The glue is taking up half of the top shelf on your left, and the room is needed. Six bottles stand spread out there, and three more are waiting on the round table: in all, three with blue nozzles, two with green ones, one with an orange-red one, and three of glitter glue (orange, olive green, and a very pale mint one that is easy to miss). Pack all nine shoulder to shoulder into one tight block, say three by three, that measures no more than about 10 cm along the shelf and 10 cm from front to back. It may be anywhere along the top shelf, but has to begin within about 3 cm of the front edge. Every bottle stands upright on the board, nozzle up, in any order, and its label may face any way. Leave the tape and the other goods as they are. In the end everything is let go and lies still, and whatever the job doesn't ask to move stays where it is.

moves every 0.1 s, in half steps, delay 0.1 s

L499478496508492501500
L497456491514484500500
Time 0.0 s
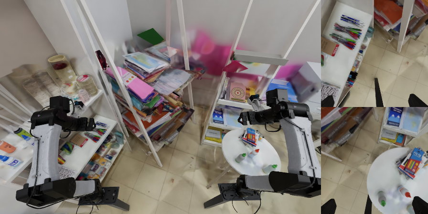C548 R617644356497588548600501504094 L395645350499589546600500502095

L496426487524472502500
L495402481532466503500
L496392473536460506500
L491396468534458505500
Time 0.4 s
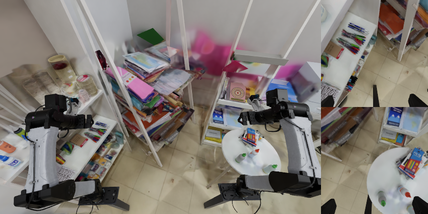C548 R617644356497588548600501504094 L395636349493583555599501512095

L485408467532456505500
L477418468530454505500
L469430467527452506491
L461436465529450511491
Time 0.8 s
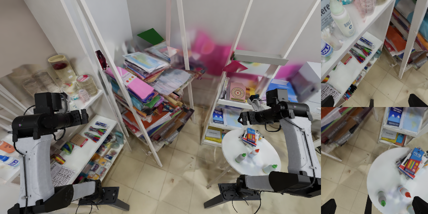C548 R617644356497588548600501504094 L395622346479572566596501529093

L453444464528450513486
L445448463530450515491
L439452464534450518484
L436460467533450520488
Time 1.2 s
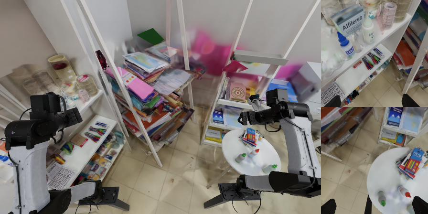C548 R617644356497588548600501504094 L390615342461562568588502548075

L440464472531454519483
L445462479529458519488
L452464482526464516494
L465470488520474511500
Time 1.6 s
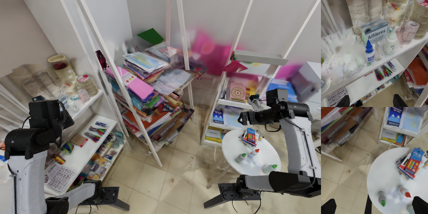C548 R617644356497588548600501504094 L382612338443550565577503564056

L472474487516478511489
L476476488515480510489
L476478486515480510494
L476480484515482508500
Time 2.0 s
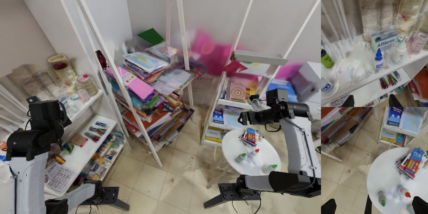C548 R617644356497588548600501504094 L379609337435543563570503571045

L476480484515482508500
L476480484515482508500
L482482489511486508500
L487486492507490505500
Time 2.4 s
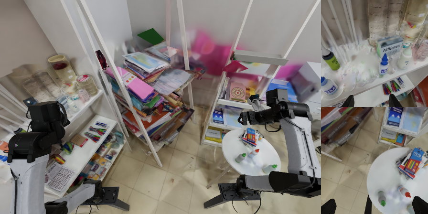C548 R617644356497588548600501504094 L377608335430538561566502575045

L491488492506492503500
L493490493506494503500
L495490493506494503500
L495492493504494501500
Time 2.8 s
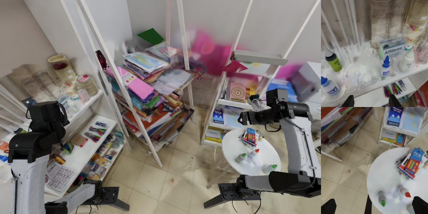C548 R617644356497588548600501504094 L376607335428536560565502576045

L495494493504496501500
L497496495
L498496498
hold
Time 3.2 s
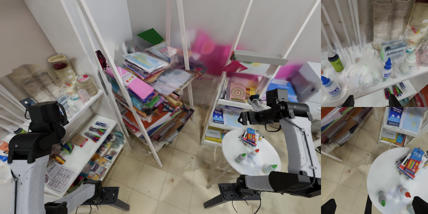C548 R617644356497588548600501504094 L375606334427535559563501577045

hold
hold
L487490496
L471482491
L458474485500506500500
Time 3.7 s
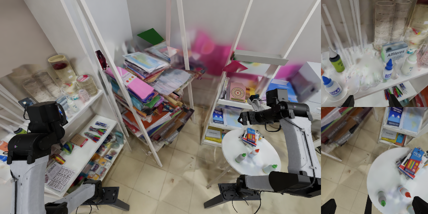C548 R617644356497588548600501504094 L374606333426535557561501579045

L458468487500514500500
L461470490500522502500
L468470495500528502500
L477482494500532502500
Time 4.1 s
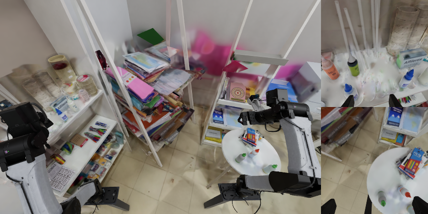C548 R617644356497588548600501504094 L362603327423536552556500583045

L483492495501534504500
L487504494501536504500
L488512496501536504500
L492516497501536504494
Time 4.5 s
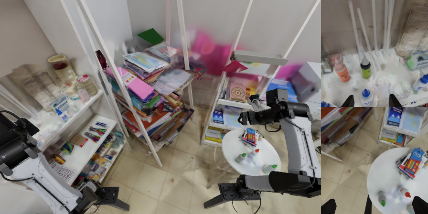C548 R617644356497588548600501504094 L354604319424537553557499582045

L496520499503536507494
L501516504503534507500
L507510507503530509500
L514494516503528509500
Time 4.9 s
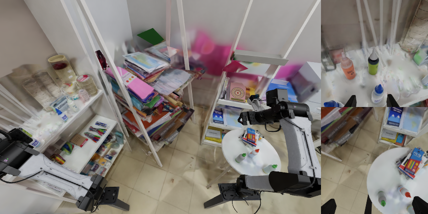C548 R617644356497588548600501504094 L350609314427539557561497579040

L513490518503522509500
L513488518503518509500
L510490514501514506500
L508492511501510506500
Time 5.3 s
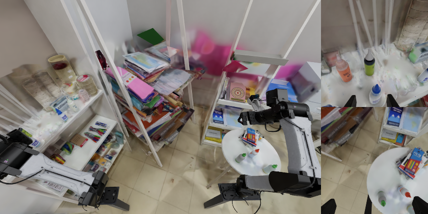C548 R617644356497588548600501504094 L351609315431537562566498575040

L507492509501510504500
L505494507501508504500
L503496505
L501498504
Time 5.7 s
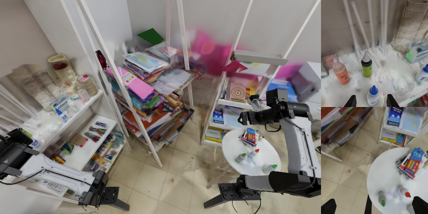C548 R617644356497588548600501504094 L351609316432535565569499573040

hold
hold
hold
L493524507
L485544516
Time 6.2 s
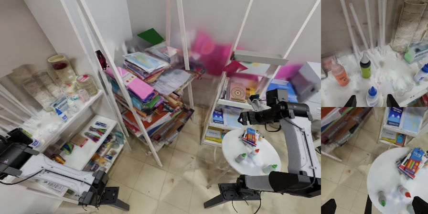C548 R617644356497588548600501504094 L351609316433535566570499572040

L478558521
L473548518
L471532514501492504500
L476516508503492507500
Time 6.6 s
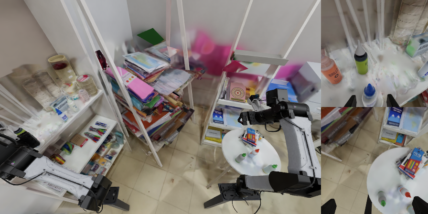C548 R617644356497588548600501504094 L349620320435538566571499570040

L481508507503492507500
L481506505503492505500
L483506507504494503500
L485508506502494500500
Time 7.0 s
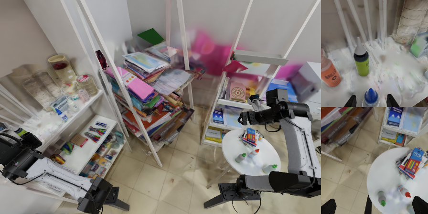C548 R617644356497588548600501504094 L347623321434536566571500571040

L487508506
L487510506
L487512506
L487508504
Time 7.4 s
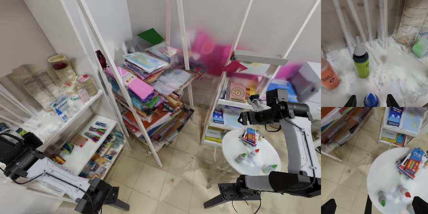C548 R617644356497588548600501504094 L346625323434536566571501571040

L492502501
L492498499
L494500499
L494502499
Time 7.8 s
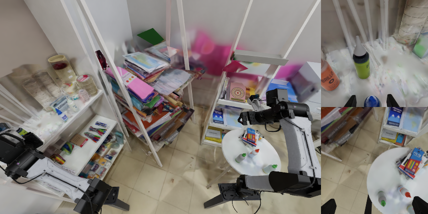C548 R617644356497588548600501504094 L345625323433535566570501571040

L494502499
L496502499
hold
hold
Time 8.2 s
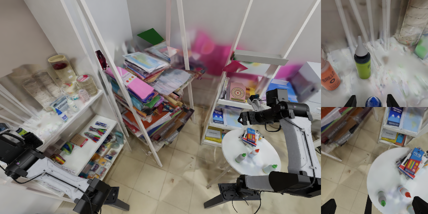C548 R617644356497588548600501504094 L344625323432535565569500572040

hold
hold
L500500502500502500471
L500500502500502500471
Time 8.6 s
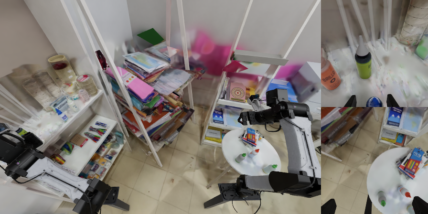C548 R617644356497588548600501504094 L344626323432536564569500573033

L502500502500502500485
L502500500500502500493
L502500500500502500493
L502500500500502500493
L504482511500498502490
L505466517500494502490
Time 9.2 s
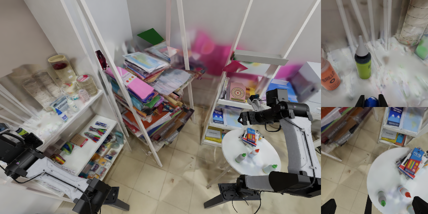C548 R617644356497588548600501504094 L344626323432536564569500572019

L504460525500484502490
L500460522500474502504
L499474520500464502500
L491484517500456502490
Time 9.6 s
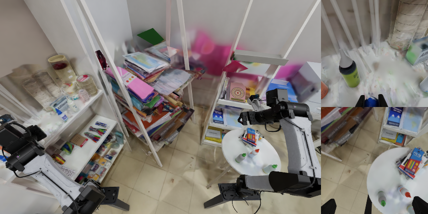C548 R617644356497588548600501504094 L347622331433536565570501572018

L487488516500450502490
L483482516501446504504
L475478518501442506500
L466482521503440509490
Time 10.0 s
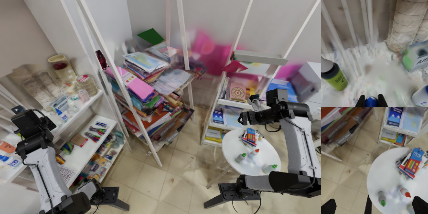C548 R617644356497588548600501504094 L349623341426539555560503580018

L451488512503446509490
L443494503503454509504
L444486493507466509500
L453482490509476508490
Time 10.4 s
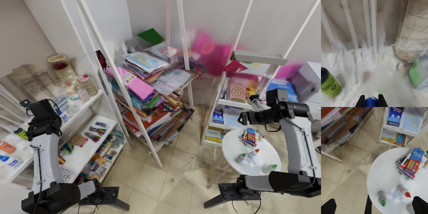C548 R617644356497588548600501504094 L345626348417539539545506589018

L466482486507482507490
L478482486505486505504
L486482486505490505500
L488482486503490505490
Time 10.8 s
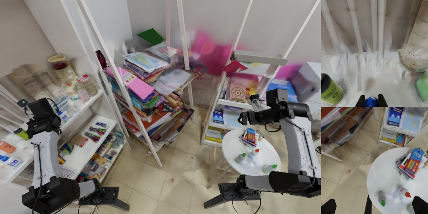C548 R617644356497588548600501504094 L341626348415538536540505591018

L488482486503490505490
L490482486503490505504
L490484488503492505500
L493486491504494503490
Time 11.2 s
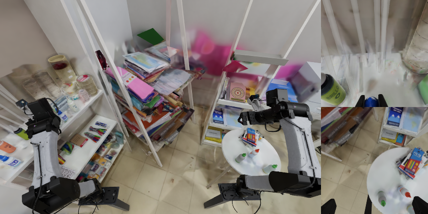C548 R617644356497588548600501504094 L340625347413537534538505592018

L497492495
L500496498502498500504
hold
L502502502500502500490
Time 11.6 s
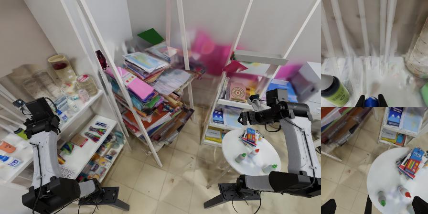C548 R617644356497588548600501504094 L339623346412535532536504593018

hold
L502504502498502500504
L502504502
L502504502498502500490
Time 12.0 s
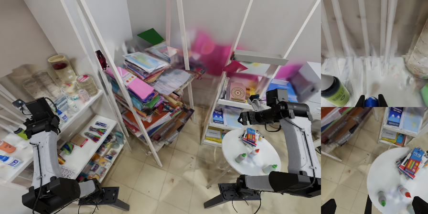C548 R617644356497588548600501504094 L339623346412535532536504593018

L502504502
L502504502498502500504
L502504502
L496504499498500500490
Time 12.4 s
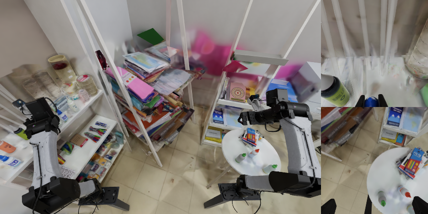C548 R617644356497588548600501504094 L339623346412535532536504593018

L490506498
L486506498498498500504
L488510498
L494512501498500500490
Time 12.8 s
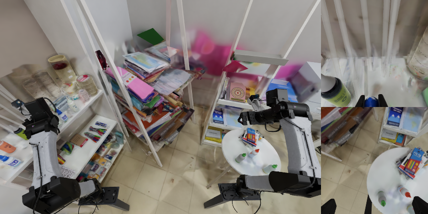C548 R617644356497588548600501504094 L338623346412535531535504594018

L497516504
L498520502498500498504
L498516500
L498510500500500500490
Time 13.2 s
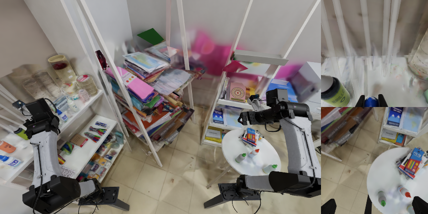C548 R617644356497588548600501504094 L338625346412535531535504594018

L498506500
L500504498500500500504
hold
L500502498500500500490
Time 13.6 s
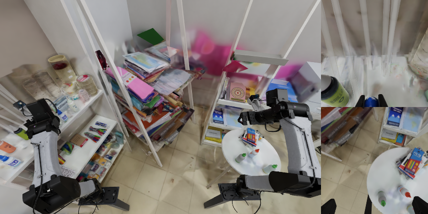C548 R617644356497588548600501504094 L338625346412535531535504594018

hold
L500502498500500500504
hold
L501500496500500500490
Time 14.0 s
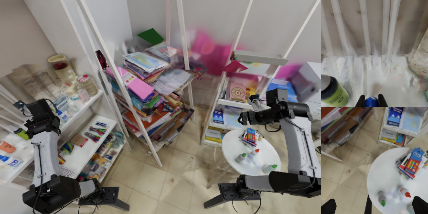C548 R617644356497588548600501504094 L338626346412535531534504594018

hold
L500500498500502500518
L500500498498502500518
L500500500498502500513
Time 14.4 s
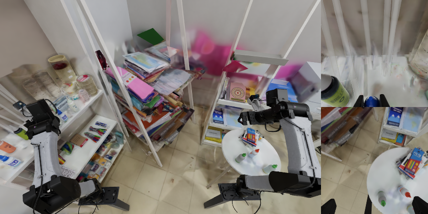C548 R617644356497588548600501504094 L338626346412535531535504594028

hold
hold
hold
L507484497500498498500
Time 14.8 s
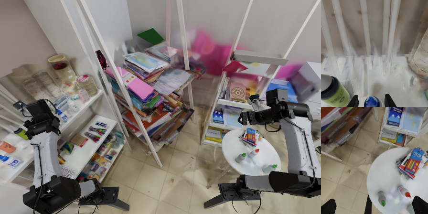C548 R617644356497588548600501504094 L338626346412535532535504593034

L513466496
L519444493504498499500
L522436491504498499500
L524444492503496496500
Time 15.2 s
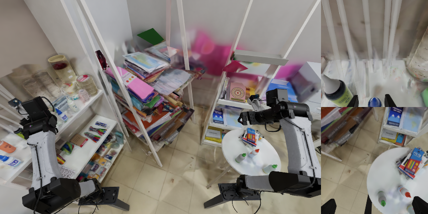C548 R617644356497588548600501504094 L339619345412534532535503593034

L522452491501496494500
L501472484499502494500
L480488472497508493500
L464500462495518493500
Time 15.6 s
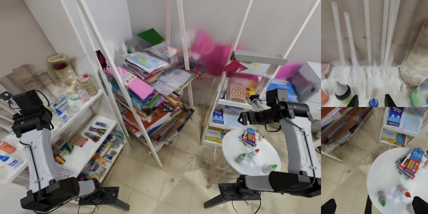C548 R617644356497588548600501504094 L341609343412533534536500593034

L461492453497528495500
L481488452500536500508
L501492458500540500508
L514498478500538500506
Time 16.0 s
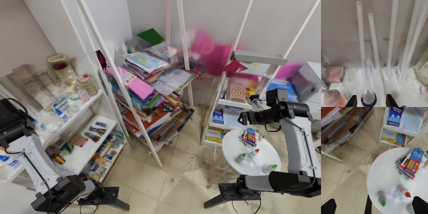C548 R617644356497588548600501504094 L332609330414535537540500592040

L513502492500534500500
L513510510498528498500
L510512516498520498500
L509508518498514498500
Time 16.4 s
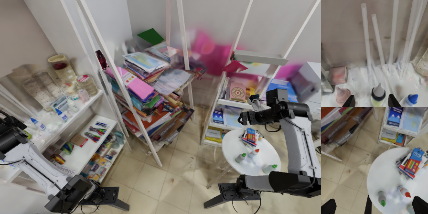C548 R617644356497588548600501504094 L333608326419535547550499587043

L506506513500508498500
L503504509
L501504506
L501504504
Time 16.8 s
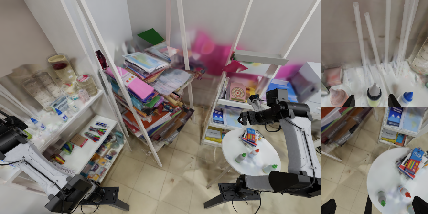C548 R617644356497588548600501504094 L334608327421535550553499585043

L499504504
L500502502
hold
hold
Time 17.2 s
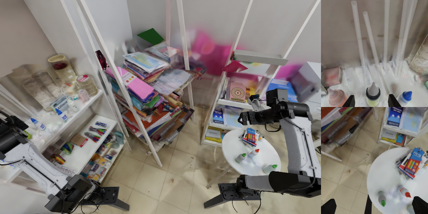C548 R617644356497588548600501504094 L334609327421535551554499584043

L490518509
L481536515
L474546520498500502500
L473534518
L475514516503500509500
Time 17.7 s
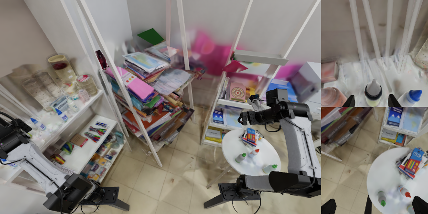C548 R617644356497588548600501504094 L331617329423540550554499584043

L479504515504500511500
L482498513504500511500
L484498512505498509500
L486496512503500509500
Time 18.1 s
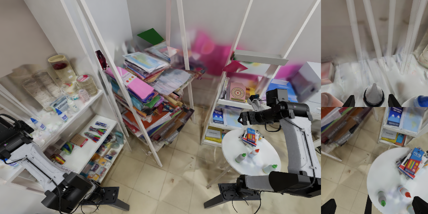C548 R617644356497588548600501504094 L329621331423539550554499584043

L486498512503500507500
L484502512503498507500
L484506512
L486504510
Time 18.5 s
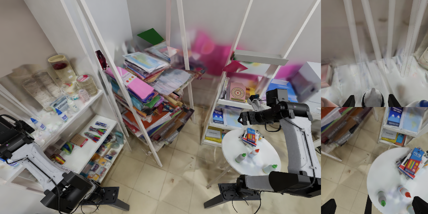C548 R617644356497588548600501504094 L328622332422537551555499584043

L487498506
L489494504
L491496503
L491498503
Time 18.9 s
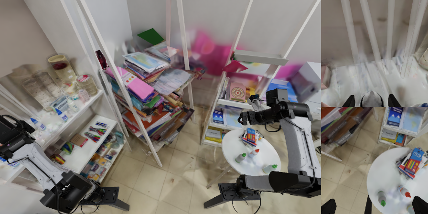C548 R617644356497588548600501504094 L327623333422536551555499584043

L491498503
L493498503
L496498501
hold
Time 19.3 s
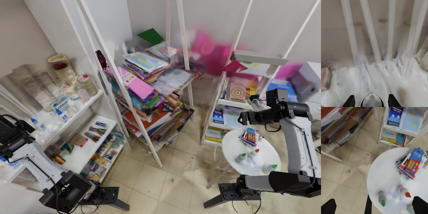C548 R617644356497588548600501504094 L326623333421536551554500584043

hold
hold
hold
L500500500500502498473
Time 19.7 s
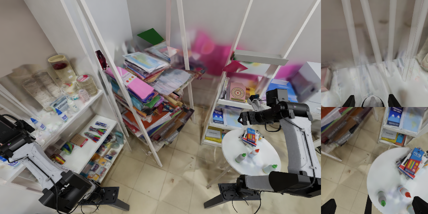C548 R617644356497588548600501504094 L326623333421535550554500584043

L500500500500502498473
L500500500500502498485
L502500500500502500493
L502500500500500500493
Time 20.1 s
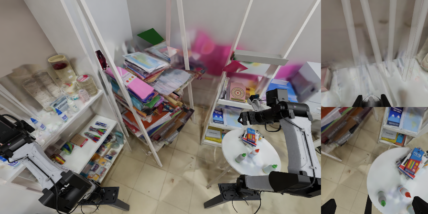C548 R617644356497588548600501504094 L326623333421535550554500584024

L502500502500502500493
R510510487 L504484501500506500490
R522522475502500500500 L508470501500510500490
R535532461506500501495 L516464503500518500490
R538530455510498500495 L520462499500522502490
R543534450514496498494 L530474501499534504504
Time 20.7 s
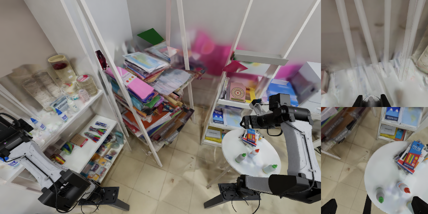C548 R621649351498589546600502500091 L326620334424536554558499582024

R549542445516494499500 L538484506497542504500
R559554439516492499493 L547492510497550504490
R561556437519488497495 L555488513499556506490
R557556438519484497493 L554486519501554506490
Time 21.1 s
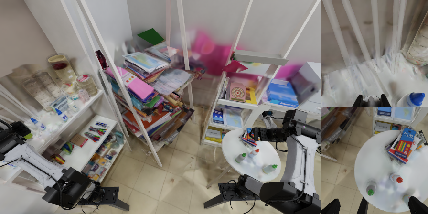C548 R632659339501587549600502493084 L329620333435538565570499571024

R554556440519482495495 L550488526503550509504
R552556442519478495493 L544492531503540509500
R552556442521478493495 L533500532503532507490
R552556444521478493493 L521502522501520504490
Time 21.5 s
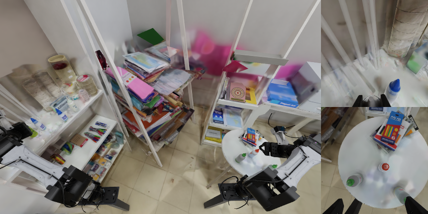C548 R644670325503585553599503490075 L335620336449537578584499555024

R554560442521478495495 L514504514501514504490
R549554449519478493494 L507500509501508504504
R546550453519480493500 L507500507501506504500
R536540463518482491500 L505496505501506504490
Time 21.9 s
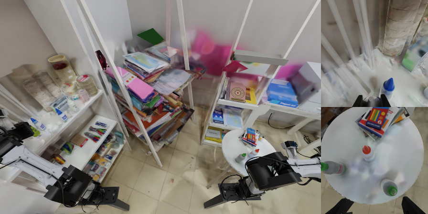C548 R655681313502582557600503491068 L336621337453537580586499551024

R531534469517486493500 L505496505501506504490
R519524481515488494500 L505494505501504504490
R512516488512490498500 L504496503502502502504
R502506498510492500500 L504496503
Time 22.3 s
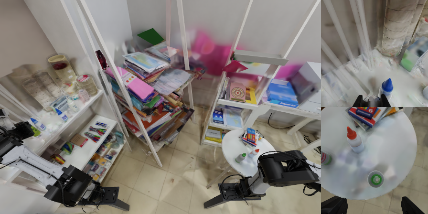C548 R662688306503580561600500496067 L337621338454536581587500550024

R495500503510494502500 L504496501500502502490
R493494507510496502500 L502496500
R490492509510498504500 L502496498
R489494508509500506500 L502496498500500500504
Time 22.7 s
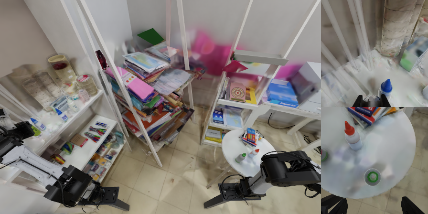C548 R663689305503579561600497499067 L337621338454536582587501549024

R489494508509500508500
R489494508509500508500 L500496498500498500490
R489496506505500507500
R491496503 L500496498500498500504
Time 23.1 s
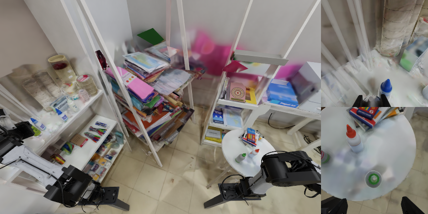C548 R663688306502577563600499499067 L337621338454536582587501549024

R496498501
L500498498500498500490
hold
L500498498500498500504
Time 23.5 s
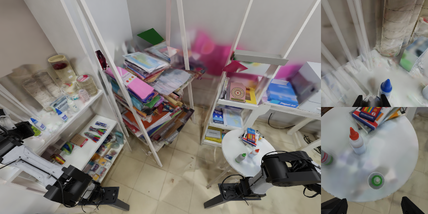C548 R662688306500577564600500499067 L337621338454535582587501549024

hold
L500498498500500500490
hold
L500500500500500500504
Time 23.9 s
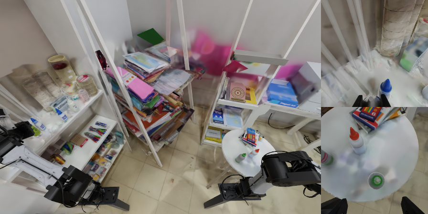C548 R662688306500577564600501499067 L337620338454535581587501549024

hold
L500502500500500500490
R503520507510500500500 L501504504
R504538513520500499500 L504508511500504500504
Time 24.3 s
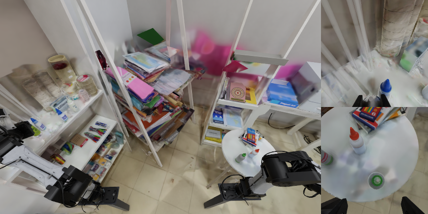C548 R662688306500576564600500499067 L337620338454535581587501549024

R505560519531500499500 L503510509
R506570523537500496500 L501514506500502498490
R512566526538500492500 L499518504
R516554525536500488500 L499520504500500498504
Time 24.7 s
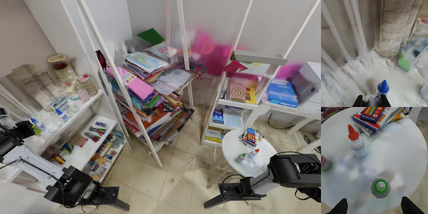C548 R661697309497567574600506498067 L338620339455535582588501548024

R517542521531500485500 L497520504
R514524514523500485500 L495516503502500500490
R510520514516500486500 L495512503
R506518513512500490500 L495510503502500500504
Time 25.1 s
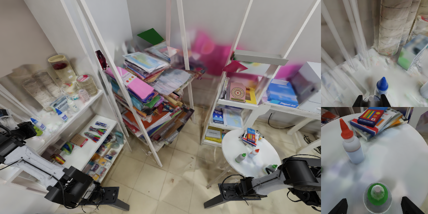C548 R662704311499557582600504498067 L338622339455536582588501548024

R502522514509500493500 L495508503
R498522514509500497500 L495508503500500500490
R498520514509500497500 L495510503
R495520515508500499500 L495508503500500498504
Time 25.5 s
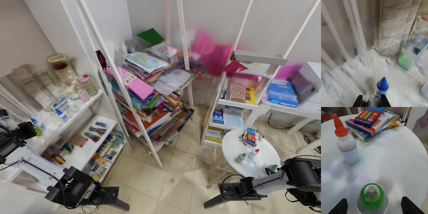C548 R664707312502554584600500498067 L338622339455535582588502548024

R495520517508498499500 L495506503
R493516515506498501500 L498504502500500498490
R494510511
R492506509 L498504502500500498504
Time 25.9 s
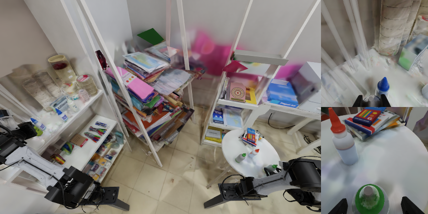C548 R664709313502552586600499498067 L338623339455535582588501548024

R490504509
R490504509 L498502502500500500490
R488504510
R490504509 L500502500498500500504
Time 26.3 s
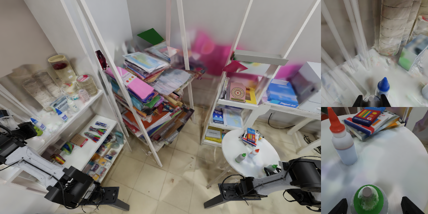C548 R664710314502551586600498498067 L338623339455535582588501548024

R493502505 L500502500
L498502500498500500490
hold
L498502500500500500504
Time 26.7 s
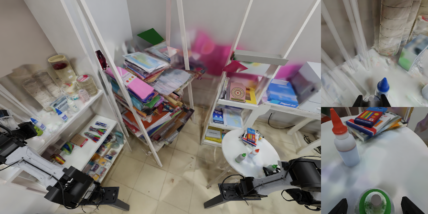C548 R663710314501550586600500498067 L338623339455535582588501548024

R500500500500500500460 L500502500500500500518
R500500500500500500460 L500502500500500500518
R500500500500500500477 L500502500498500500512
R500500500500500500492
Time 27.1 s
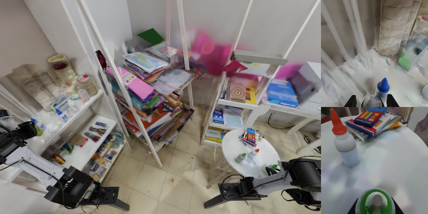C548 R663710314501550586600500498033 L338623339455535582588501548040

R500500500500500500492
R500500500500500500492
R500480500 L508482491
R500460500498498500490 L511464484500500498500
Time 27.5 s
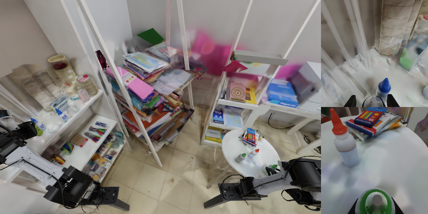C548 R663710314501550586600500498033 L337623340455535582588501548040

R498436500496492499490 L516446476
R502416500492486497490 L523442473
R498408500487478496490 L537448470501506496500
R486412502484472499490 L550454468501510492500
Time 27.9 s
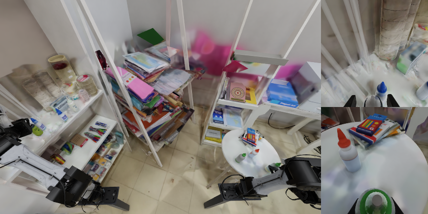C548 R664702315499551586600500501032 L339614337454534582587502549040

R460416520486468502490 L574470469499518492500
R440420535488466502490 L596486473499524492500
R418418557491464503490 L629504479499534492500
R412416569496466501490 L657504479499542494500
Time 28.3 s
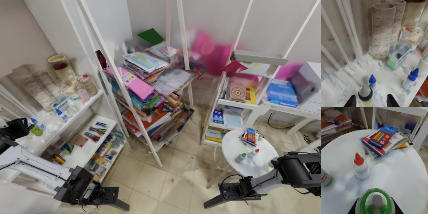C548 R660690320486555582599500517032 L348608332459534584590501544040

R413420571500470502490 L678502491501552496500
R420424570501476504490 L684504502501558496500
R426424571503480505490 L677510521501564494500
R429420576505482505490 L670512536501566492500
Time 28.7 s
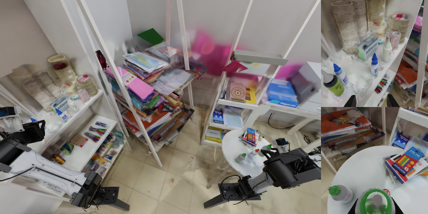C548 R645681332469556577593500537032 L372607330478535591597502523040

R418414580508480503490 L654512539501564492500
R413410585510478502490 L634514536499556492500
R400410581512476502490 L613512529499544494500
R394410576512476502490 L601510527499538496500
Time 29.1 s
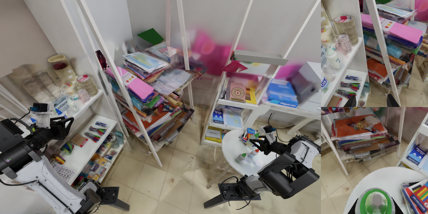C548 R629671345454555570584502554032 L400608336516534593598502482040

R385412560510474502490 L596508520499534496500
R378414551510472502490 L593504515501530496500
R373420536510472500490 L594504509501528496500
R370426525511472498490 L594504505501528496500
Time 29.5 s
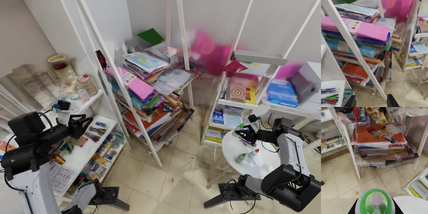C548 R605661353437552558570506571032 L421610338542535584589501455040

R372430518511474494490 L597502500500528498500
R372430518513474494490 L598500498500528498500
R372430516515474494490 L605502491501528496500
R370428513517474495490 L609506487501528496500
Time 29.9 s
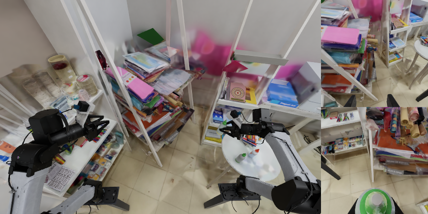C548 R580655352424552540551509586032 L440611335562536570575501433040

R372428503517476497490 L615508476501530496500
R373430496518476499490 L619502467501532496500
R378430476518476499490 L619500453501532496500
R380428464520476501490 L620498445501532496500
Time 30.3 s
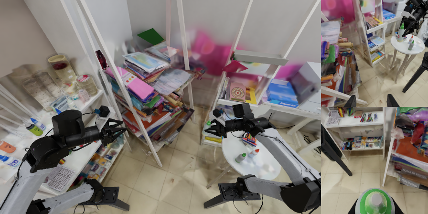C548 R556649346418553521529509595032 L462613327578537551554501416040

R385428449520478503490 L612498437501528494500
R388428439519480505490 L603498438501526494500
R391428434519480507490 L590496444501520494500
R394426432519482509490 L581492450501518492500
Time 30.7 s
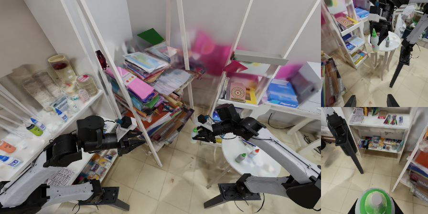C548 R535644331416554502508509599032 L482616314587539530532500405040

R395428434518484511490 L567490460501514492500
R397428439518486513490 L558488467499512492500
R405428450518488515490 L542482477499508492500
R412428457517490517490 L533478481500506490500
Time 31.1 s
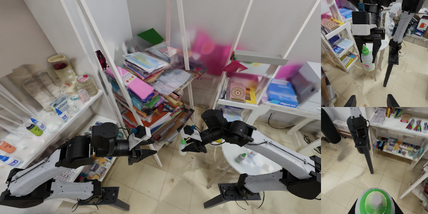C548 R519640314418556487490509599032 L494618305590540520521500402040

R426430470516494517490 L520474491500502490500
R435432477515496519490 L509476497500500490500
R449436490515500519490 L504476503502498490500
R458440495513502518490 L501478504499498492500
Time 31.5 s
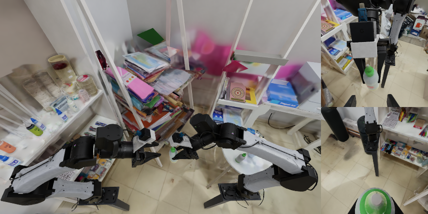C548 R508637304420556479480508598032 L497617303591539517518500402040

R470444507513504518490 L501480504499498492500
R479446515513506518490 L502482502499498494500
R487450518513508518490 L502484502501498494500
R487450518513508518490 L500488502
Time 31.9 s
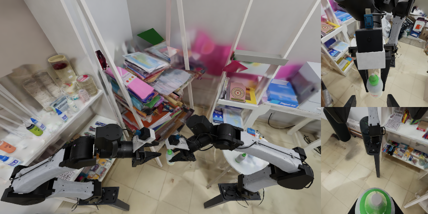C548 R505636302420556478479508597032 L497616303591537517518500402040

R487450518513506518490 L500494502
R487450518513506518490
R487452516511506518490
R490464513510504514490
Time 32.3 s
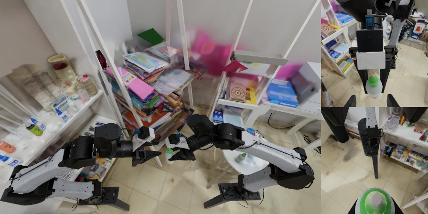C548 R505634303419555481480505598032 L497615303592536518519500402040

R495476507507502509490
R500484502503500507490
R502492500
R504496499
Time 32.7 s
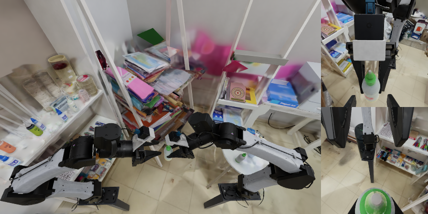C548 R503631305416551483481501598032 L497615304592536518519500402040

R505498497
R507500497
R505500497
R504502499
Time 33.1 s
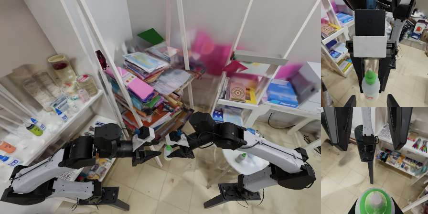C548 R503630305415550484481500598032 L497615304592536518519500402040

R502506498
R500508498
R501508496
R500508498
R500508498
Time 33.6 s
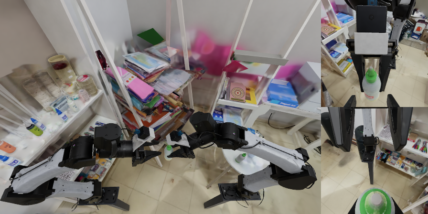C548 R504629305415550483481500598032 L497615304592536518519500402040

R500506498
R500504500
hold
hold
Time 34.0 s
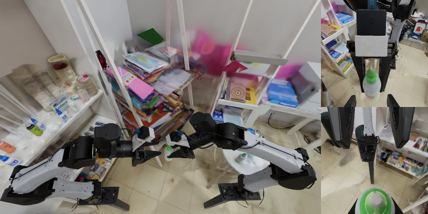C548 R504630304415550483481501598032 L497615303592536518519500402040

L517506505
L531510507
L543512509498500500500
L545514511
L533510509
L527502508
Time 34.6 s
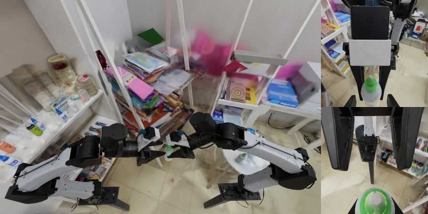C548 R504630304415550483481501598032 L501617304591537517519500402040

L525500506
L529502507
L529506509
L529508509
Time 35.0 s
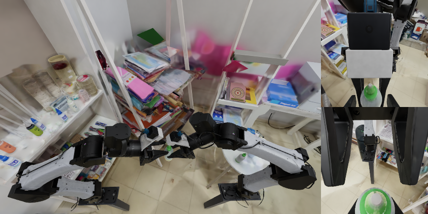C548 R504630304415550483481501598032 L504617305592536517519500402040

L529506509
L523504508
L517504507
L512504504
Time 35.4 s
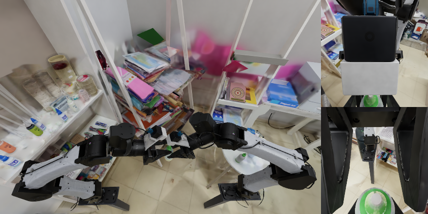C548 R504630304415551483481501598032 L507617305592536517519500402040

L510504504
L510504504498498500471
L510504504498498500470
L510506504498498502484
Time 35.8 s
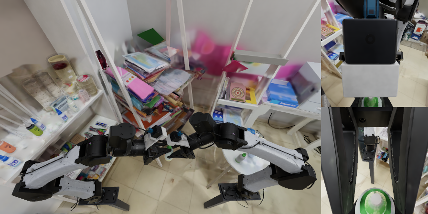C548 R504630304415551483481501598032 L507617305592536518519500402022

L510506504498500502494
L508504503498500502494
L508504503500500500495
R496496501 L506502503500500500505
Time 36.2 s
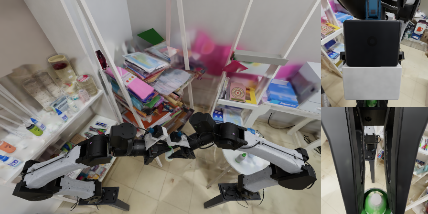C548 R504631304416551482481502598032 L507617306591537518520499402017

R495494503 L506500503
R495494503 L506500501
R495494503 L506500501
R495494503 L504500501
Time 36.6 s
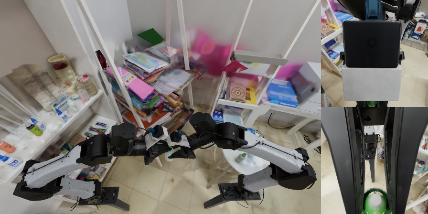C548 R505631304416552482481502598032 L507618306591537518520499402017

R495494503
R493494503
R493494503
R493494503
R495494503
R495494503
R495494503
R495494503
R493494503
R493494503502502502532
R493494503502502502532
R498498502502502500520
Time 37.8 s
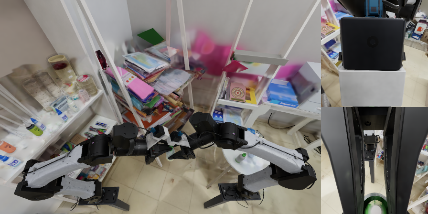C548 R504630305415550483481501598052 L509618306591537518520499402017

R502508498 L487488496
R505512497497500493500 L483486495
R505512497497500493500 L485486495
R524512500497500493500 L466484495
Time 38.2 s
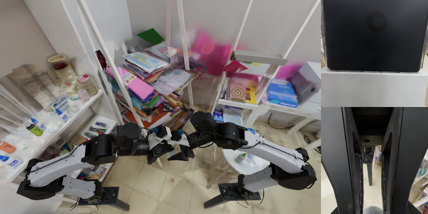C548 R503629305414549484481499598062 L509619306591537518520499402017

R544512505497500493500 L452488494500500498500
R567510511499502494500 L437494500500496500500
R585508516 L428504506499492504500
R602512523501506492500 L429516523499484508500
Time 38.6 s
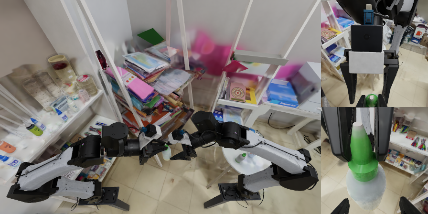C548 R508630307415551485483500599062 L502613305593532519521500402017

R609518530500508490500 L431524535498480512500
R622536544499516480500 L427530553496472513500
R632550558498520473500 L418532568496464513500
R640560561497524467500 L401534583494454511500
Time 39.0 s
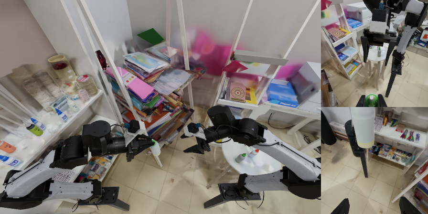C548 R524630316416554496494499600062 L490610310591530529530500405017

R644566560493524466500 L388532593494448511500
R648568550491524466500 L376530601492442511500
R649566545489526468500 L374530603492440511500
R649564528488526472500 L369532594490440511500
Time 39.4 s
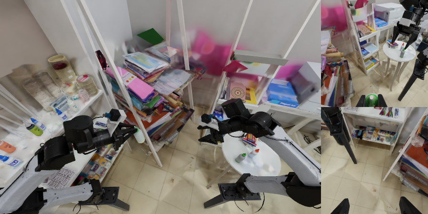C548 R546637332426566513515498599062 L470609325579530554556500417017

R651564519487526478500 L366532586490440511500
R652566502488528484500 L359530568489438508500
R649564492490528488500 L354528553489438508500
R638562474491528494500 L349524532489436506500
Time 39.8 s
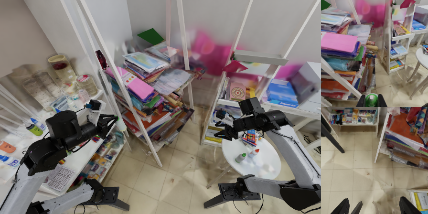C548 R572646341440575526538498592062 L446610339553531579583500444017

R629558466494528499500 L345520517489434504500
R618564458495526503500 L346516501491434503500
R609568455497526506500 L343514493491430503500
R597580449499526508500 L345510479492430501500
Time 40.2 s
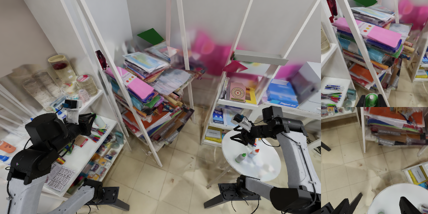C548 R598656340451578539561498580062 L418610342517531594598500483017

R588586445501526508500 L351510472490430500500
R576590442503524509500 L359512457490428498500
R568590446505524507500 L370512442492428499500
R554584452507520505500 L376510429492426499500
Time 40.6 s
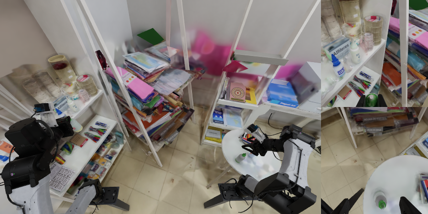C548 R617670333461579547578501563062 L392609336475532592596499527017

R543576458510516504500 L373508421492422499500
R532564467510512504500 L363510433492424497500
R525556474509510506500 L354514448493428495500
R513542482507508505500 L349520483491444492500
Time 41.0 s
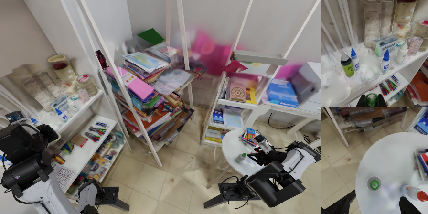C548 R628683326469579553586499552062 L372608323439532572576500565017

R505532485507506507500 L342520511493456495500
R491518490507502507500 L354516525494468497500
R483512493504500511500 L371510523498472500500
R476506496504498513500 L400508526500480502500
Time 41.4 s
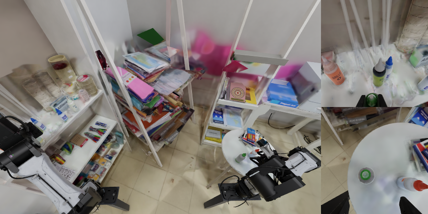C548 R633688324473579555588496548062 L348613324426540554559500581017

R474504496504500513500 L423506528503484507500
R472504495504500515500 L444502523503488507500
R472502495504500515500 L454510521501492504500
R474500498502500512500 L467516517
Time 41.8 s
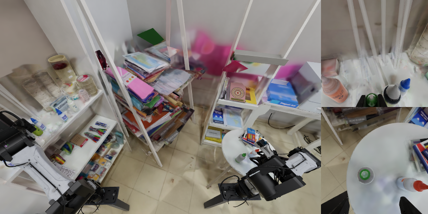C548 R633688324473579555587496549062 L337614328421538549553501585017

R480498499500500510500 L478520511
R486498500501500506500 L485518508
R490498498 L487518506
R494498499 L489518506
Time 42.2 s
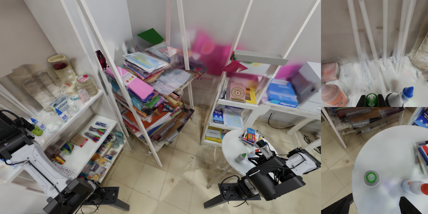C548 R630688324469577556587500549062 L335614329420536548552501585017

L489520504
L489518504
L493514503
L496506501
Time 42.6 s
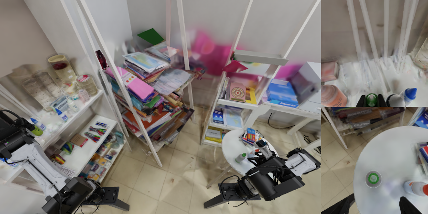C548 R629688323468577556587500549062 L334616330421538547552501586017

hold
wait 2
L504500503
L507500505502502500500
L505502505
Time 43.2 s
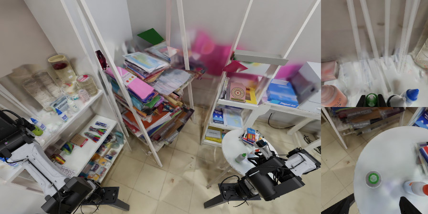C548 R629688323469577556587500549062 L333617330421539547552501586017

L504504503
L504504499
L506508499
L507508497
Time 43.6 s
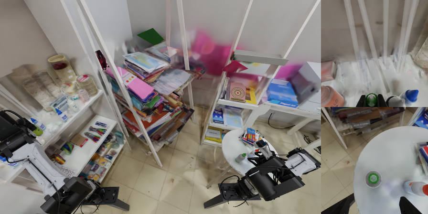C548 R629688323469577556587500549062 L333618331421538548552501586017

L507508497
L506508499
L506508499
L506508499
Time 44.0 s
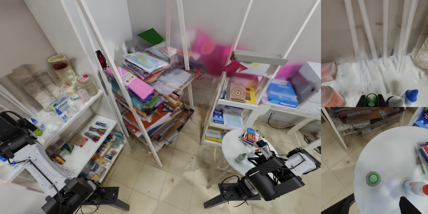C548 R629688323469577556587500549062 L333618331420537548552501586017

L507508497
L504508499
L504508499
L504508499
L504508499
L502508498
L502506500
L500506500
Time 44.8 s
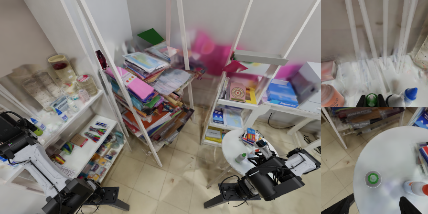C548 R630688323469577556587500549062 L334618330420537548552501586017

L500506498
L500506498
L500506498
L500506500
L500506500
L500506498
L500506498
L500506500496500497518
L502506500496500497518
L500500500498500500511
L495482503505500507500
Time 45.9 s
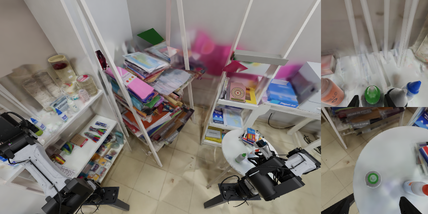C548 R630688323469577556587500549062 L335622330422542546552501586033

L495472505506500511500
L495472505506500511500
L504460499507500509500
L513450492507500509500
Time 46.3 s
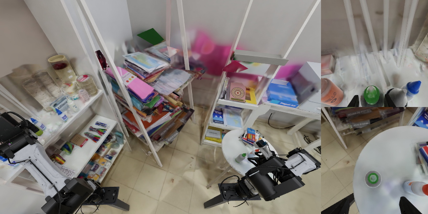C548 R630688323469577556587500549062 L335621330422541547552501585033

L521442481507498507500
L529450474505498505500
L534462455502492500500
L536472439500488500500
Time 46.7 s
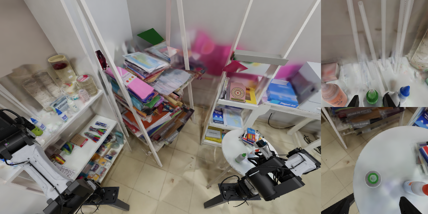C548 R630688323469577556587500549062 L337612329420535549552501585033

L536482415500480498500
L533494394499472496500
L528502389499470496500
L525508395499470496500
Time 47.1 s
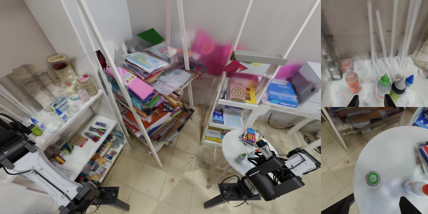C548 R630688323469577556587500549062 L342607316415533542544500590033

L523512410499476494505
L520518428497482491505
L516522452497490491500
L513520468495494493500
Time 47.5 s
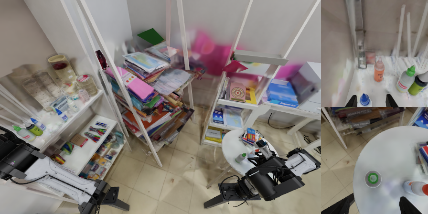C548 R630688323469577556587500549062 L346605300409531527528499596038

L508518485495500493500
L507516495497502493500
L504514499497502495500
L504512501
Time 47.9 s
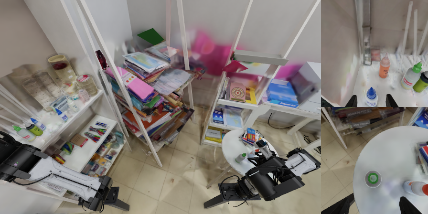C548 R630688323469577556587500549062 L347606297409533525526499596038

L502512498
L502512498
L502512498
L500510498
L500508498
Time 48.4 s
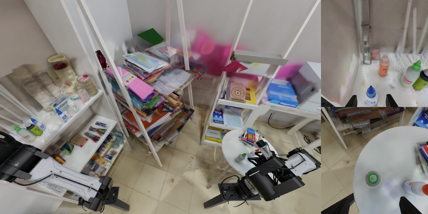C548 R630688323469577556587500549062 L347607298409533526527500596038

L498504500
hold
hold
hold
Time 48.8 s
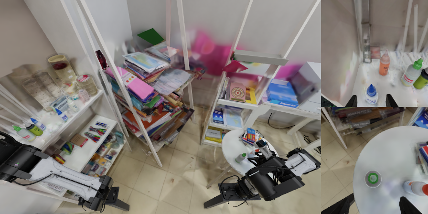C548 R630688323469577556587500549062 L347608297410534525527500596038

L488522502
L475544506
L466556507
L464540508
L468518507502500511500
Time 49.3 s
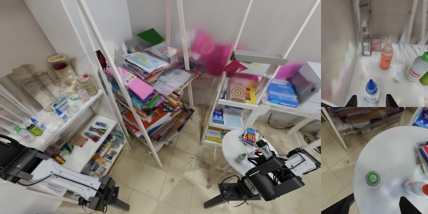C548 R630688323469577556587500549062 L344619298412540525527500596038

L475502506504500513500
L477496506504500513500
L479496505504500511500
L479496505503500509500
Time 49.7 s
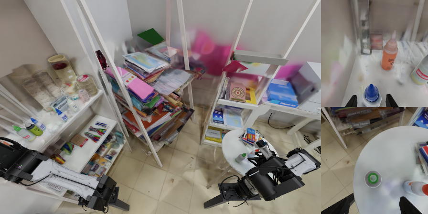C548 R630688323469577556587500549062 L340624299412540525527500596038

L483494505503500509500
L483496505503500509500
L483498505503500507500
L483500505503500507500
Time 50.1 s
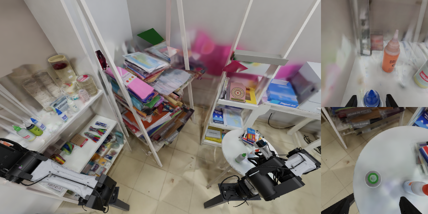C548 R630688323469577556587500549062 L338626299411539525527500596038

L487494504503500507500
L491492503503500507500
L493488503501500506500
L493488503
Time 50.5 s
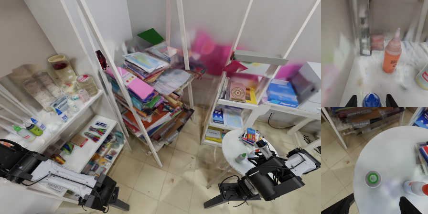C548 R630688323469577556587500549062 L337627300411538525527500596038

L494488501
L494490501
L496490501
L498492502
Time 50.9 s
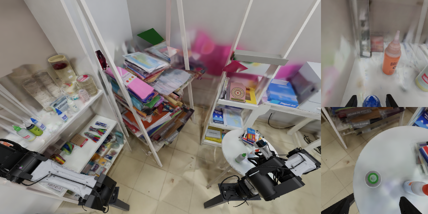C548 R630688323469577556587500549062 L337626300410537525527500596038

hold
hold
hold
hold
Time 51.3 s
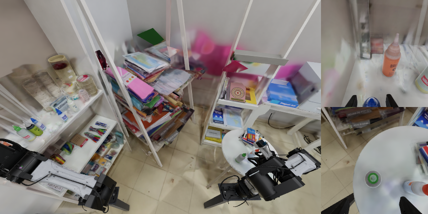C548 R630688323469577556587500549062 L336626300410536525527500596038

L500500500500500500473
L500500500500500500473
L500500500500500500486
L500500500500500500492
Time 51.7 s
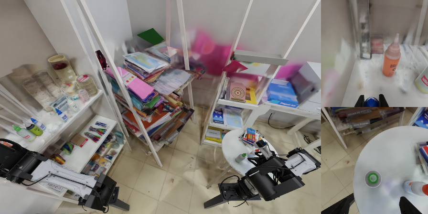C548 R630688323469577556587500549062 L336626300410536525527500596020

L500500500500500500492
L500500500500500500492
L504482511502504500490
L509466520502508500490
L520460540502516500490
L526466553502520500490
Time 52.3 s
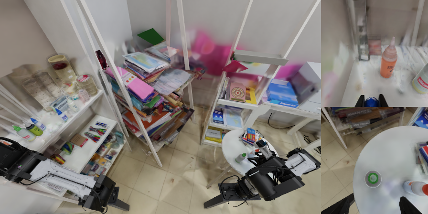C548 R630688323469577556587500549062 L337623302410535527529500596019

L532488564500524498490
L532498564499524496490
L537498571500526498490
L538494579500528498490
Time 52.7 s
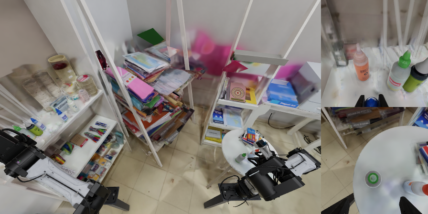C548 R630688323469577556587500549062 L341621314416536542545501589019

L537494583502530498490
L533492580502528498490
L510498560504520501490
L490502549506512501490
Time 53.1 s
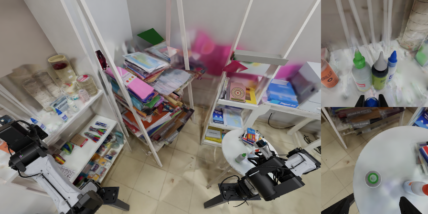C548 R630688323469577556587500549062 L348623329427538557562502579019

L477502531506506503490
L475508526506506501490
L483506517504504501490
L489502508
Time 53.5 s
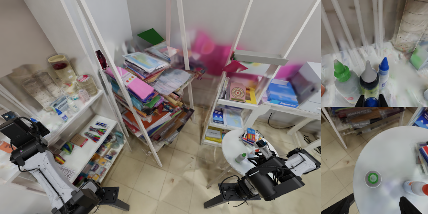C548 R630688323469577556587500549062 L345624334429538559564501576019

L495496503
hold
hold
hold
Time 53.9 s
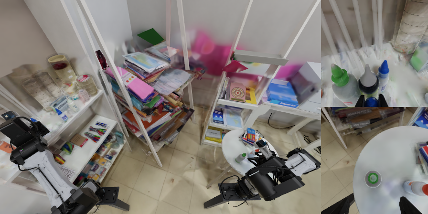C548 R630688323469577556587500549062 L344624335429537560565500576019

hold
hold
hold
hold
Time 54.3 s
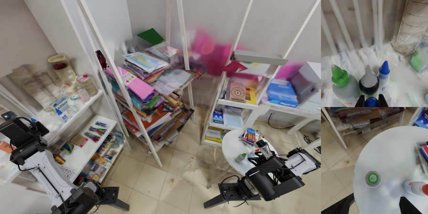C548 R630688323469577556587500549062 L344624335429536561565500576019

R497520506509500506500 L494500501
R494540513516500511500 L488500502
R487562520528500517500 L489504502
R488568526536500518500 L493508503
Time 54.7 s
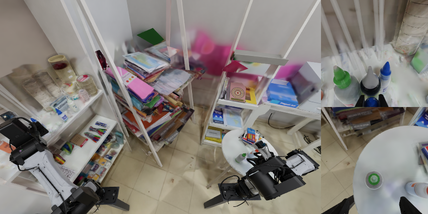C548 R629692324466574558587502549062 L343624334429536560565500576019

R493562531540502515500 L497510504
R499550532539502508500 L500510502
R501538531536502504500 L500506500
R506520523529502499500
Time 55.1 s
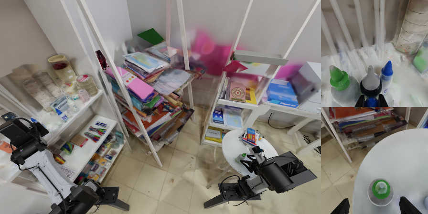C548 R626703326458561567587506549062 L342626335429537561565500576019

R505516521522502500500
R501516518518502499500
R493518515513502504500
R490518515512500504500
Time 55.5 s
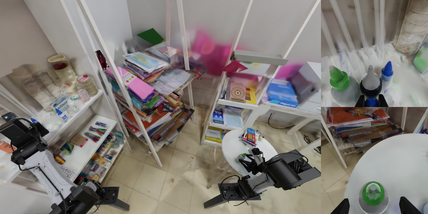C548 R627706329459556572587501549062 L342626335429536561565500576019

R492514515510500504500
R490514515509500506500
R488514512509502508500
R488512510507502509500
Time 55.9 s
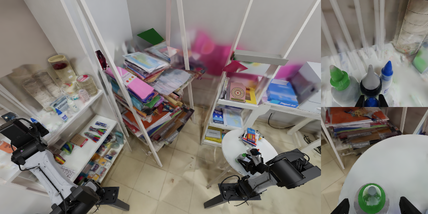C548 R627709330459554574587498549062 L342626335429536561565500576019

R489508508507502509500
R491502507505502509500
R489500504505502509500
R488498502503502509500
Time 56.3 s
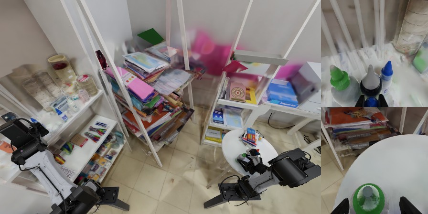C548 R627710331459553575587497549062 L342626335429536561565500576019

R486498502503502509500
R488500502501502508500
R491500503501502506500
hold
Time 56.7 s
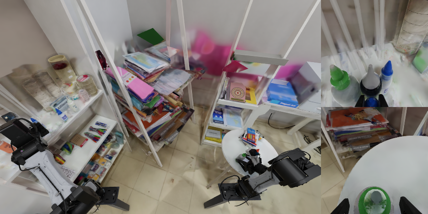C548 R625710331458551575587499549062 L342626335429536561565500576019

hold
hold
hold
R500500498500500500462 L500502500500498500514
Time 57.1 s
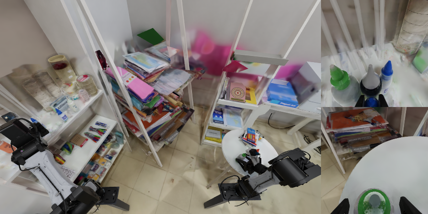C548 R625710331458550576588500548062 L342626335429536561565500576019

R500500498500500500462 L500502500500498500510
R500500498500500500480 L500502500500498500507
R500500498500500500492
R500500498500500500492
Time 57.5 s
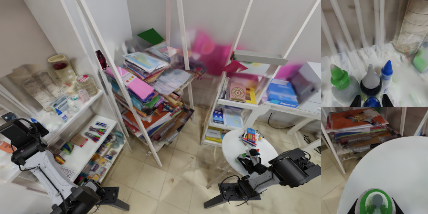C548 R625710331458550576588500548033 L342626335429536561565500576029

R500500500500498500492
R500480500 L505484497
R500460502498498498490 L510466491
R505438509495494495490 L514448488
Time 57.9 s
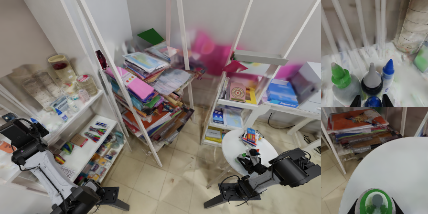C548 R624709331458549576588501548033 L343626334429537560564500576029

R508424515493490493490 L518432487
R505424521488486496490 L520436487
R500428522484486499490 L523446485498502498500
R482424525484484501490 L533454485499506496500
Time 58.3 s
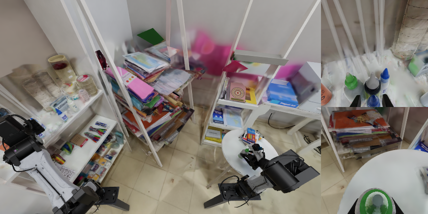C548 R626699335456552573584496554033 L345615332428534560564500577029

R467420529486482500490 L543460485499510496500
R436410532489480502490 L573474486497520495500
R415402537493478505490 L599484488497530495500
R397398538497478508490 L633492493498546498500
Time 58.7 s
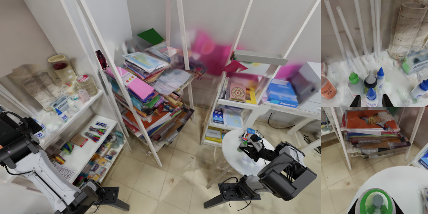C548 R619686341446556563575497566033 L352609329430534563567500575029

R392396541498480510490 L656494499498558500500
R386396538500482510490 L667500521498572500500
R386394538504482511490 L666508539496580497500
R383396532507482509490 L658512550496580497500
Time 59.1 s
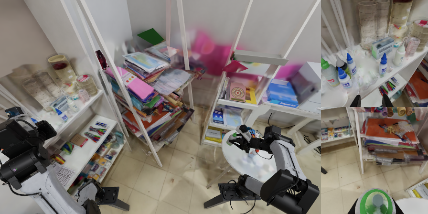C548 R598672345433554550560501580033 L376607329451532581586500552029

R382400529507480507490 L649514553496578497500
R379406519508480503490 L647512542496574499500
R376410514510480502490 L640510535498570500500
R374414504512480500490 L642508523500568500500
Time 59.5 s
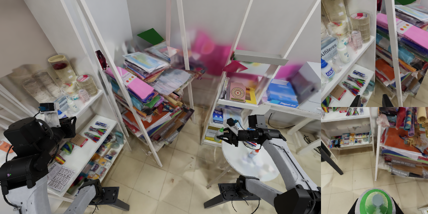C548 R575661344421552533542506591033 L403609337496535594600500505029

R372416499512480500490 L643506517500566498500
R371418493514480502490 L647502506500564498500
R372418487513480504490 L648500500503562496500
R374418475515482507490 L648500490503560496500
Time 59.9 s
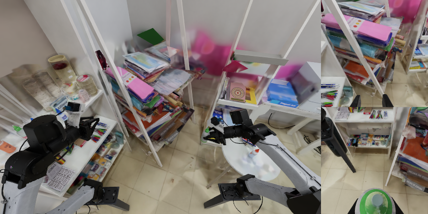C548 R552653337417554514521507597033 L429611337535536586593501462029

R374412467517482507490 L647500481503558496500
R376412453517482509490 L645494467503558494500
R377412447516482511490 L645494455503556494500
R386416443516484513490 L640492440503554492504
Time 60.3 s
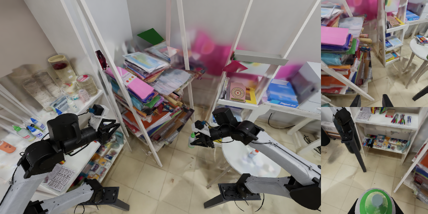C548 R532646325417556497502507600033 L454613331564537568573501431029

R392416444514486514490 L636492427503554492500
R401420451514490516490 L624492423501548492505
R410422457513492518490 L616490424501546492500
R422428467511496518490 L602490432501540494500
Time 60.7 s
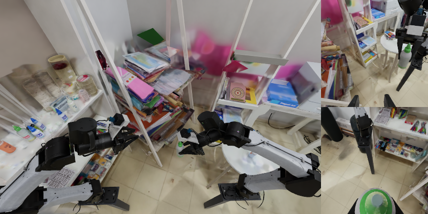C548 R516640311419556485486507599033 L476615318582538543547501411033

R432428473511496518490 L593490438501536494500
R444432485511500518490 L578482444501530492500
R455438491511502518490 L567476448502528490500
R469448501509504518490 L553470460502522488505
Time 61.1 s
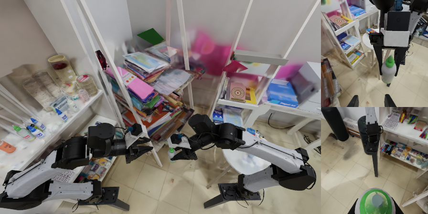C548 R507637304420556479479506598033 L490619308587541527530500405034

R478452509509506518490 L542468466502518488505
R483452516509508518490 L528468478502514488500
R483450516509508518490 L519470485502510490500
R484450514509506518490 L511472492502506490500
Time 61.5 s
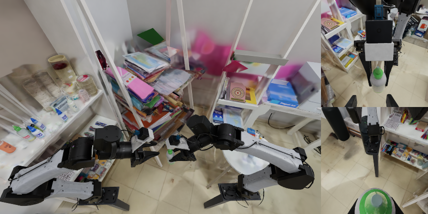C548 R506637303420557479479506598033 L495618304589540521523500403038

R484450514509506518490 L509474493502506490500
R484454512509506518490 L509474493501506492500
R487468508506504515490 L509476493501506492500
R491478505504502511490 L507480493501504494500
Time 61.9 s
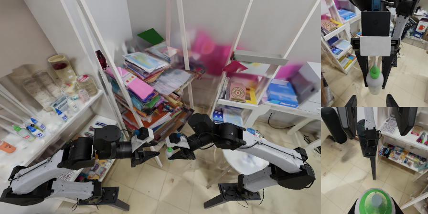C548 R505633304418554482481503598033 L496617304590538520522499402038

R495484503503500507490 L505488497
R500490500 L502496498
R502492500
R502496498
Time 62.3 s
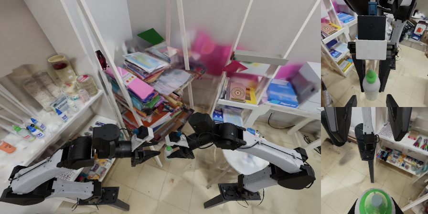C548 R503631305416551483481501598033 L496615303591536519521499402038

R502496498
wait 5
L519508505
L533512509
L541514511
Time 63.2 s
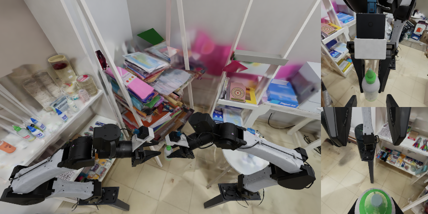C548 R503631305416551484481501598033 L498615304591536519520499402038

L537512510
L521502507
L517496507
L515498508
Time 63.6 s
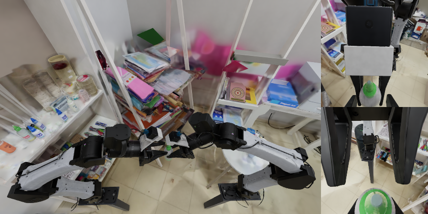C548 R503631305416551484481501598033 L503618305591537518520499402038

L519500507
L519500507
L519498507
L517496509
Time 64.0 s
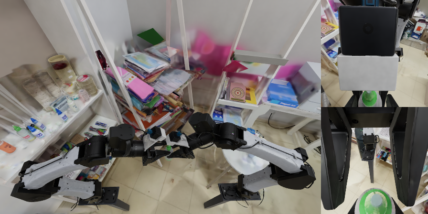C548 R504631305416551483481501598033 L506619305591537518519499402038

L513496508
L507494505
L501494504
L499492504
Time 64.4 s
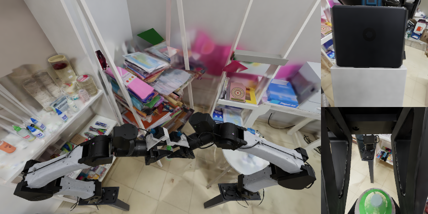C548 R504631305416551483481501598033 L508619306591537517519499402038

L499494504
L499494504501498496472
L500496502501498496472
L500498502498498498485
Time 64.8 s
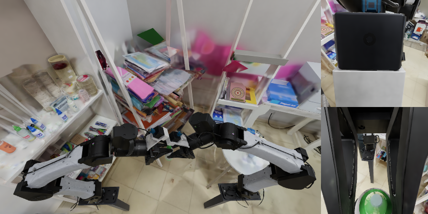C548 R504631305416551483481501598033 L508619306591536518520499402023

L500498502498500498491
L500498500498500498491
L500498500500500498492
hold
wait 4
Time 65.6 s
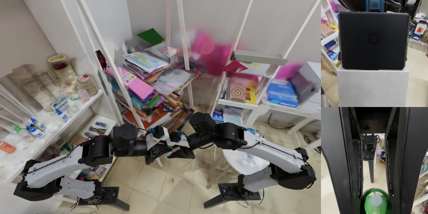C548 R504631304416551483481501598033 L508619306592536518520499402020

hold
R498500502500500502532
R498500502500500502532
R498500502500500500520
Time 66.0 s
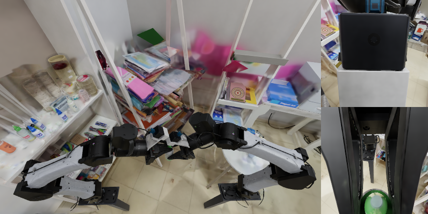C548 R504630304416551483481501598053 L508618306592535518520499402020

R500504500 L496504499
R500506500 L496504499
R502506500 L496504499
R522504504 L478500498
R541506509 L458494495
R564508515501504496500 L439492500500494502490
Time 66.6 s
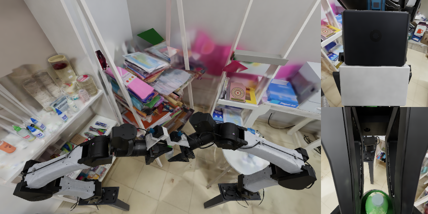C548 R504629304415550483481500598063 L507617306592534519520499402020

R579518523499506494500 L428492505499492504490
R591532537498512486500 L427500525499484506490
R597544550497516481500 L431510537499478508490
R610558569496526473500 L428520555496468510490
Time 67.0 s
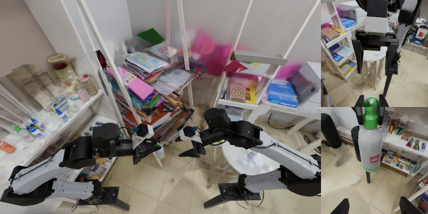C548 R517627310413549490487498599063 L496613306592531523524500403020

R621568580495534467500 L422524568496460510490
R630574588492538462500 L404520590494448509490
R633576591490540462500 L392516602495440507490
R636580587486542461500 L379516610495432507490
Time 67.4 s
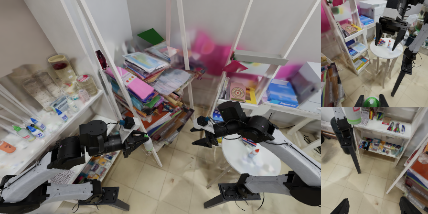C548 R535631326418557508508498600063 L483613317585532541543500410020

R637578581486542463500 L373518609495430507490
R643576570485542467500 L366520600493428507490
R648574563485544469500 L361520593493426507490
R655578545482546475500 L354520577493424507490
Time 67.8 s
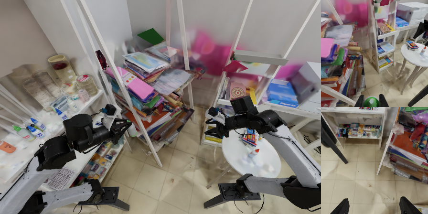C548 R557639342431568527535498594063 L462612334565531570574499432020

R657576530483546479500 L345518566493422507490
R658572512484546485500 L340516551491420505490
R656568499487546492500 L333514542491418505490
R654570489488546496500 L331512529493416503490
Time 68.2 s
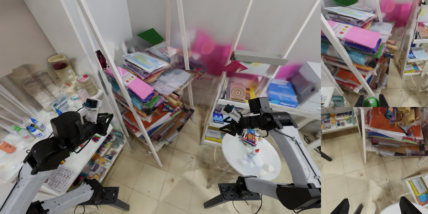C548 R584647350448574543562498579063 L438612344531533589595499467020

R647572481488546500500 L329506519493416503490
R636576472489544502500 L330500501496414501490
R629582466491542505500 L331498491496412501490
R621590457495542505500 L338496476498412502490
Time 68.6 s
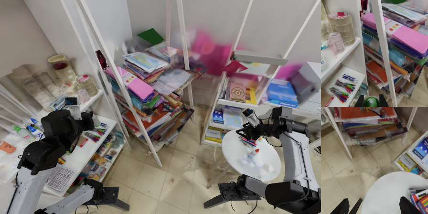C548 R612657349466577555584499555063 L411613348489534593599500511020

R617594452497542504500 L339496466498410502490
R606594446499538504500 L338496459498412500490
R598594447502536502500 L336500461496414499490
R583588451502532502500 L340506474494424499490
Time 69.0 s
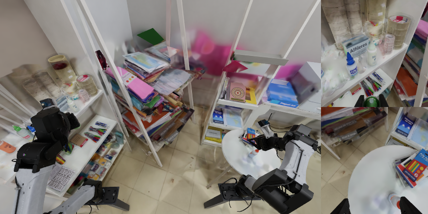C548 R634671340482578561596500528063 L385612342449533579584499555020

R572582455502528502500 L350510490494438499490
R559568463502522502500 L369508505498454500490
R550562470501518504500 L388504518500470502490
R532552477501514508500 L413506526502484502490
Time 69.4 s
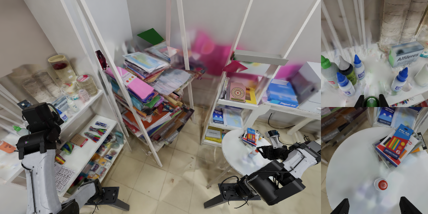C548 R648682333496577563600497509063 L360615340424537554558500582020

R519544483501510508500 L425508524502492502490
R504532490500504510500 L446510524502496502490
R493526495500500510500 L456514523
R485522495500500512500 L474512520
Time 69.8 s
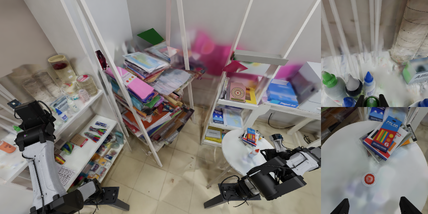C548 R653686330502577564600495503063 L349616342420536548551499586020

R483522495500500514500 L484508514
R481522493497500516500 L490506511
R479522493497500516500 L491508507
R481520495498500514500 L491510505494500501490
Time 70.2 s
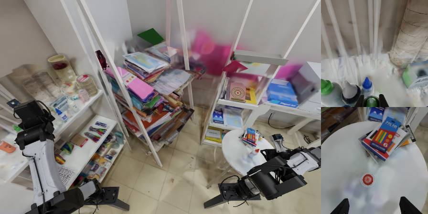C548 R654686330501576565600496503063 L347616343420535549552498585020

R483514495498500510500 L491510505494500501490
R490506498499500506500 L493510505494500499490
R496502499 L493508503
L498504502
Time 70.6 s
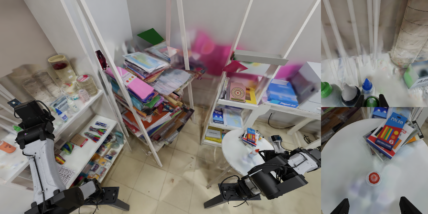C548 R651688330498577564600500503063 L346618344420536549552500585020

hold
L502498498
L502496498
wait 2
L502498498
L502496498
L502496498
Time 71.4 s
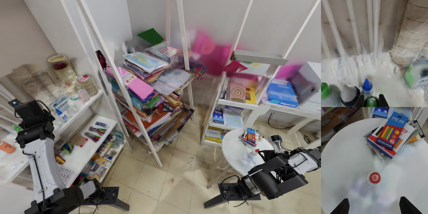C548 R651688330497577564600501503063 L346618344420537548552500585020

L502494498
L500496500
hold
hold
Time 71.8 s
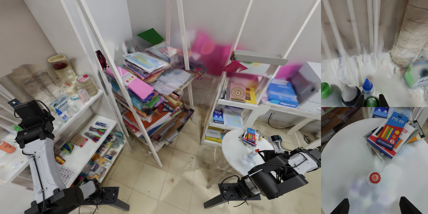C548 R651688330497577564600501503063 L346618343420537548552500585020

hold
L494500497500498500490
L489502494500496500490
L489502494
L490504496
L494506499
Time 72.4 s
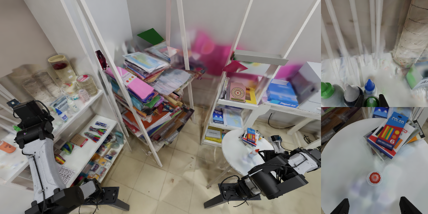C548 R651688330497577564600501503063 L345618343420537547551500586020

L494512499
L494518499
L494518499
L496514499
L496504497
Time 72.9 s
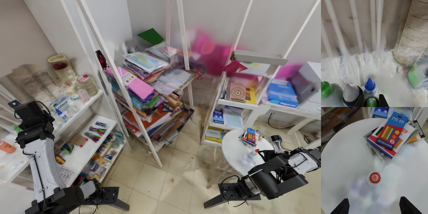C548 R651688330497577564600501503063 L345619343420537547551501586020

L498504498
L498504498
L498506498
L498504498
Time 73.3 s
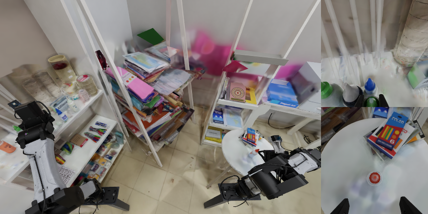C548 R651688330497577564600501503063 L345619343420537547551500586020

L498506498
L498506500
L498506500
L500506500
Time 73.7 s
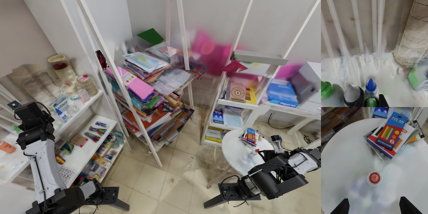C548 R651688330497577564600501503063 L345619343419536547550500586020

L500506500
L500504500
L500504500498500500514
L500504500498500500512
L500504500498500500508
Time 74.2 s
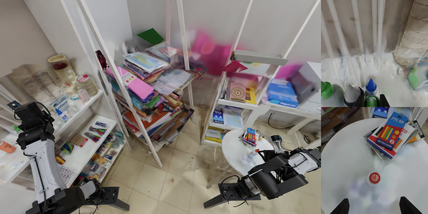C548 R651688330497577564600501503063 L345619343419536547550500586026

hold
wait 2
L509486495
L518470491
L528454490
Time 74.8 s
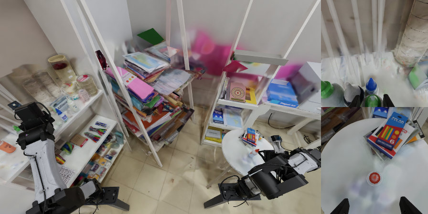C548 R651688330497577564600501503063 L345620342419536547550500586031

L532444493
L538454504500502500500
L539468512498504498500
L546482530498508498504
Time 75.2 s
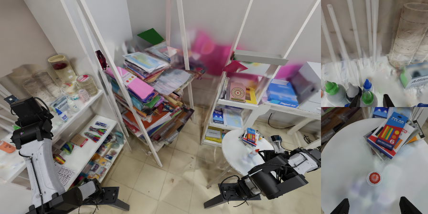C548 R651688330497577564600501503063 L350611343420534550553500585031

L550486543498510498500
L558494564498516498506
L562496579500518498500
L563498583502520498506
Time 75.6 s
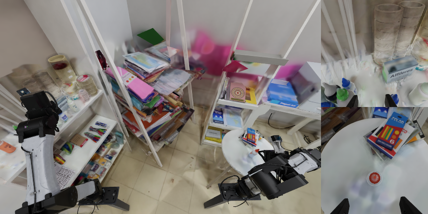C548 R651688330497577564600501503063 L360609352426535558562502578036

L561496583504518499500
L551488571506516499500
L544480564508512499500
L533478548510508500500
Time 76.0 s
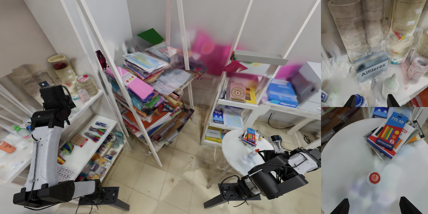C548 R651688330497577564600501503063 L370611365435538566572504569041

L526480539510506500500
L515482523508502499500
L508482513508500499500
L505480507509498497500
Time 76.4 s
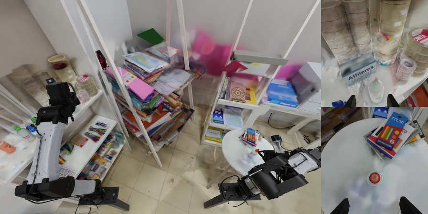C548 R651688330497577564600501503063 L373611371438537569575504566041

L503482505508498499500
L503484505508498499500
L503486505506498499500
L503488505506498499500
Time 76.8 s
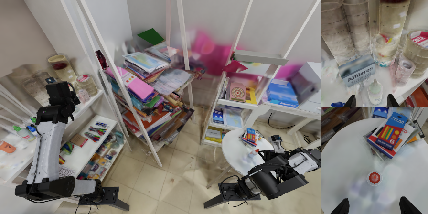C548 R651688330497577564600501503063 L374610371438537570575503566041

L502490502
hold
hold
hold
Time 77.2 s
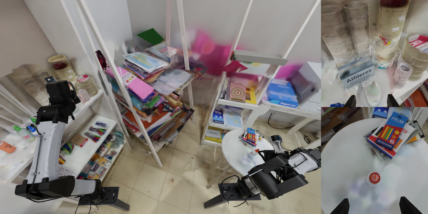C548 R651688330497577564600501503063 L374609371438535570575501566041

hold
hold
L492518511
L487536520
L481554527
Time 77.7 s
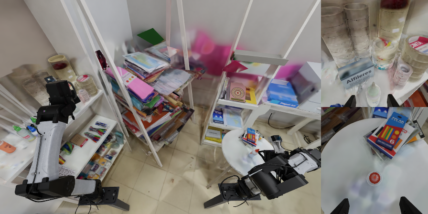C548 R651688330497577564600501503063 L374609372438534570575500566041

L481556527
L480540521
L485526518
L488522514
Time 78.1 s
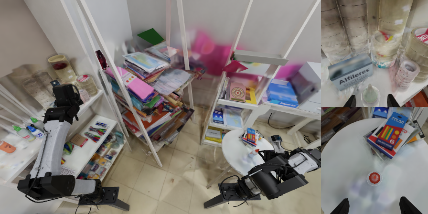C548 R651688330497577564600501503063 L372617376437536569574500567041

L488520512
L488522510
L488524510
L490528513496504501500
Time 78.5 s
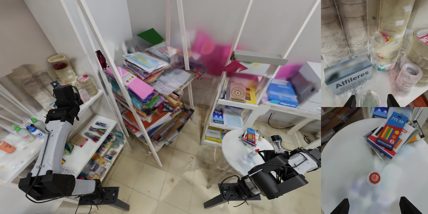C548 R651688330497577564600501503063 L370619378437534570574499567041

L490528513494504501500
L490528511494504501500
L493526507494504501500
L493524503494504501500
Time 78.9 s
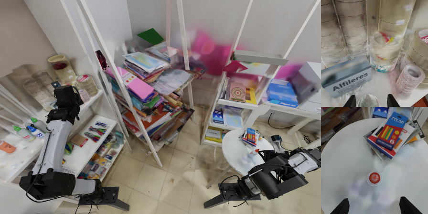C548 R651688330497577564600501503063 L369620379437533570574498567041

L496520501494504501500
L496518501494504501500
L496518501492504501500
L496518499492504501500
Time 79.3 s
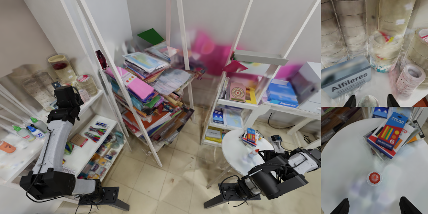C548 R651688330497577564600501503063 L369621380437533570574498567041

L496516499494502499500
L500514500
L500508500
L500504500
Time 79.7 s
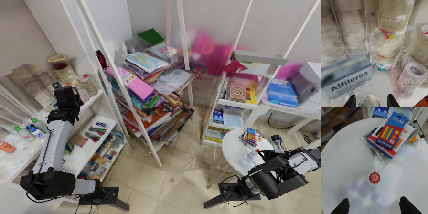C548 R651688330497577564600501503063 L368622380438535571575500566041

L500504498
L498504498
L498504498
hold
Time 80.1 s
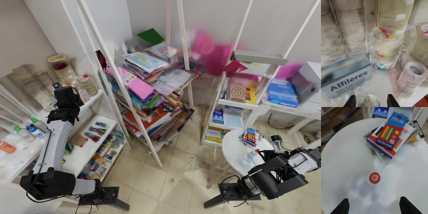C548 R651688330497577564600501503063 L369622380438535570575500566041

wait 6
L498498500
L494498497
L494498497
hold
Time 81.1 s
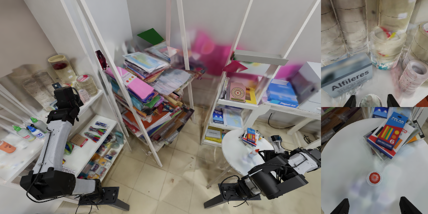C548 R651688330497577564600501503063 L368623379438536570575500566041

hold
hold
hold
hold
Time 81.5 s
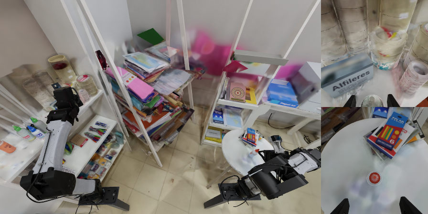C548 R651688330497577564600501503063 L368623379438536570575500566041

hold
hold
L500498500500502502475
L500496500500502502475
L500496500500500502487
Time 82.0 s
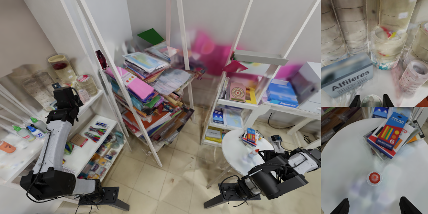C548 R651688330497577564600501503063 L368623380439536570575500566027

L500496498500500500492
L500496498502500500492
L500496498502500500493
L508482487
L518468477
L525462457500504500490
L528454442502504500490
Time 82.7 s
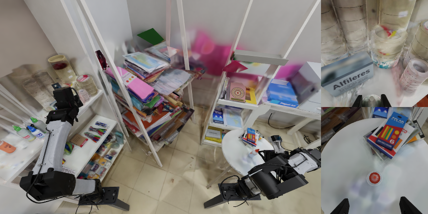C548 R651688330497577564600501503063 L368623378439537570576501566024

L532456428506510501490
L533464424506514501490
L521480418504516501490
L510498416500516500490
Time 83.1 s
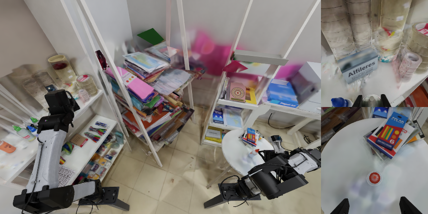C548 R651688330497577564600501503063 L372617367442535573578500562024

L489506417496514499490
L477506419496514499490
L470504424498516500490
L469506428498520500490
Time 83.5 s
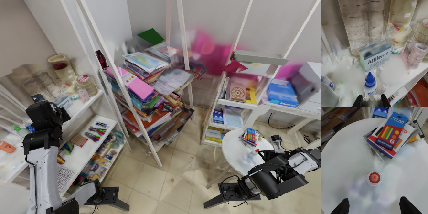C548 R651688330497577564600501503063 L367616350442535574579500561024

L474506437498522498490
L478502446498526498490
L484502451500530498490
L485500453502532500490
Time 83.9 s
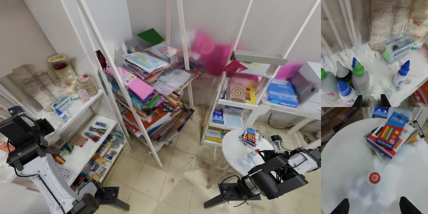C548 R651688330497577564600501503063 L357617335441536572578500563024

L484494459504534501490
L479490468504534503490
L477484480504534503490
L472486487506532503490
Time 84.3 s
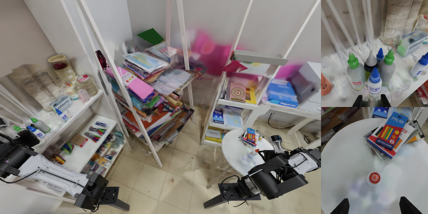C548 R651688330497577564600501503063 L349618323444537574580499560024

L480494511506528503490
L487502530505522505490
L495496542505518507490
L489500541505514507490
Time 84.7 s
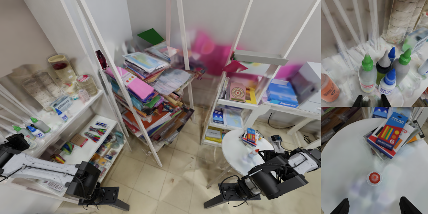C548 R651688330497577564600501503063 L343621322451538578584497554024

L487498528505508505490
L489496516504504503490
L494492511
L494492509
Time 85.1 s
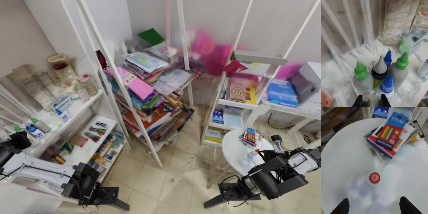C548 R651688330497577564600501503063 L342621325454537581586499550024

L496492510
L496494510
L497494508
L497494504
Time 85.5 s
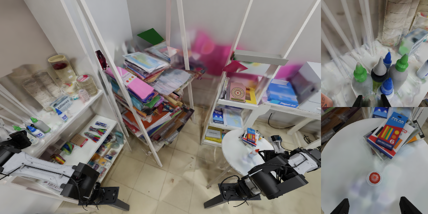C548 R651688330497577564600501503063 L341621326454536581587499550024

L498496502
L500496500
L502496500
L502496500
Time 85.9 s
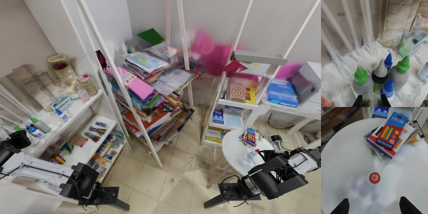C548 R651688330497577564600501503063 L341621326454536581587498550024

L502496500
L502496500
L502496500
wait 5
L501502506
L500504512500504500490
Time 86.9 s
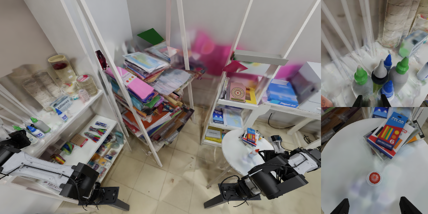C548 R651688330497577564600501503063 L341621327454536581587498550024

L498506514
L495510507
L493514503
L492520499
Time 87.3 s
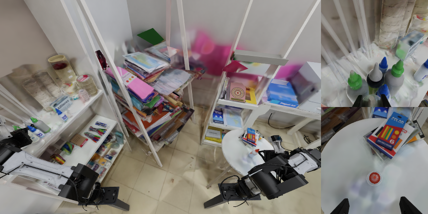C548 R651688330497577564600501503063 L342620329456535583588499547024

L494526499
L494524497
L496518497
L498510498
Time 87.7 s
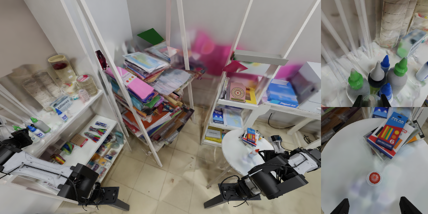C548 R651688330497577564600501503063 L341622329456535583588498548024

L498510498
L501512496
L501512496
L500510498
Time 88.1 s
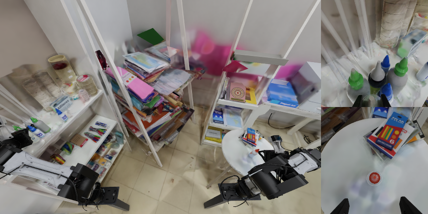C548 R651688330497577564600501503063 L341622329456535583588499548024

L498506498
hold
hold
hold
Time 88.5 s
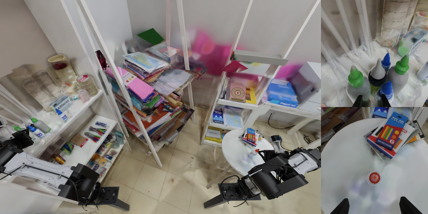C548 R651688330497577564600501503063 L341623329456535582588499548024

L500502500500500500515
L500502500500500498515
L500502500500500498511
hold
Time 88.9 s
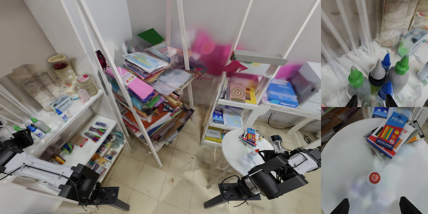C548 R651688330497577564600501503063 L341623329455535582588499548037

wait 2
L503488494
L508472487
L513456484500502500500
L515446482
L524448490500506502500
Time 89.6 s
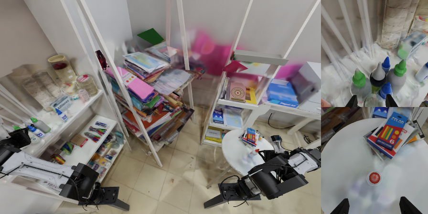C548 R651688330497577564600501503063 L341618327454535582587499549037

L531454497498506500500
L537462510498506498500
L538468518
L542484539
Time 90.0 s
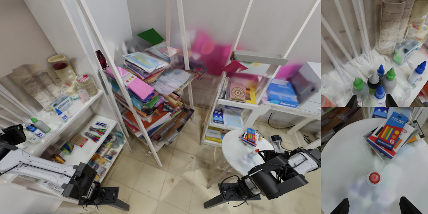C548 R651688330497577564600501503063 L345610326454533582587501548037

L546496554497498495500
L550500565499492496500
L546500566498486500500
L532498564500482500500
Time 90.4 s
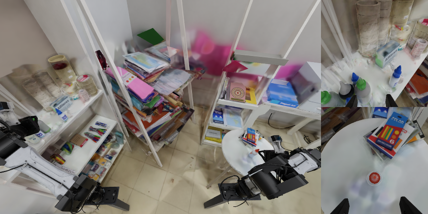C548 R651688330497577564600501503063 L357609338461536585591500542037

L520498562500478500500
L507498554502476500500
L502498547502476502500
L492498535502476502500
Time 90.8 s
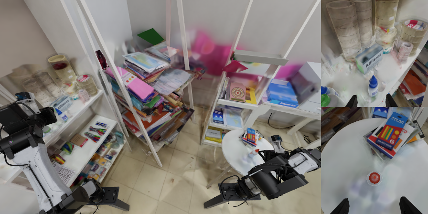C548 R651688330497577564600501503063 L367609350461536585591500541037

L490498527502480502500
L484496514502482502500
L483494505502486502500
L484494501502490502500
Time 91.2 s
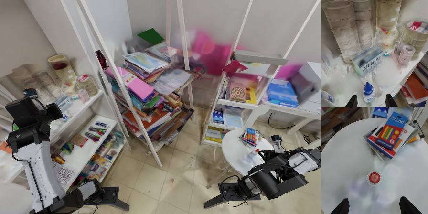C548 R651688330497577564600501503063 L367610354456537582588501547037

L488494502502494502500
L491494505
L493494505
L493494505
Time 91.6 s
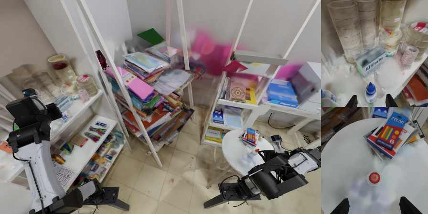C548 R651688330497577564600501503063 L366610354454537581587501549037

L497494504
L500494502
L502494500
L502494498
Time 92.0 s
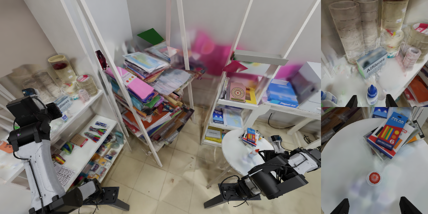C548 R651688330497577564600501503063 L365609354453536580586501550037

L502496498
L502496498
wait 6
L494520509
L489542518
L484560526500500498500
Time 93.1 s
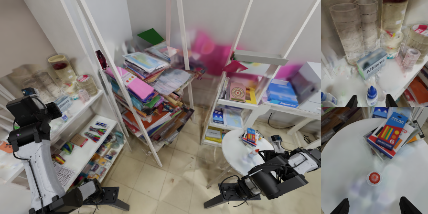C548 R651688330497577564600501503063 L365610355453535581586501550037

L483562528
L484546526
L487528518506500501500
L489520516506500501500
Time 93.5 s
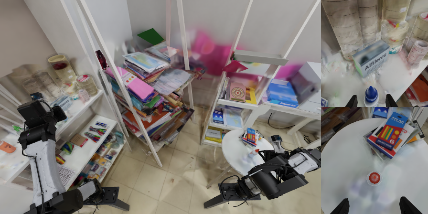C548 R651688330497577564600501503063 L363620358453538580586501550037

L492516513
L492518513
L492520511
L492524511
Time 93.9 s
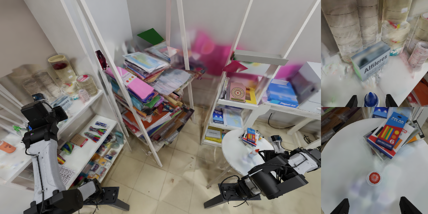C548 R651688330497577564600501503063 L362621360453536581586501550037

L492526511
L490528511
L492524509
L493520505
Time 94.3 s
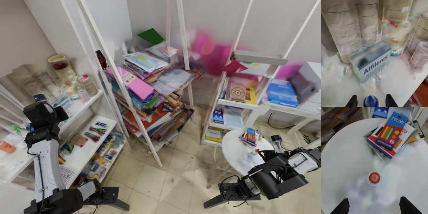C548 R651688330497577564600501503063 L361623362453535581586501550037

L495518505
L495520503
L497522504
L497522504
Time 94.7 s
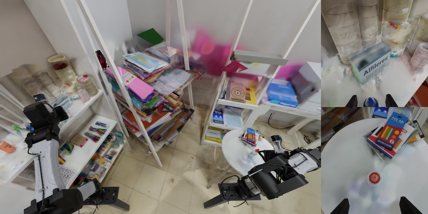C548 R651688330497577564600501503063 L361623362452534581586501550037

L497518504
L499510504
L500504502
hold
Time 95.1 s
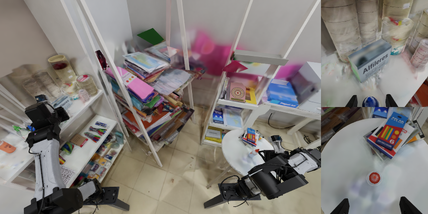C548 R651688330497577564600501503063 L361625362453536581586500550037

hold
hold
L498502500500498500474
L498502500500498500474
L498500500500498500486
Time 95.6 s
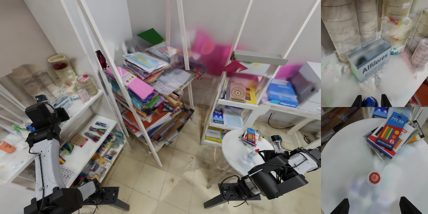C548 R651688330497577564600501503063 L361625363453536581587500550022

L498500498500500500493
L500500498500500500493
L500500500500500500494
L502486486500498500504
L506470473500496500500
L504464450500488500500
L499458431502480500500
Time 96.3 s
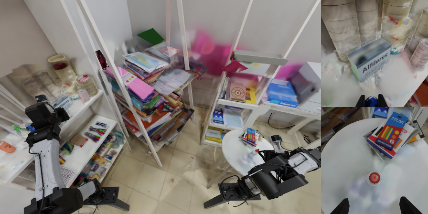C548 R651688330497577564600501503063 L361625362453537580586500550018

L490464415504472501500
L483470408504466501500
L474480400502460500500
L471488394502456500500
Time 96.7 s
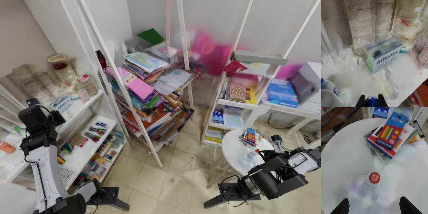C548 R651688330497577564600501503063 L360621351444536575580499560018

L468496387500454498500
L468502385500452498500
L463514403498458498500
L460522421497464495500
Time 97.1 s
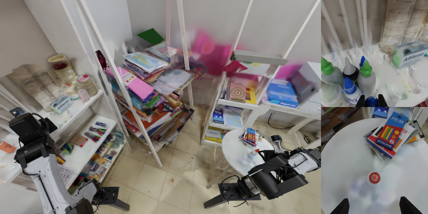C548 R651688330497577564600501503063 L355619335428534561564498577018

L465524444497474495500
L472518461498482498500
L487510478500492500500
L498498489
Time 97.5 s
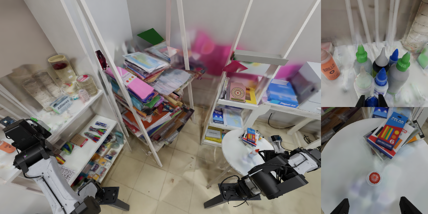C548 R651688330497577564600501503063 L349623326421537549552498586018

L503488496
L505486497
L502486498
L502486498
L502488498
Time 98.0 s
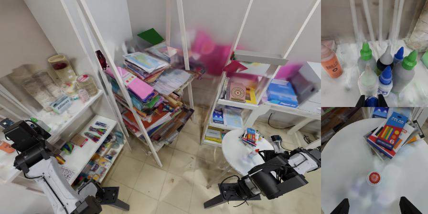C548 R651688330497577564600501503063 L348624325420537548551498586018

L502492498
L500494498
hold
hold
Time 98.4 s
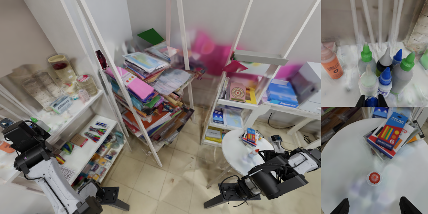C548 R651688330497577564600501503063 L349623324420535549551497586018

hold
hold
R499522508510500502500 L496502501
R500544514520500501500 L489506502498498500500
R498570524532500503500 L489508502
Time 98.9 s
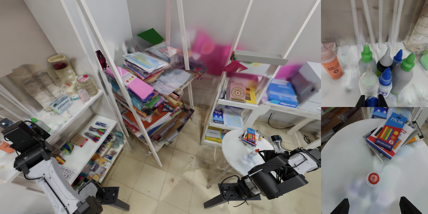C548 R652690330498576565600500503063 L348623324420535549551497586018

R501578529540500502500 L491512503
R508548528535500498500 L496512501
R515534531535500494500 L496516501
R517524531534500491500 L496518501
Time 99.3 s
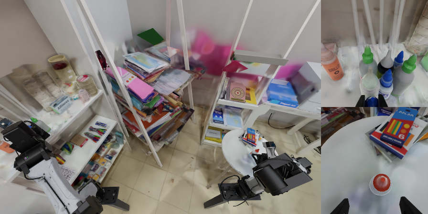C548 R650702332495567574600504503063 L348623324420535548551497586018

R510534526533500495500 L496518501
R505526519527500498500 L498514502
R509516520521500495500 L498508500
R507510519519500495500 L498506500
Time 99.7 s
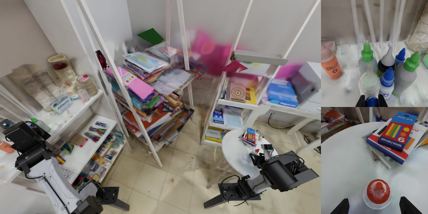C548 R651708335496558581600502504063 L347624325420536548551497586018

R501514516514500498500 L500506500
R496516513512500502500 L500508500
R496514513510500502500 L500506498
R492514515510500502500
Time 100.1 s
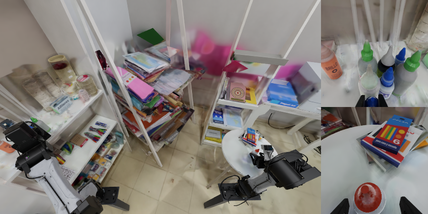C548 R653711337498555584600500503063 L347625325420536548551497586018

R488516514510498504500
R488514512510498504500
R490508509508498503500
R489502506506498503500
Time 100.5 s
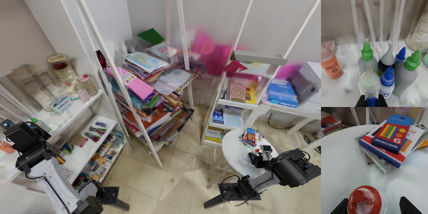C548 R653713338498553585600500502063 L347625325420536548551497586018

R487500506506498503500
R485502504505498505500
R483502503505498505500
R486502502503498507500
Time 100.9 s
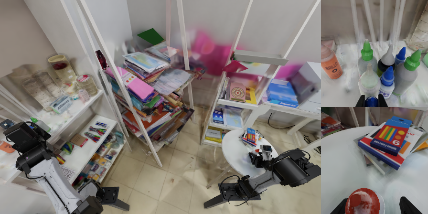C548 R653713339499551586600499502063 L347625325420536548551497586018

R490502500
R496502501
hold
hold
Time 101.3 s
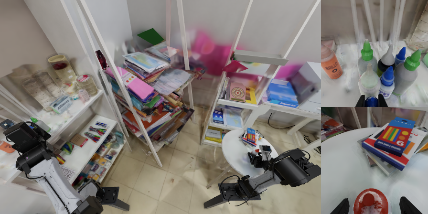C548 R652713339497550586600501503063 L347625325420536548551497586018

hold
hold
R500500498500500498460 L500502500500500500518
R500500498500500498460 L500502500500500500518
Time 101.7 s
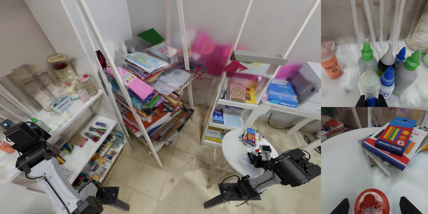C548 R652713339497550586600501503053 L347625325420536548551497586021

R500500498500500498479 L500500500500500500512
R500500498498500498492
R500500498498500500492
R500500498498500500492
R500480498 L505480497
R500460498 L511462494
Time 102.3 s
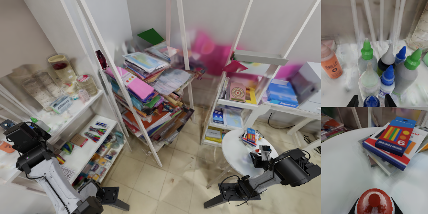C548 R651713339496550586600502503032 L347625325420536548551497586035

R502438500496494497490 L520442489500502502500
R508424503493488495490 L527434484
R506424503488482496490 L533440481494504499500
R492432499484476499490 L537446482492504499500
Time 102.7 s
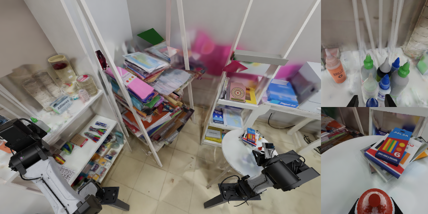C548 R652704340495551586600500506031 L350615323419532549551497586035

R465438502483472503490 L555462485490514496500
R446438509485470504490 L567486489489524494500
R415430525491466503490 L598506498489542494500
R399422534496466501490 L626514510491560494500
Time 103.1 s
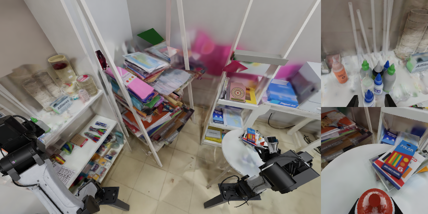C548 R649693342483555582598500520031 L357606321422531555557499582035

R385416546500466502490 L648518536493578495500
R382412552502470502490 L656516552494584497500
R382412554501472506490 L654518564496588497500
R384410554501474506490 L643524566494584497500
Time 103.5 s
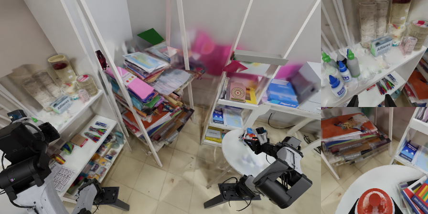C548 R628681350464554576590499543031 L381607327451531581585499552035

R385412548501476506490 L639526553494578499500
R381414543503476505490 L645522546496578499500
R379416533504474503490 L653514531500578500500
R376414526506474501490 L651510521502576500500
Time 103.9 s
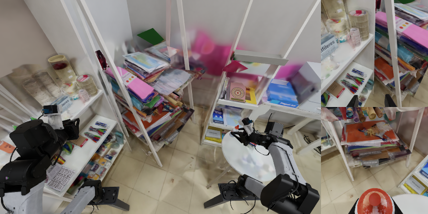C548 R605671356446553566578502562031 L406611336495535593600500506035

R374418514506472501490 L657506509502574500500
R370422503508470499490 L656506501502572498500
R369424493508470499490 L661508492502570498500
R368426491510470500490 L659510483502568498500
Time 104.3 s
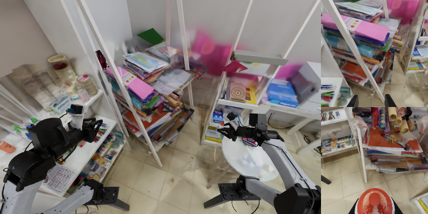C548 R580662355431552550560504580031 L432613336535535587593500462035

R368428487510470500490 L658506465502568498500
R369432485508470499490 L652502452502566498500
R371432473508470501490 L647500433503564496500
R372430463510470502490 L642502422503562496500
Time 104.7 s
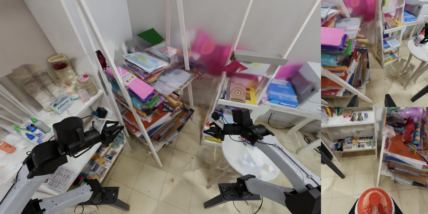C548 R556654348421553530538504592031 L457615330565536567571500430035

R379432446510470504490 L632502414503558496500
R383432436510470504490 L623502415503554496500
R389434423508472503490 L608500420501546496505
R392436416508474503490 L599502427501542496505
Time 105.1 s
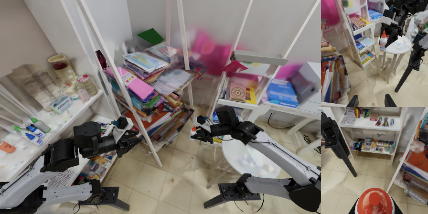C548 R534647335415552511515504599031 L479617316583537542545500411036

R400440415507476505490 L581498438501536496500
R406442418505478505490 L568492446501532494500
R414446431505482505490 L553490458501524494500
R421448440505484505490 L542486464501520494500
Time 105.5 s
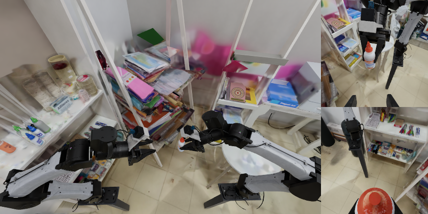C548 R518641317415553492493503600031 L492620307589538526528500404039

R435454453505488505490 L526482476503514494500
R443456462505492507490 L515480484503508494500
R456460475505496507490 L506478489501506494500
R464462484505498507490 L504478490501504494500
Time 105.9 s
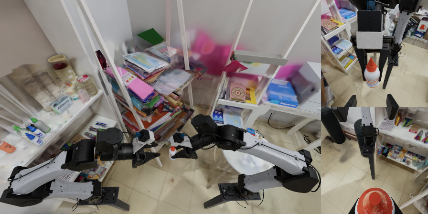C548 R508638306417553482481504598031 L496621304590538521523500403039

R476466498505502507490 L503480492501504494500
R483468505507504509490 L503480492501504494500
R488470510507506509490 L503484492501504496500
R488470510507506509490 L503490494
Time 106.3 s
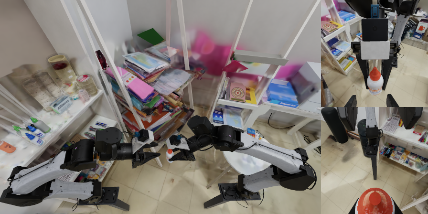C548 R505637304418554480479504598031 L496619304591536520522500402039

R488470510507506509490 L503498496
R489470508505506509490 L502504498
R490474509505504509490 L502504500
R491480507503504507490
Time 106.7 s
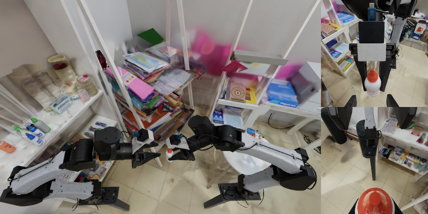C548 R505636304417553482480503598031 L496618303592535519520500402039

R493488505503502505490
R495492503
R498496502
hold
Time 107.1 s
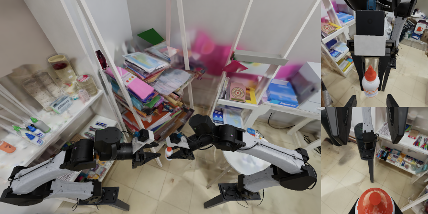C548 R504634305416551484482501598031 L497618303592536519520500402039

hold
hold
L517506505
L533512509
L535510510500500498500
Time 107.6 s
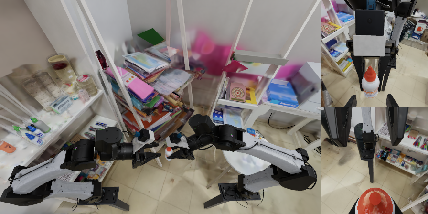C548 R504633305416551484482501598031 L498619303591536519520500402039

L533508509
L527500506501500494500
L527502506
L527508506
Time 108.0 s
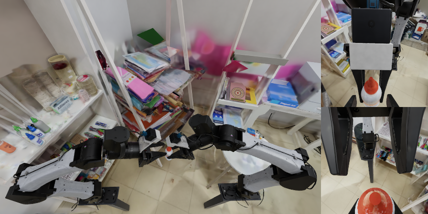C548 R504633305416551484482501598031 L502620305592536519520500402039

L520506503
L518504503
L516502503
L520502503
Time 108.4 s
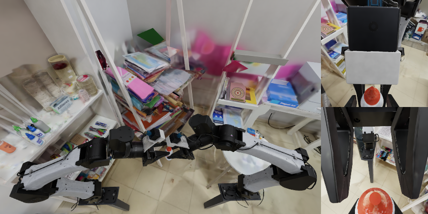C548 R504633305416551484482501598031 L505621306592536519520500402039

L520502501
L516498501
L510492500
L504490501
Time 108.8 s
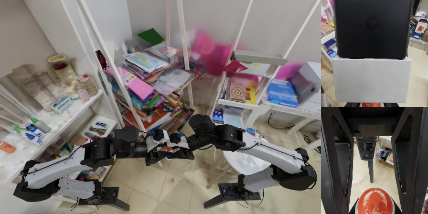C548 R504633305416551484482501598031 L508623306591536518520500402039

L502490500
L502494500
L502494500501498496474
L502494500500498498474
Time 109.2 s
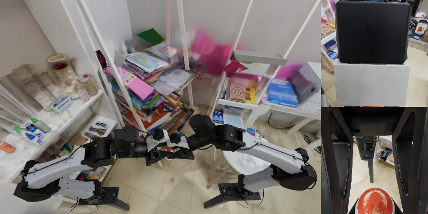C548 R504633305416551484482501598031 L508622306592536518520500402033

L502496500500500498486
L500498498500500498492
L500498498500500498492
L500498500500500498492
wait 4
R500500500500500500532
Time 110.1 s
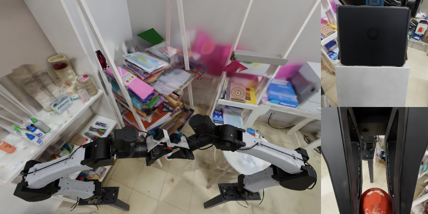C548 R504633305416551484481501598031 L508622306592535519520500402021

R500500500500500500532
R500502500500500500521
L498504500
L496506497
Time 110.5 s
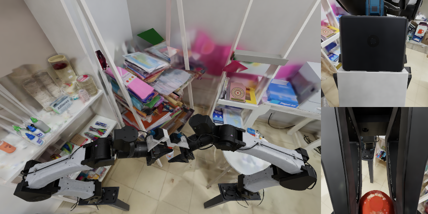C548 R504633305416551484481500598062 L509621306592533519520500402021

L496506499
R518502503 L476500496
R535502508 L456496495499498504490
R557504509498502498500 L435490500497492504490
R577504515500504498500 L426490506497488504490
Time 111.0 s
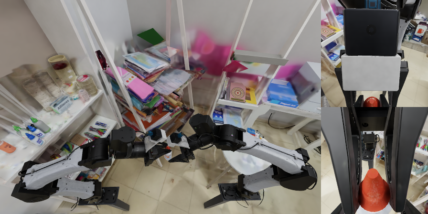C548 R505633305415551484481501598062 L506620305592533519520500402021

R597508516501512494500 L423498522497480506490
R606514519500518490500 L426510541496472510490
R617522527499532482500 L421518564494458509490
R624530534498542477500 L414522579494448509490
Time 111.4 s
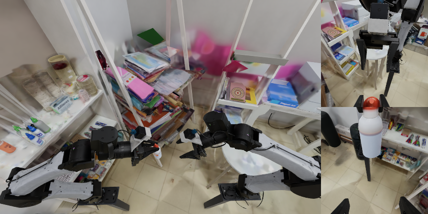C548 R518631309414550491489499599062 L494616307592531525527500404021

R621538538496548473500 L395520598494436509490
R615542539493550470500 L381516610495426507490
R598544534490544472500 L367514618495420507490
R586546530490540474500 L359516619495416507490
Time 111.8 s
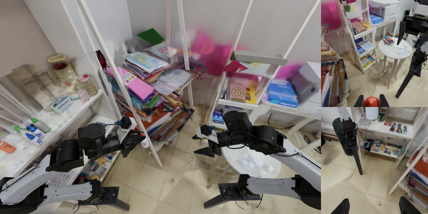C548 R535631314417555509509498600062 L478616320580532551554500416021

R569540523489532478500 L352518610493414507490
R558534518491528482500 L346518599493410505490
R541530509492520487500 L338514577493408505490
R530526505494514489500 L330512561495406503490
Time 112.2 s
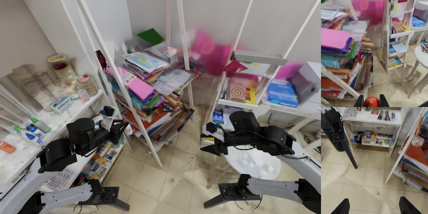C548 R543634318423561518523499597062 L456616337551533579584500446021

R522522502495510491500 L325508544495404503490
R518522503495508491500 L319504531495402503490
R518520503495508493500 L317500519495400503490
R516520503495506493500 L316496511498400502490
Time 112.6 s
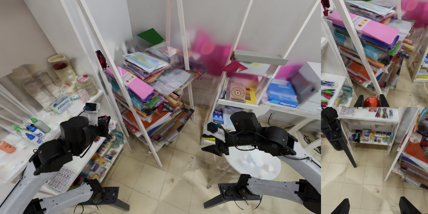C548 R544634318424562520525499597062 L432617344511534593599500488021

R514516502495506495500 L322496495498400502490
R508510499 L329498482497402504490
R504504499 L341500468497404504490
L345500456495402503490
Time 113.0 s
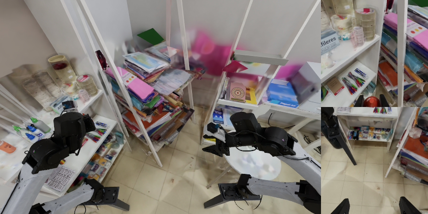C548 R546637318427565520527501596062 L406615345467534588593498536021

L349498443495402503490
L353496433497400506490
L353502433495404505490
L352502435495408507490
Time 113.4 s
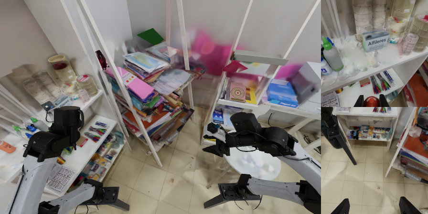C548 R547637318427565521528501596062 L384615339430536562566497575021

L360506449495422505490
L376508468495438505490
L399510484497458506490
L417520499495474503490
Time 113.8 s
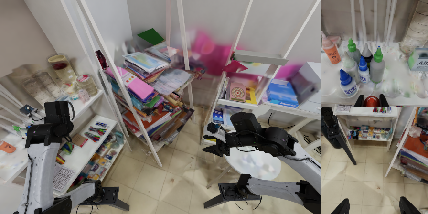C548 R547637318427565521528501596062 L362617332411536528529498596021

L440522508492486501490
L452518510494492501490
L472510510494496501490
L483508503492498501490
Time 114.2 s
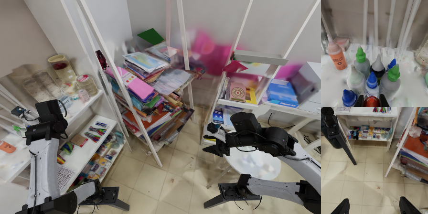C548 R547637318427565521528501596062 L352620332408535520520497598021

L492506501492498501490
L492508499492498501490
L492508497492496501490
L493510495490496500490
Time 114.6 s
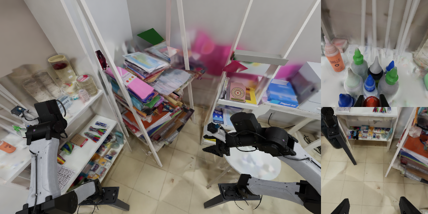C548 R547637318427565521528501596062 L352619333408535521521497598021

L493508495492496501490
L495506495492496499490
L497504493494496499490
L499502494
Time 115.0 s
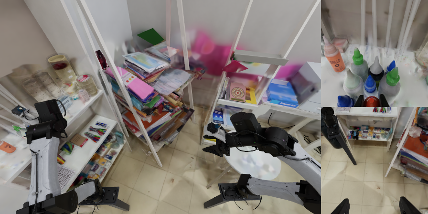C548 R547637318427565521528501596062 L351621333409536519520500598021

L499496492
L499492494
L499492494
L501492496
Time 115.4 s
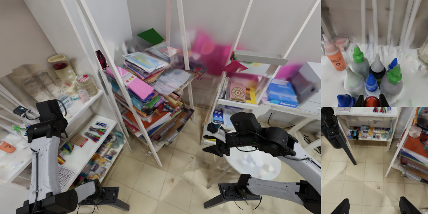C548 R547637318427565521528501596062 L351622333409537517520502598021

L500492498
L500494498
hold
hold
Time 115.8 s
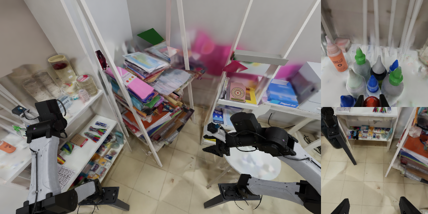C548 R547637318427565521528501596062 L351621332408536517519502598021

hold
L496502499
L490504498502498500490
L490504498
L495508503
L499512506
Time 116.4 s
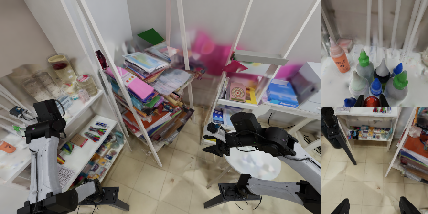C548 R547637318427565521528501596062 L349620331408535515517501599021

L501520506
L501524506
L501520508
L501512508
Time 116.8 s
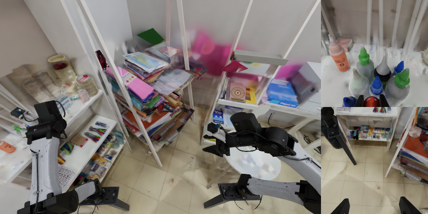C548 R546637318427565521528501596062 L349622331408535515516501599021

L501508508
L501508508
L501508506
L501508506
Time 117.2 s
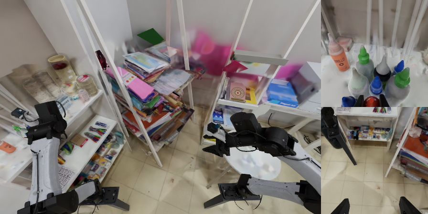C548 R546637318427565521528501596062 L349622331408535515516500599021

L501508506
L501506506
L501504504
L501506504
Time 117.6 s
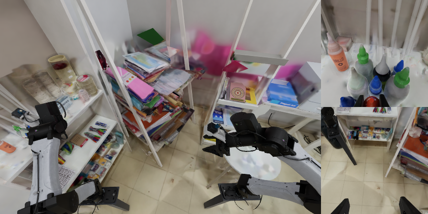C548 R546637318427565521528501596062 L349623332408535516517500599021

L501506504
L502504502
L502504502
L502504502
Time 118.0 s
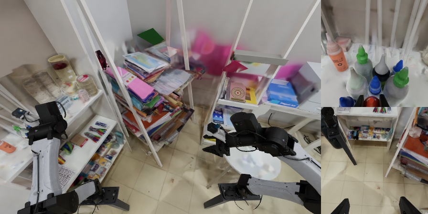C548 R546637318427565521528501596062 L349623332408535516517500599021

L502504502
L502504502
L502504502
L502504502
L502504502
L500504502
L500504500
L500504500498500500514
L500504500498500500508
L500502500498500500505
hold
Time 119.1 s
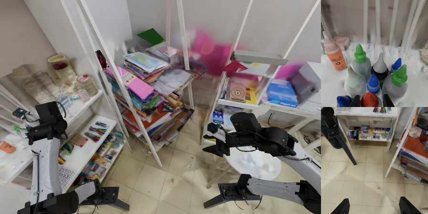C548 R546637318427565521528501596062 L350623332408536517519500598030

L498498498
L498496498
L498496498
L505480495
L511464494
L516446490
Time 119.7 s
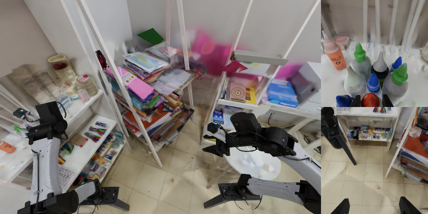C548 R546637318427565521528501596062 L350623332409537517519502598029

L519436485
L516438478504498503500
L512446474
L503456470500500500500
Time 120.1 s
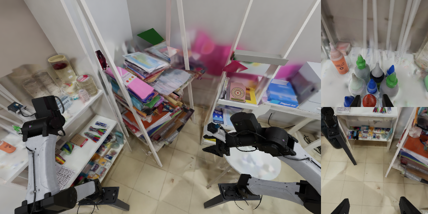C548 R546637318427565521528501596062 L352614332408536518520500598029

L495462471
L473476465498506500505
L454484460498512500505
L440490458500518500506
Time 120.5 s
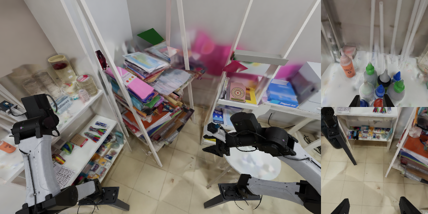C548 R546637318427565521528501596062 L349610327408536516518501598032

L439486466504528503500
L437482478505534505506
L437482490505538505500
L443480501505540507505
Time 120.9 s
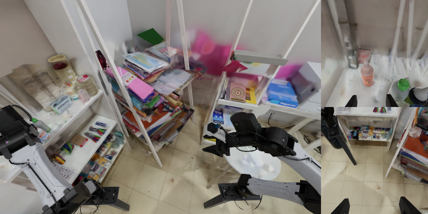C548 R546637318427565521528501596062 L337611314410539517518501598039

L450478506505540509500
L461480514505536509500
L471480516505532509500
L486478522505526509500
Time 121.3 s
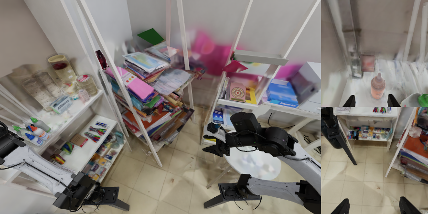C548 R546637318427565521528501596062 L328612309412540526528500596042

L494476521505518509500
L499476518505514509500
L500474512504508511500
L499474508504506511500
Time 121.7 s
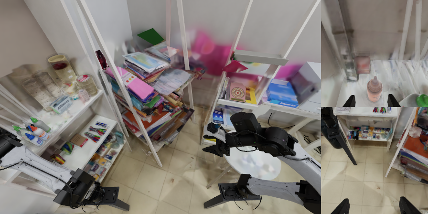C548 R546637318427565521528501596062 L327612311414540532534499594042

L499474506504506511500
L499478504503504509500
L502484502503502507500
L502488500
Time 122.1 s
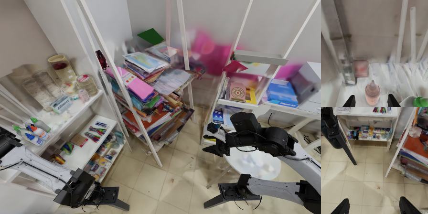C548 R546637318427565521528501596062 L327610312414537534537499593042

L502490498
L504494499
L502496498
L502498498
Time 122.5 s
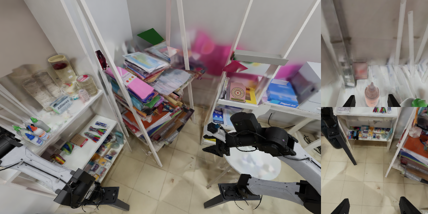C548 R546637318427565521528501596062 L327609312413536535537499593042

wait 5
L487522504
L476540510
L469554513
L474542512
L476528512500500502500
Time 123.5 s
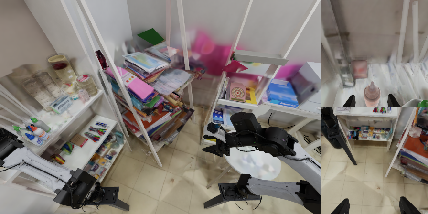C548 R546637318427565521528501596062 L325615313414537535537499593042

L476522512
L476528512
L476530508
L478526509
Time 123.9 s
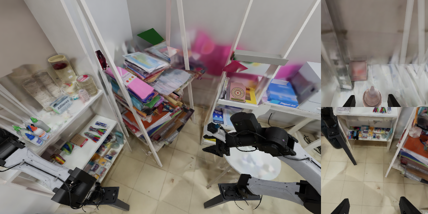C548 R546637318427565521528501596062 L322618314413535535537499593042

L480526509
L480530509
L478532509
L481530507
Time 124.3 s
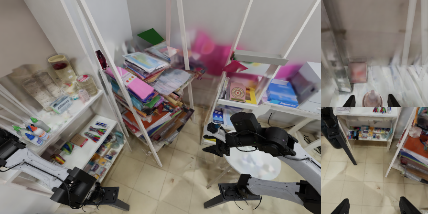C548 R546637318427565521528501596062 L320619315413534535537499593042

L483526505
L487522504
L491520505
L491522505
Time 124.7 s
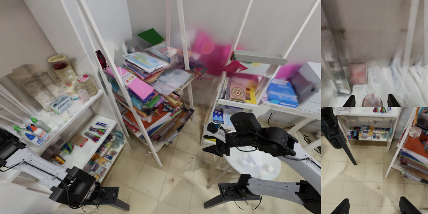C548 R546637318427565521528501596062 L319620315413534535537499593042

L491522505
L491522505
L493520503
L496514501
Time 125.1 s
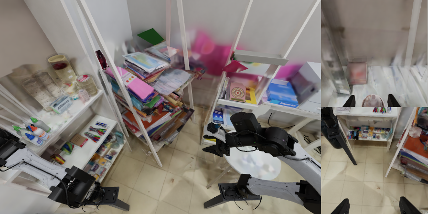C548 R546637318427565521528501596062 L318622315413535535537499593042

L500504502
hold
hold
hold
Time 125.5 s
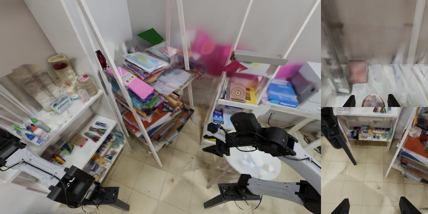C548 R546637318427565521528501596062 L318623315413536534536499593042

hold
hold
L500498500498502502474
L500498500500502502474
L500498500500500502486
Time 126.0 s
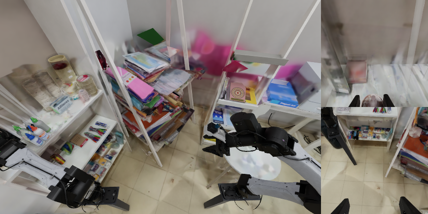C548 R546637318427565521528501596062 L318623316413536534537499593028

L500500500500500500492
L500500500500500500493
L500500500500500500493
L515484494
L528472490
L551464486
L570458481
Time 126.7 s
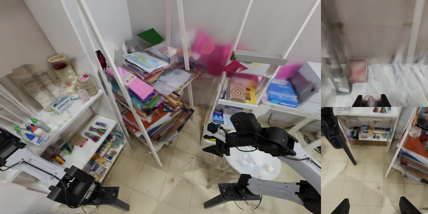C548 R546637318427565521528501596062 L319623315414537534537499593024

L586460480
L593468479
L601482478
L605494475
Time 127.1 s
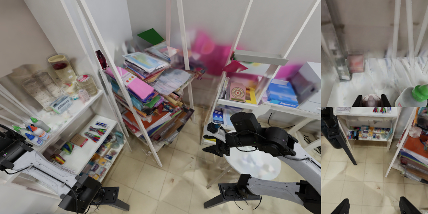C548 R546637318427565521528501596062 L331617314413534536539501592024

L603506480499492496490
L593516487499490494490
L580520495497486491490
L570522493497482491490
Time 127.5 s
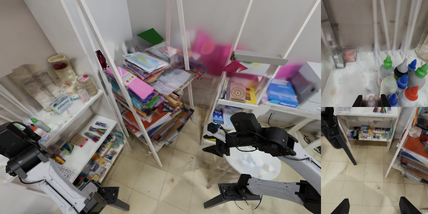C548 R546637318427565521528501596062 L350614315414531541543501590024

L554518507497476493490
L542506515499470496490
L526496527500466500490
L515494535502462502490
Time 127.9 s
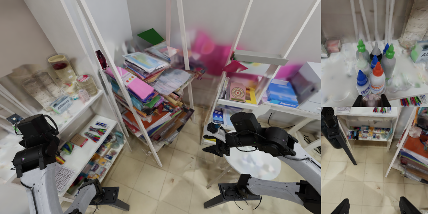C548 R546637318427565521528501596062 L362617325417536543547501588024

L501496541502462502490
L493492545503466505490
L477488539503470505490
L470488534501474506490
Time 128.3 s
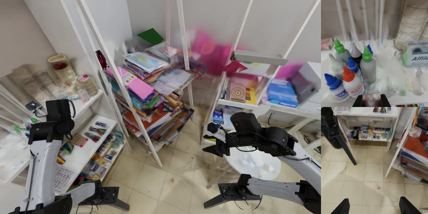C548 R546637318427565521528501596062 L364619339413538533537504593024

L460490510503480507490
L453500490503486505490
L452504474503488505490
L461506475
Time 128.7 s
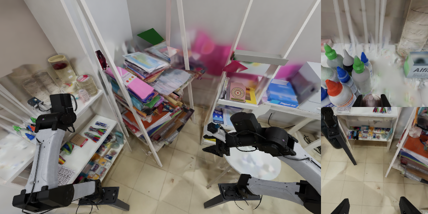C548 R546637318427565521528501596062 L358620343410537526529504596024

L478498486
L489496492
L497494493
L498498489
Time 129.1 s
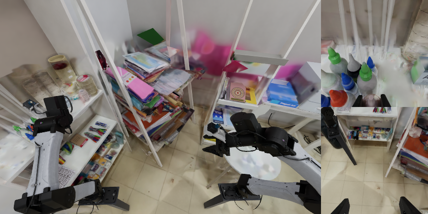C548 R546637318427565521528501596062 L355621342410535525528503596024

L498498488
L498500486
L498500488
L500500490
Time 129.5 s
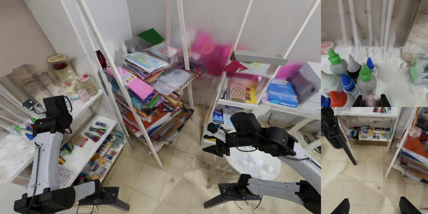C548 R546637318427565521528501596062 L354620342410535526528502596024

L499502494
L499504496
hold
hold
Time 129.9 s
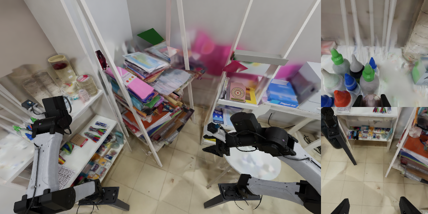C548 R546637318427565521528501596062 L354620341410535525528503596024

hold
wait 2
L496502497498498500490
L491504494498496500490
L489506492
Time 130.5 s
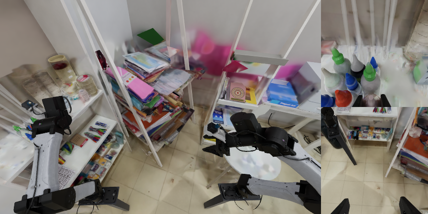C548 R546637318427565521528501596062 L354620340410536524527504596024

L490508496
L496508499
L500506502
L499506504506500501504
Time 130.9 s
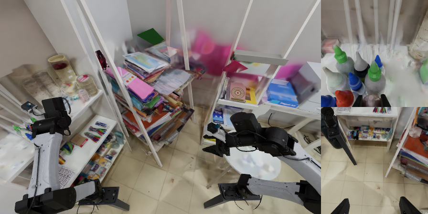C548 R546637318427565521528501596062 L353623339410537522526506596024

L499502504506500501500
L499500504504500501490
L499500506
L499502506
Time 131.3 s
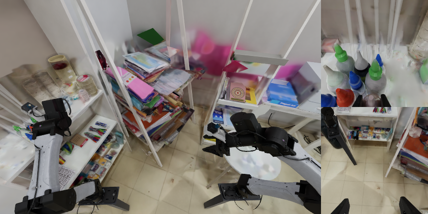C548 R546637318427565521528501596062 L353623339409536522526505597024

L499502506
L499500506
L499502504
L499502504
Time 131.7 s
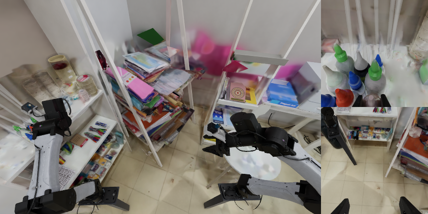C548 R546637318427565521528501596062 L353623339409536522526504597024

L499502504
hold
hold
L500500502500500500514
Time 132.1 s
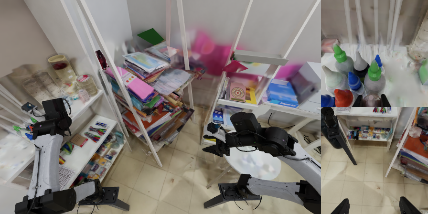C548 R546637318427565521528501596062 L353623339409536523526504597024

L500502502500500500508
hold
hold
hold
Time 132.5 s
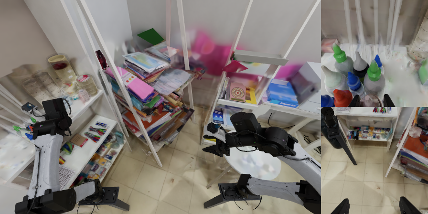C548 R546637318427565521528501596062 L353623339409535523526504597032

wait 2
L508484499
L515468496
L521452493504498501500
L527442486
L532444479504498501500
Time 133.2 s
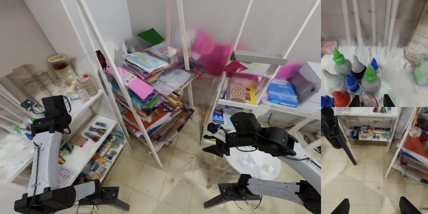C548 R546637318427565521528501596062 L354619341410536524526503596032

L536448476500500500500
L547452471498504500507
L556454467498508500507
L563468464496512501512
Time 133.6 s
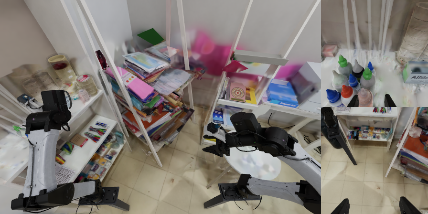C548 R546637318427565521528501596062 L361610340411535529530499595036

L563480460494514501509
L551492462493512503509
L537492461495508503505
L516492466
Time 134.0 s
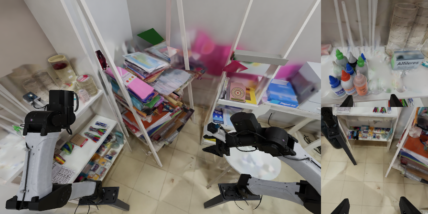C548 R546637318427565521528501596062 L372607339415536538541500591049

L505488470
L496488473502494502500
L498488477
L497490481
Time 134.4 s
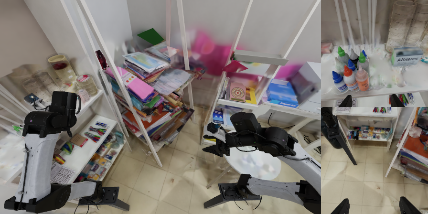C548 R546637318427565521528501596062 L374607337415536539542500591050

L498490486
L498492489
L499494492
L499498496
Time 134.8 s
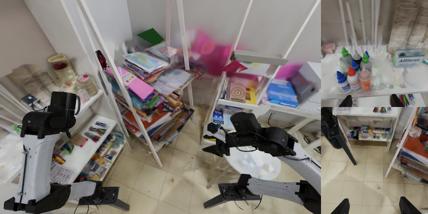C548 R546637318427565521528501596062 L373606335414535538540500591050

hold
hold
hold
hold
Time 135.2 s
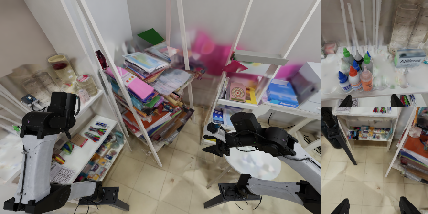C548 R546637318427565521528501596062 L373605335414535537540501592050

hold
hold
hold
hold
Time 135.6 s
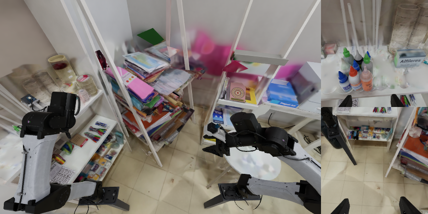C548 R546637318427565521528501596062 L373605334414535537540501592050

hold
hold
hold
hold
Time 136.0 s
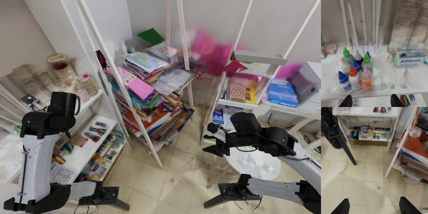C548 R546637318427565521528501596062 L373605334414535537540501592050

hold
hold
hold
hold
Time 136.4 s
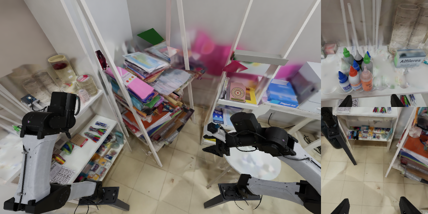C548 R546637318427565521528501596062 L373605334414535537540501592050

done
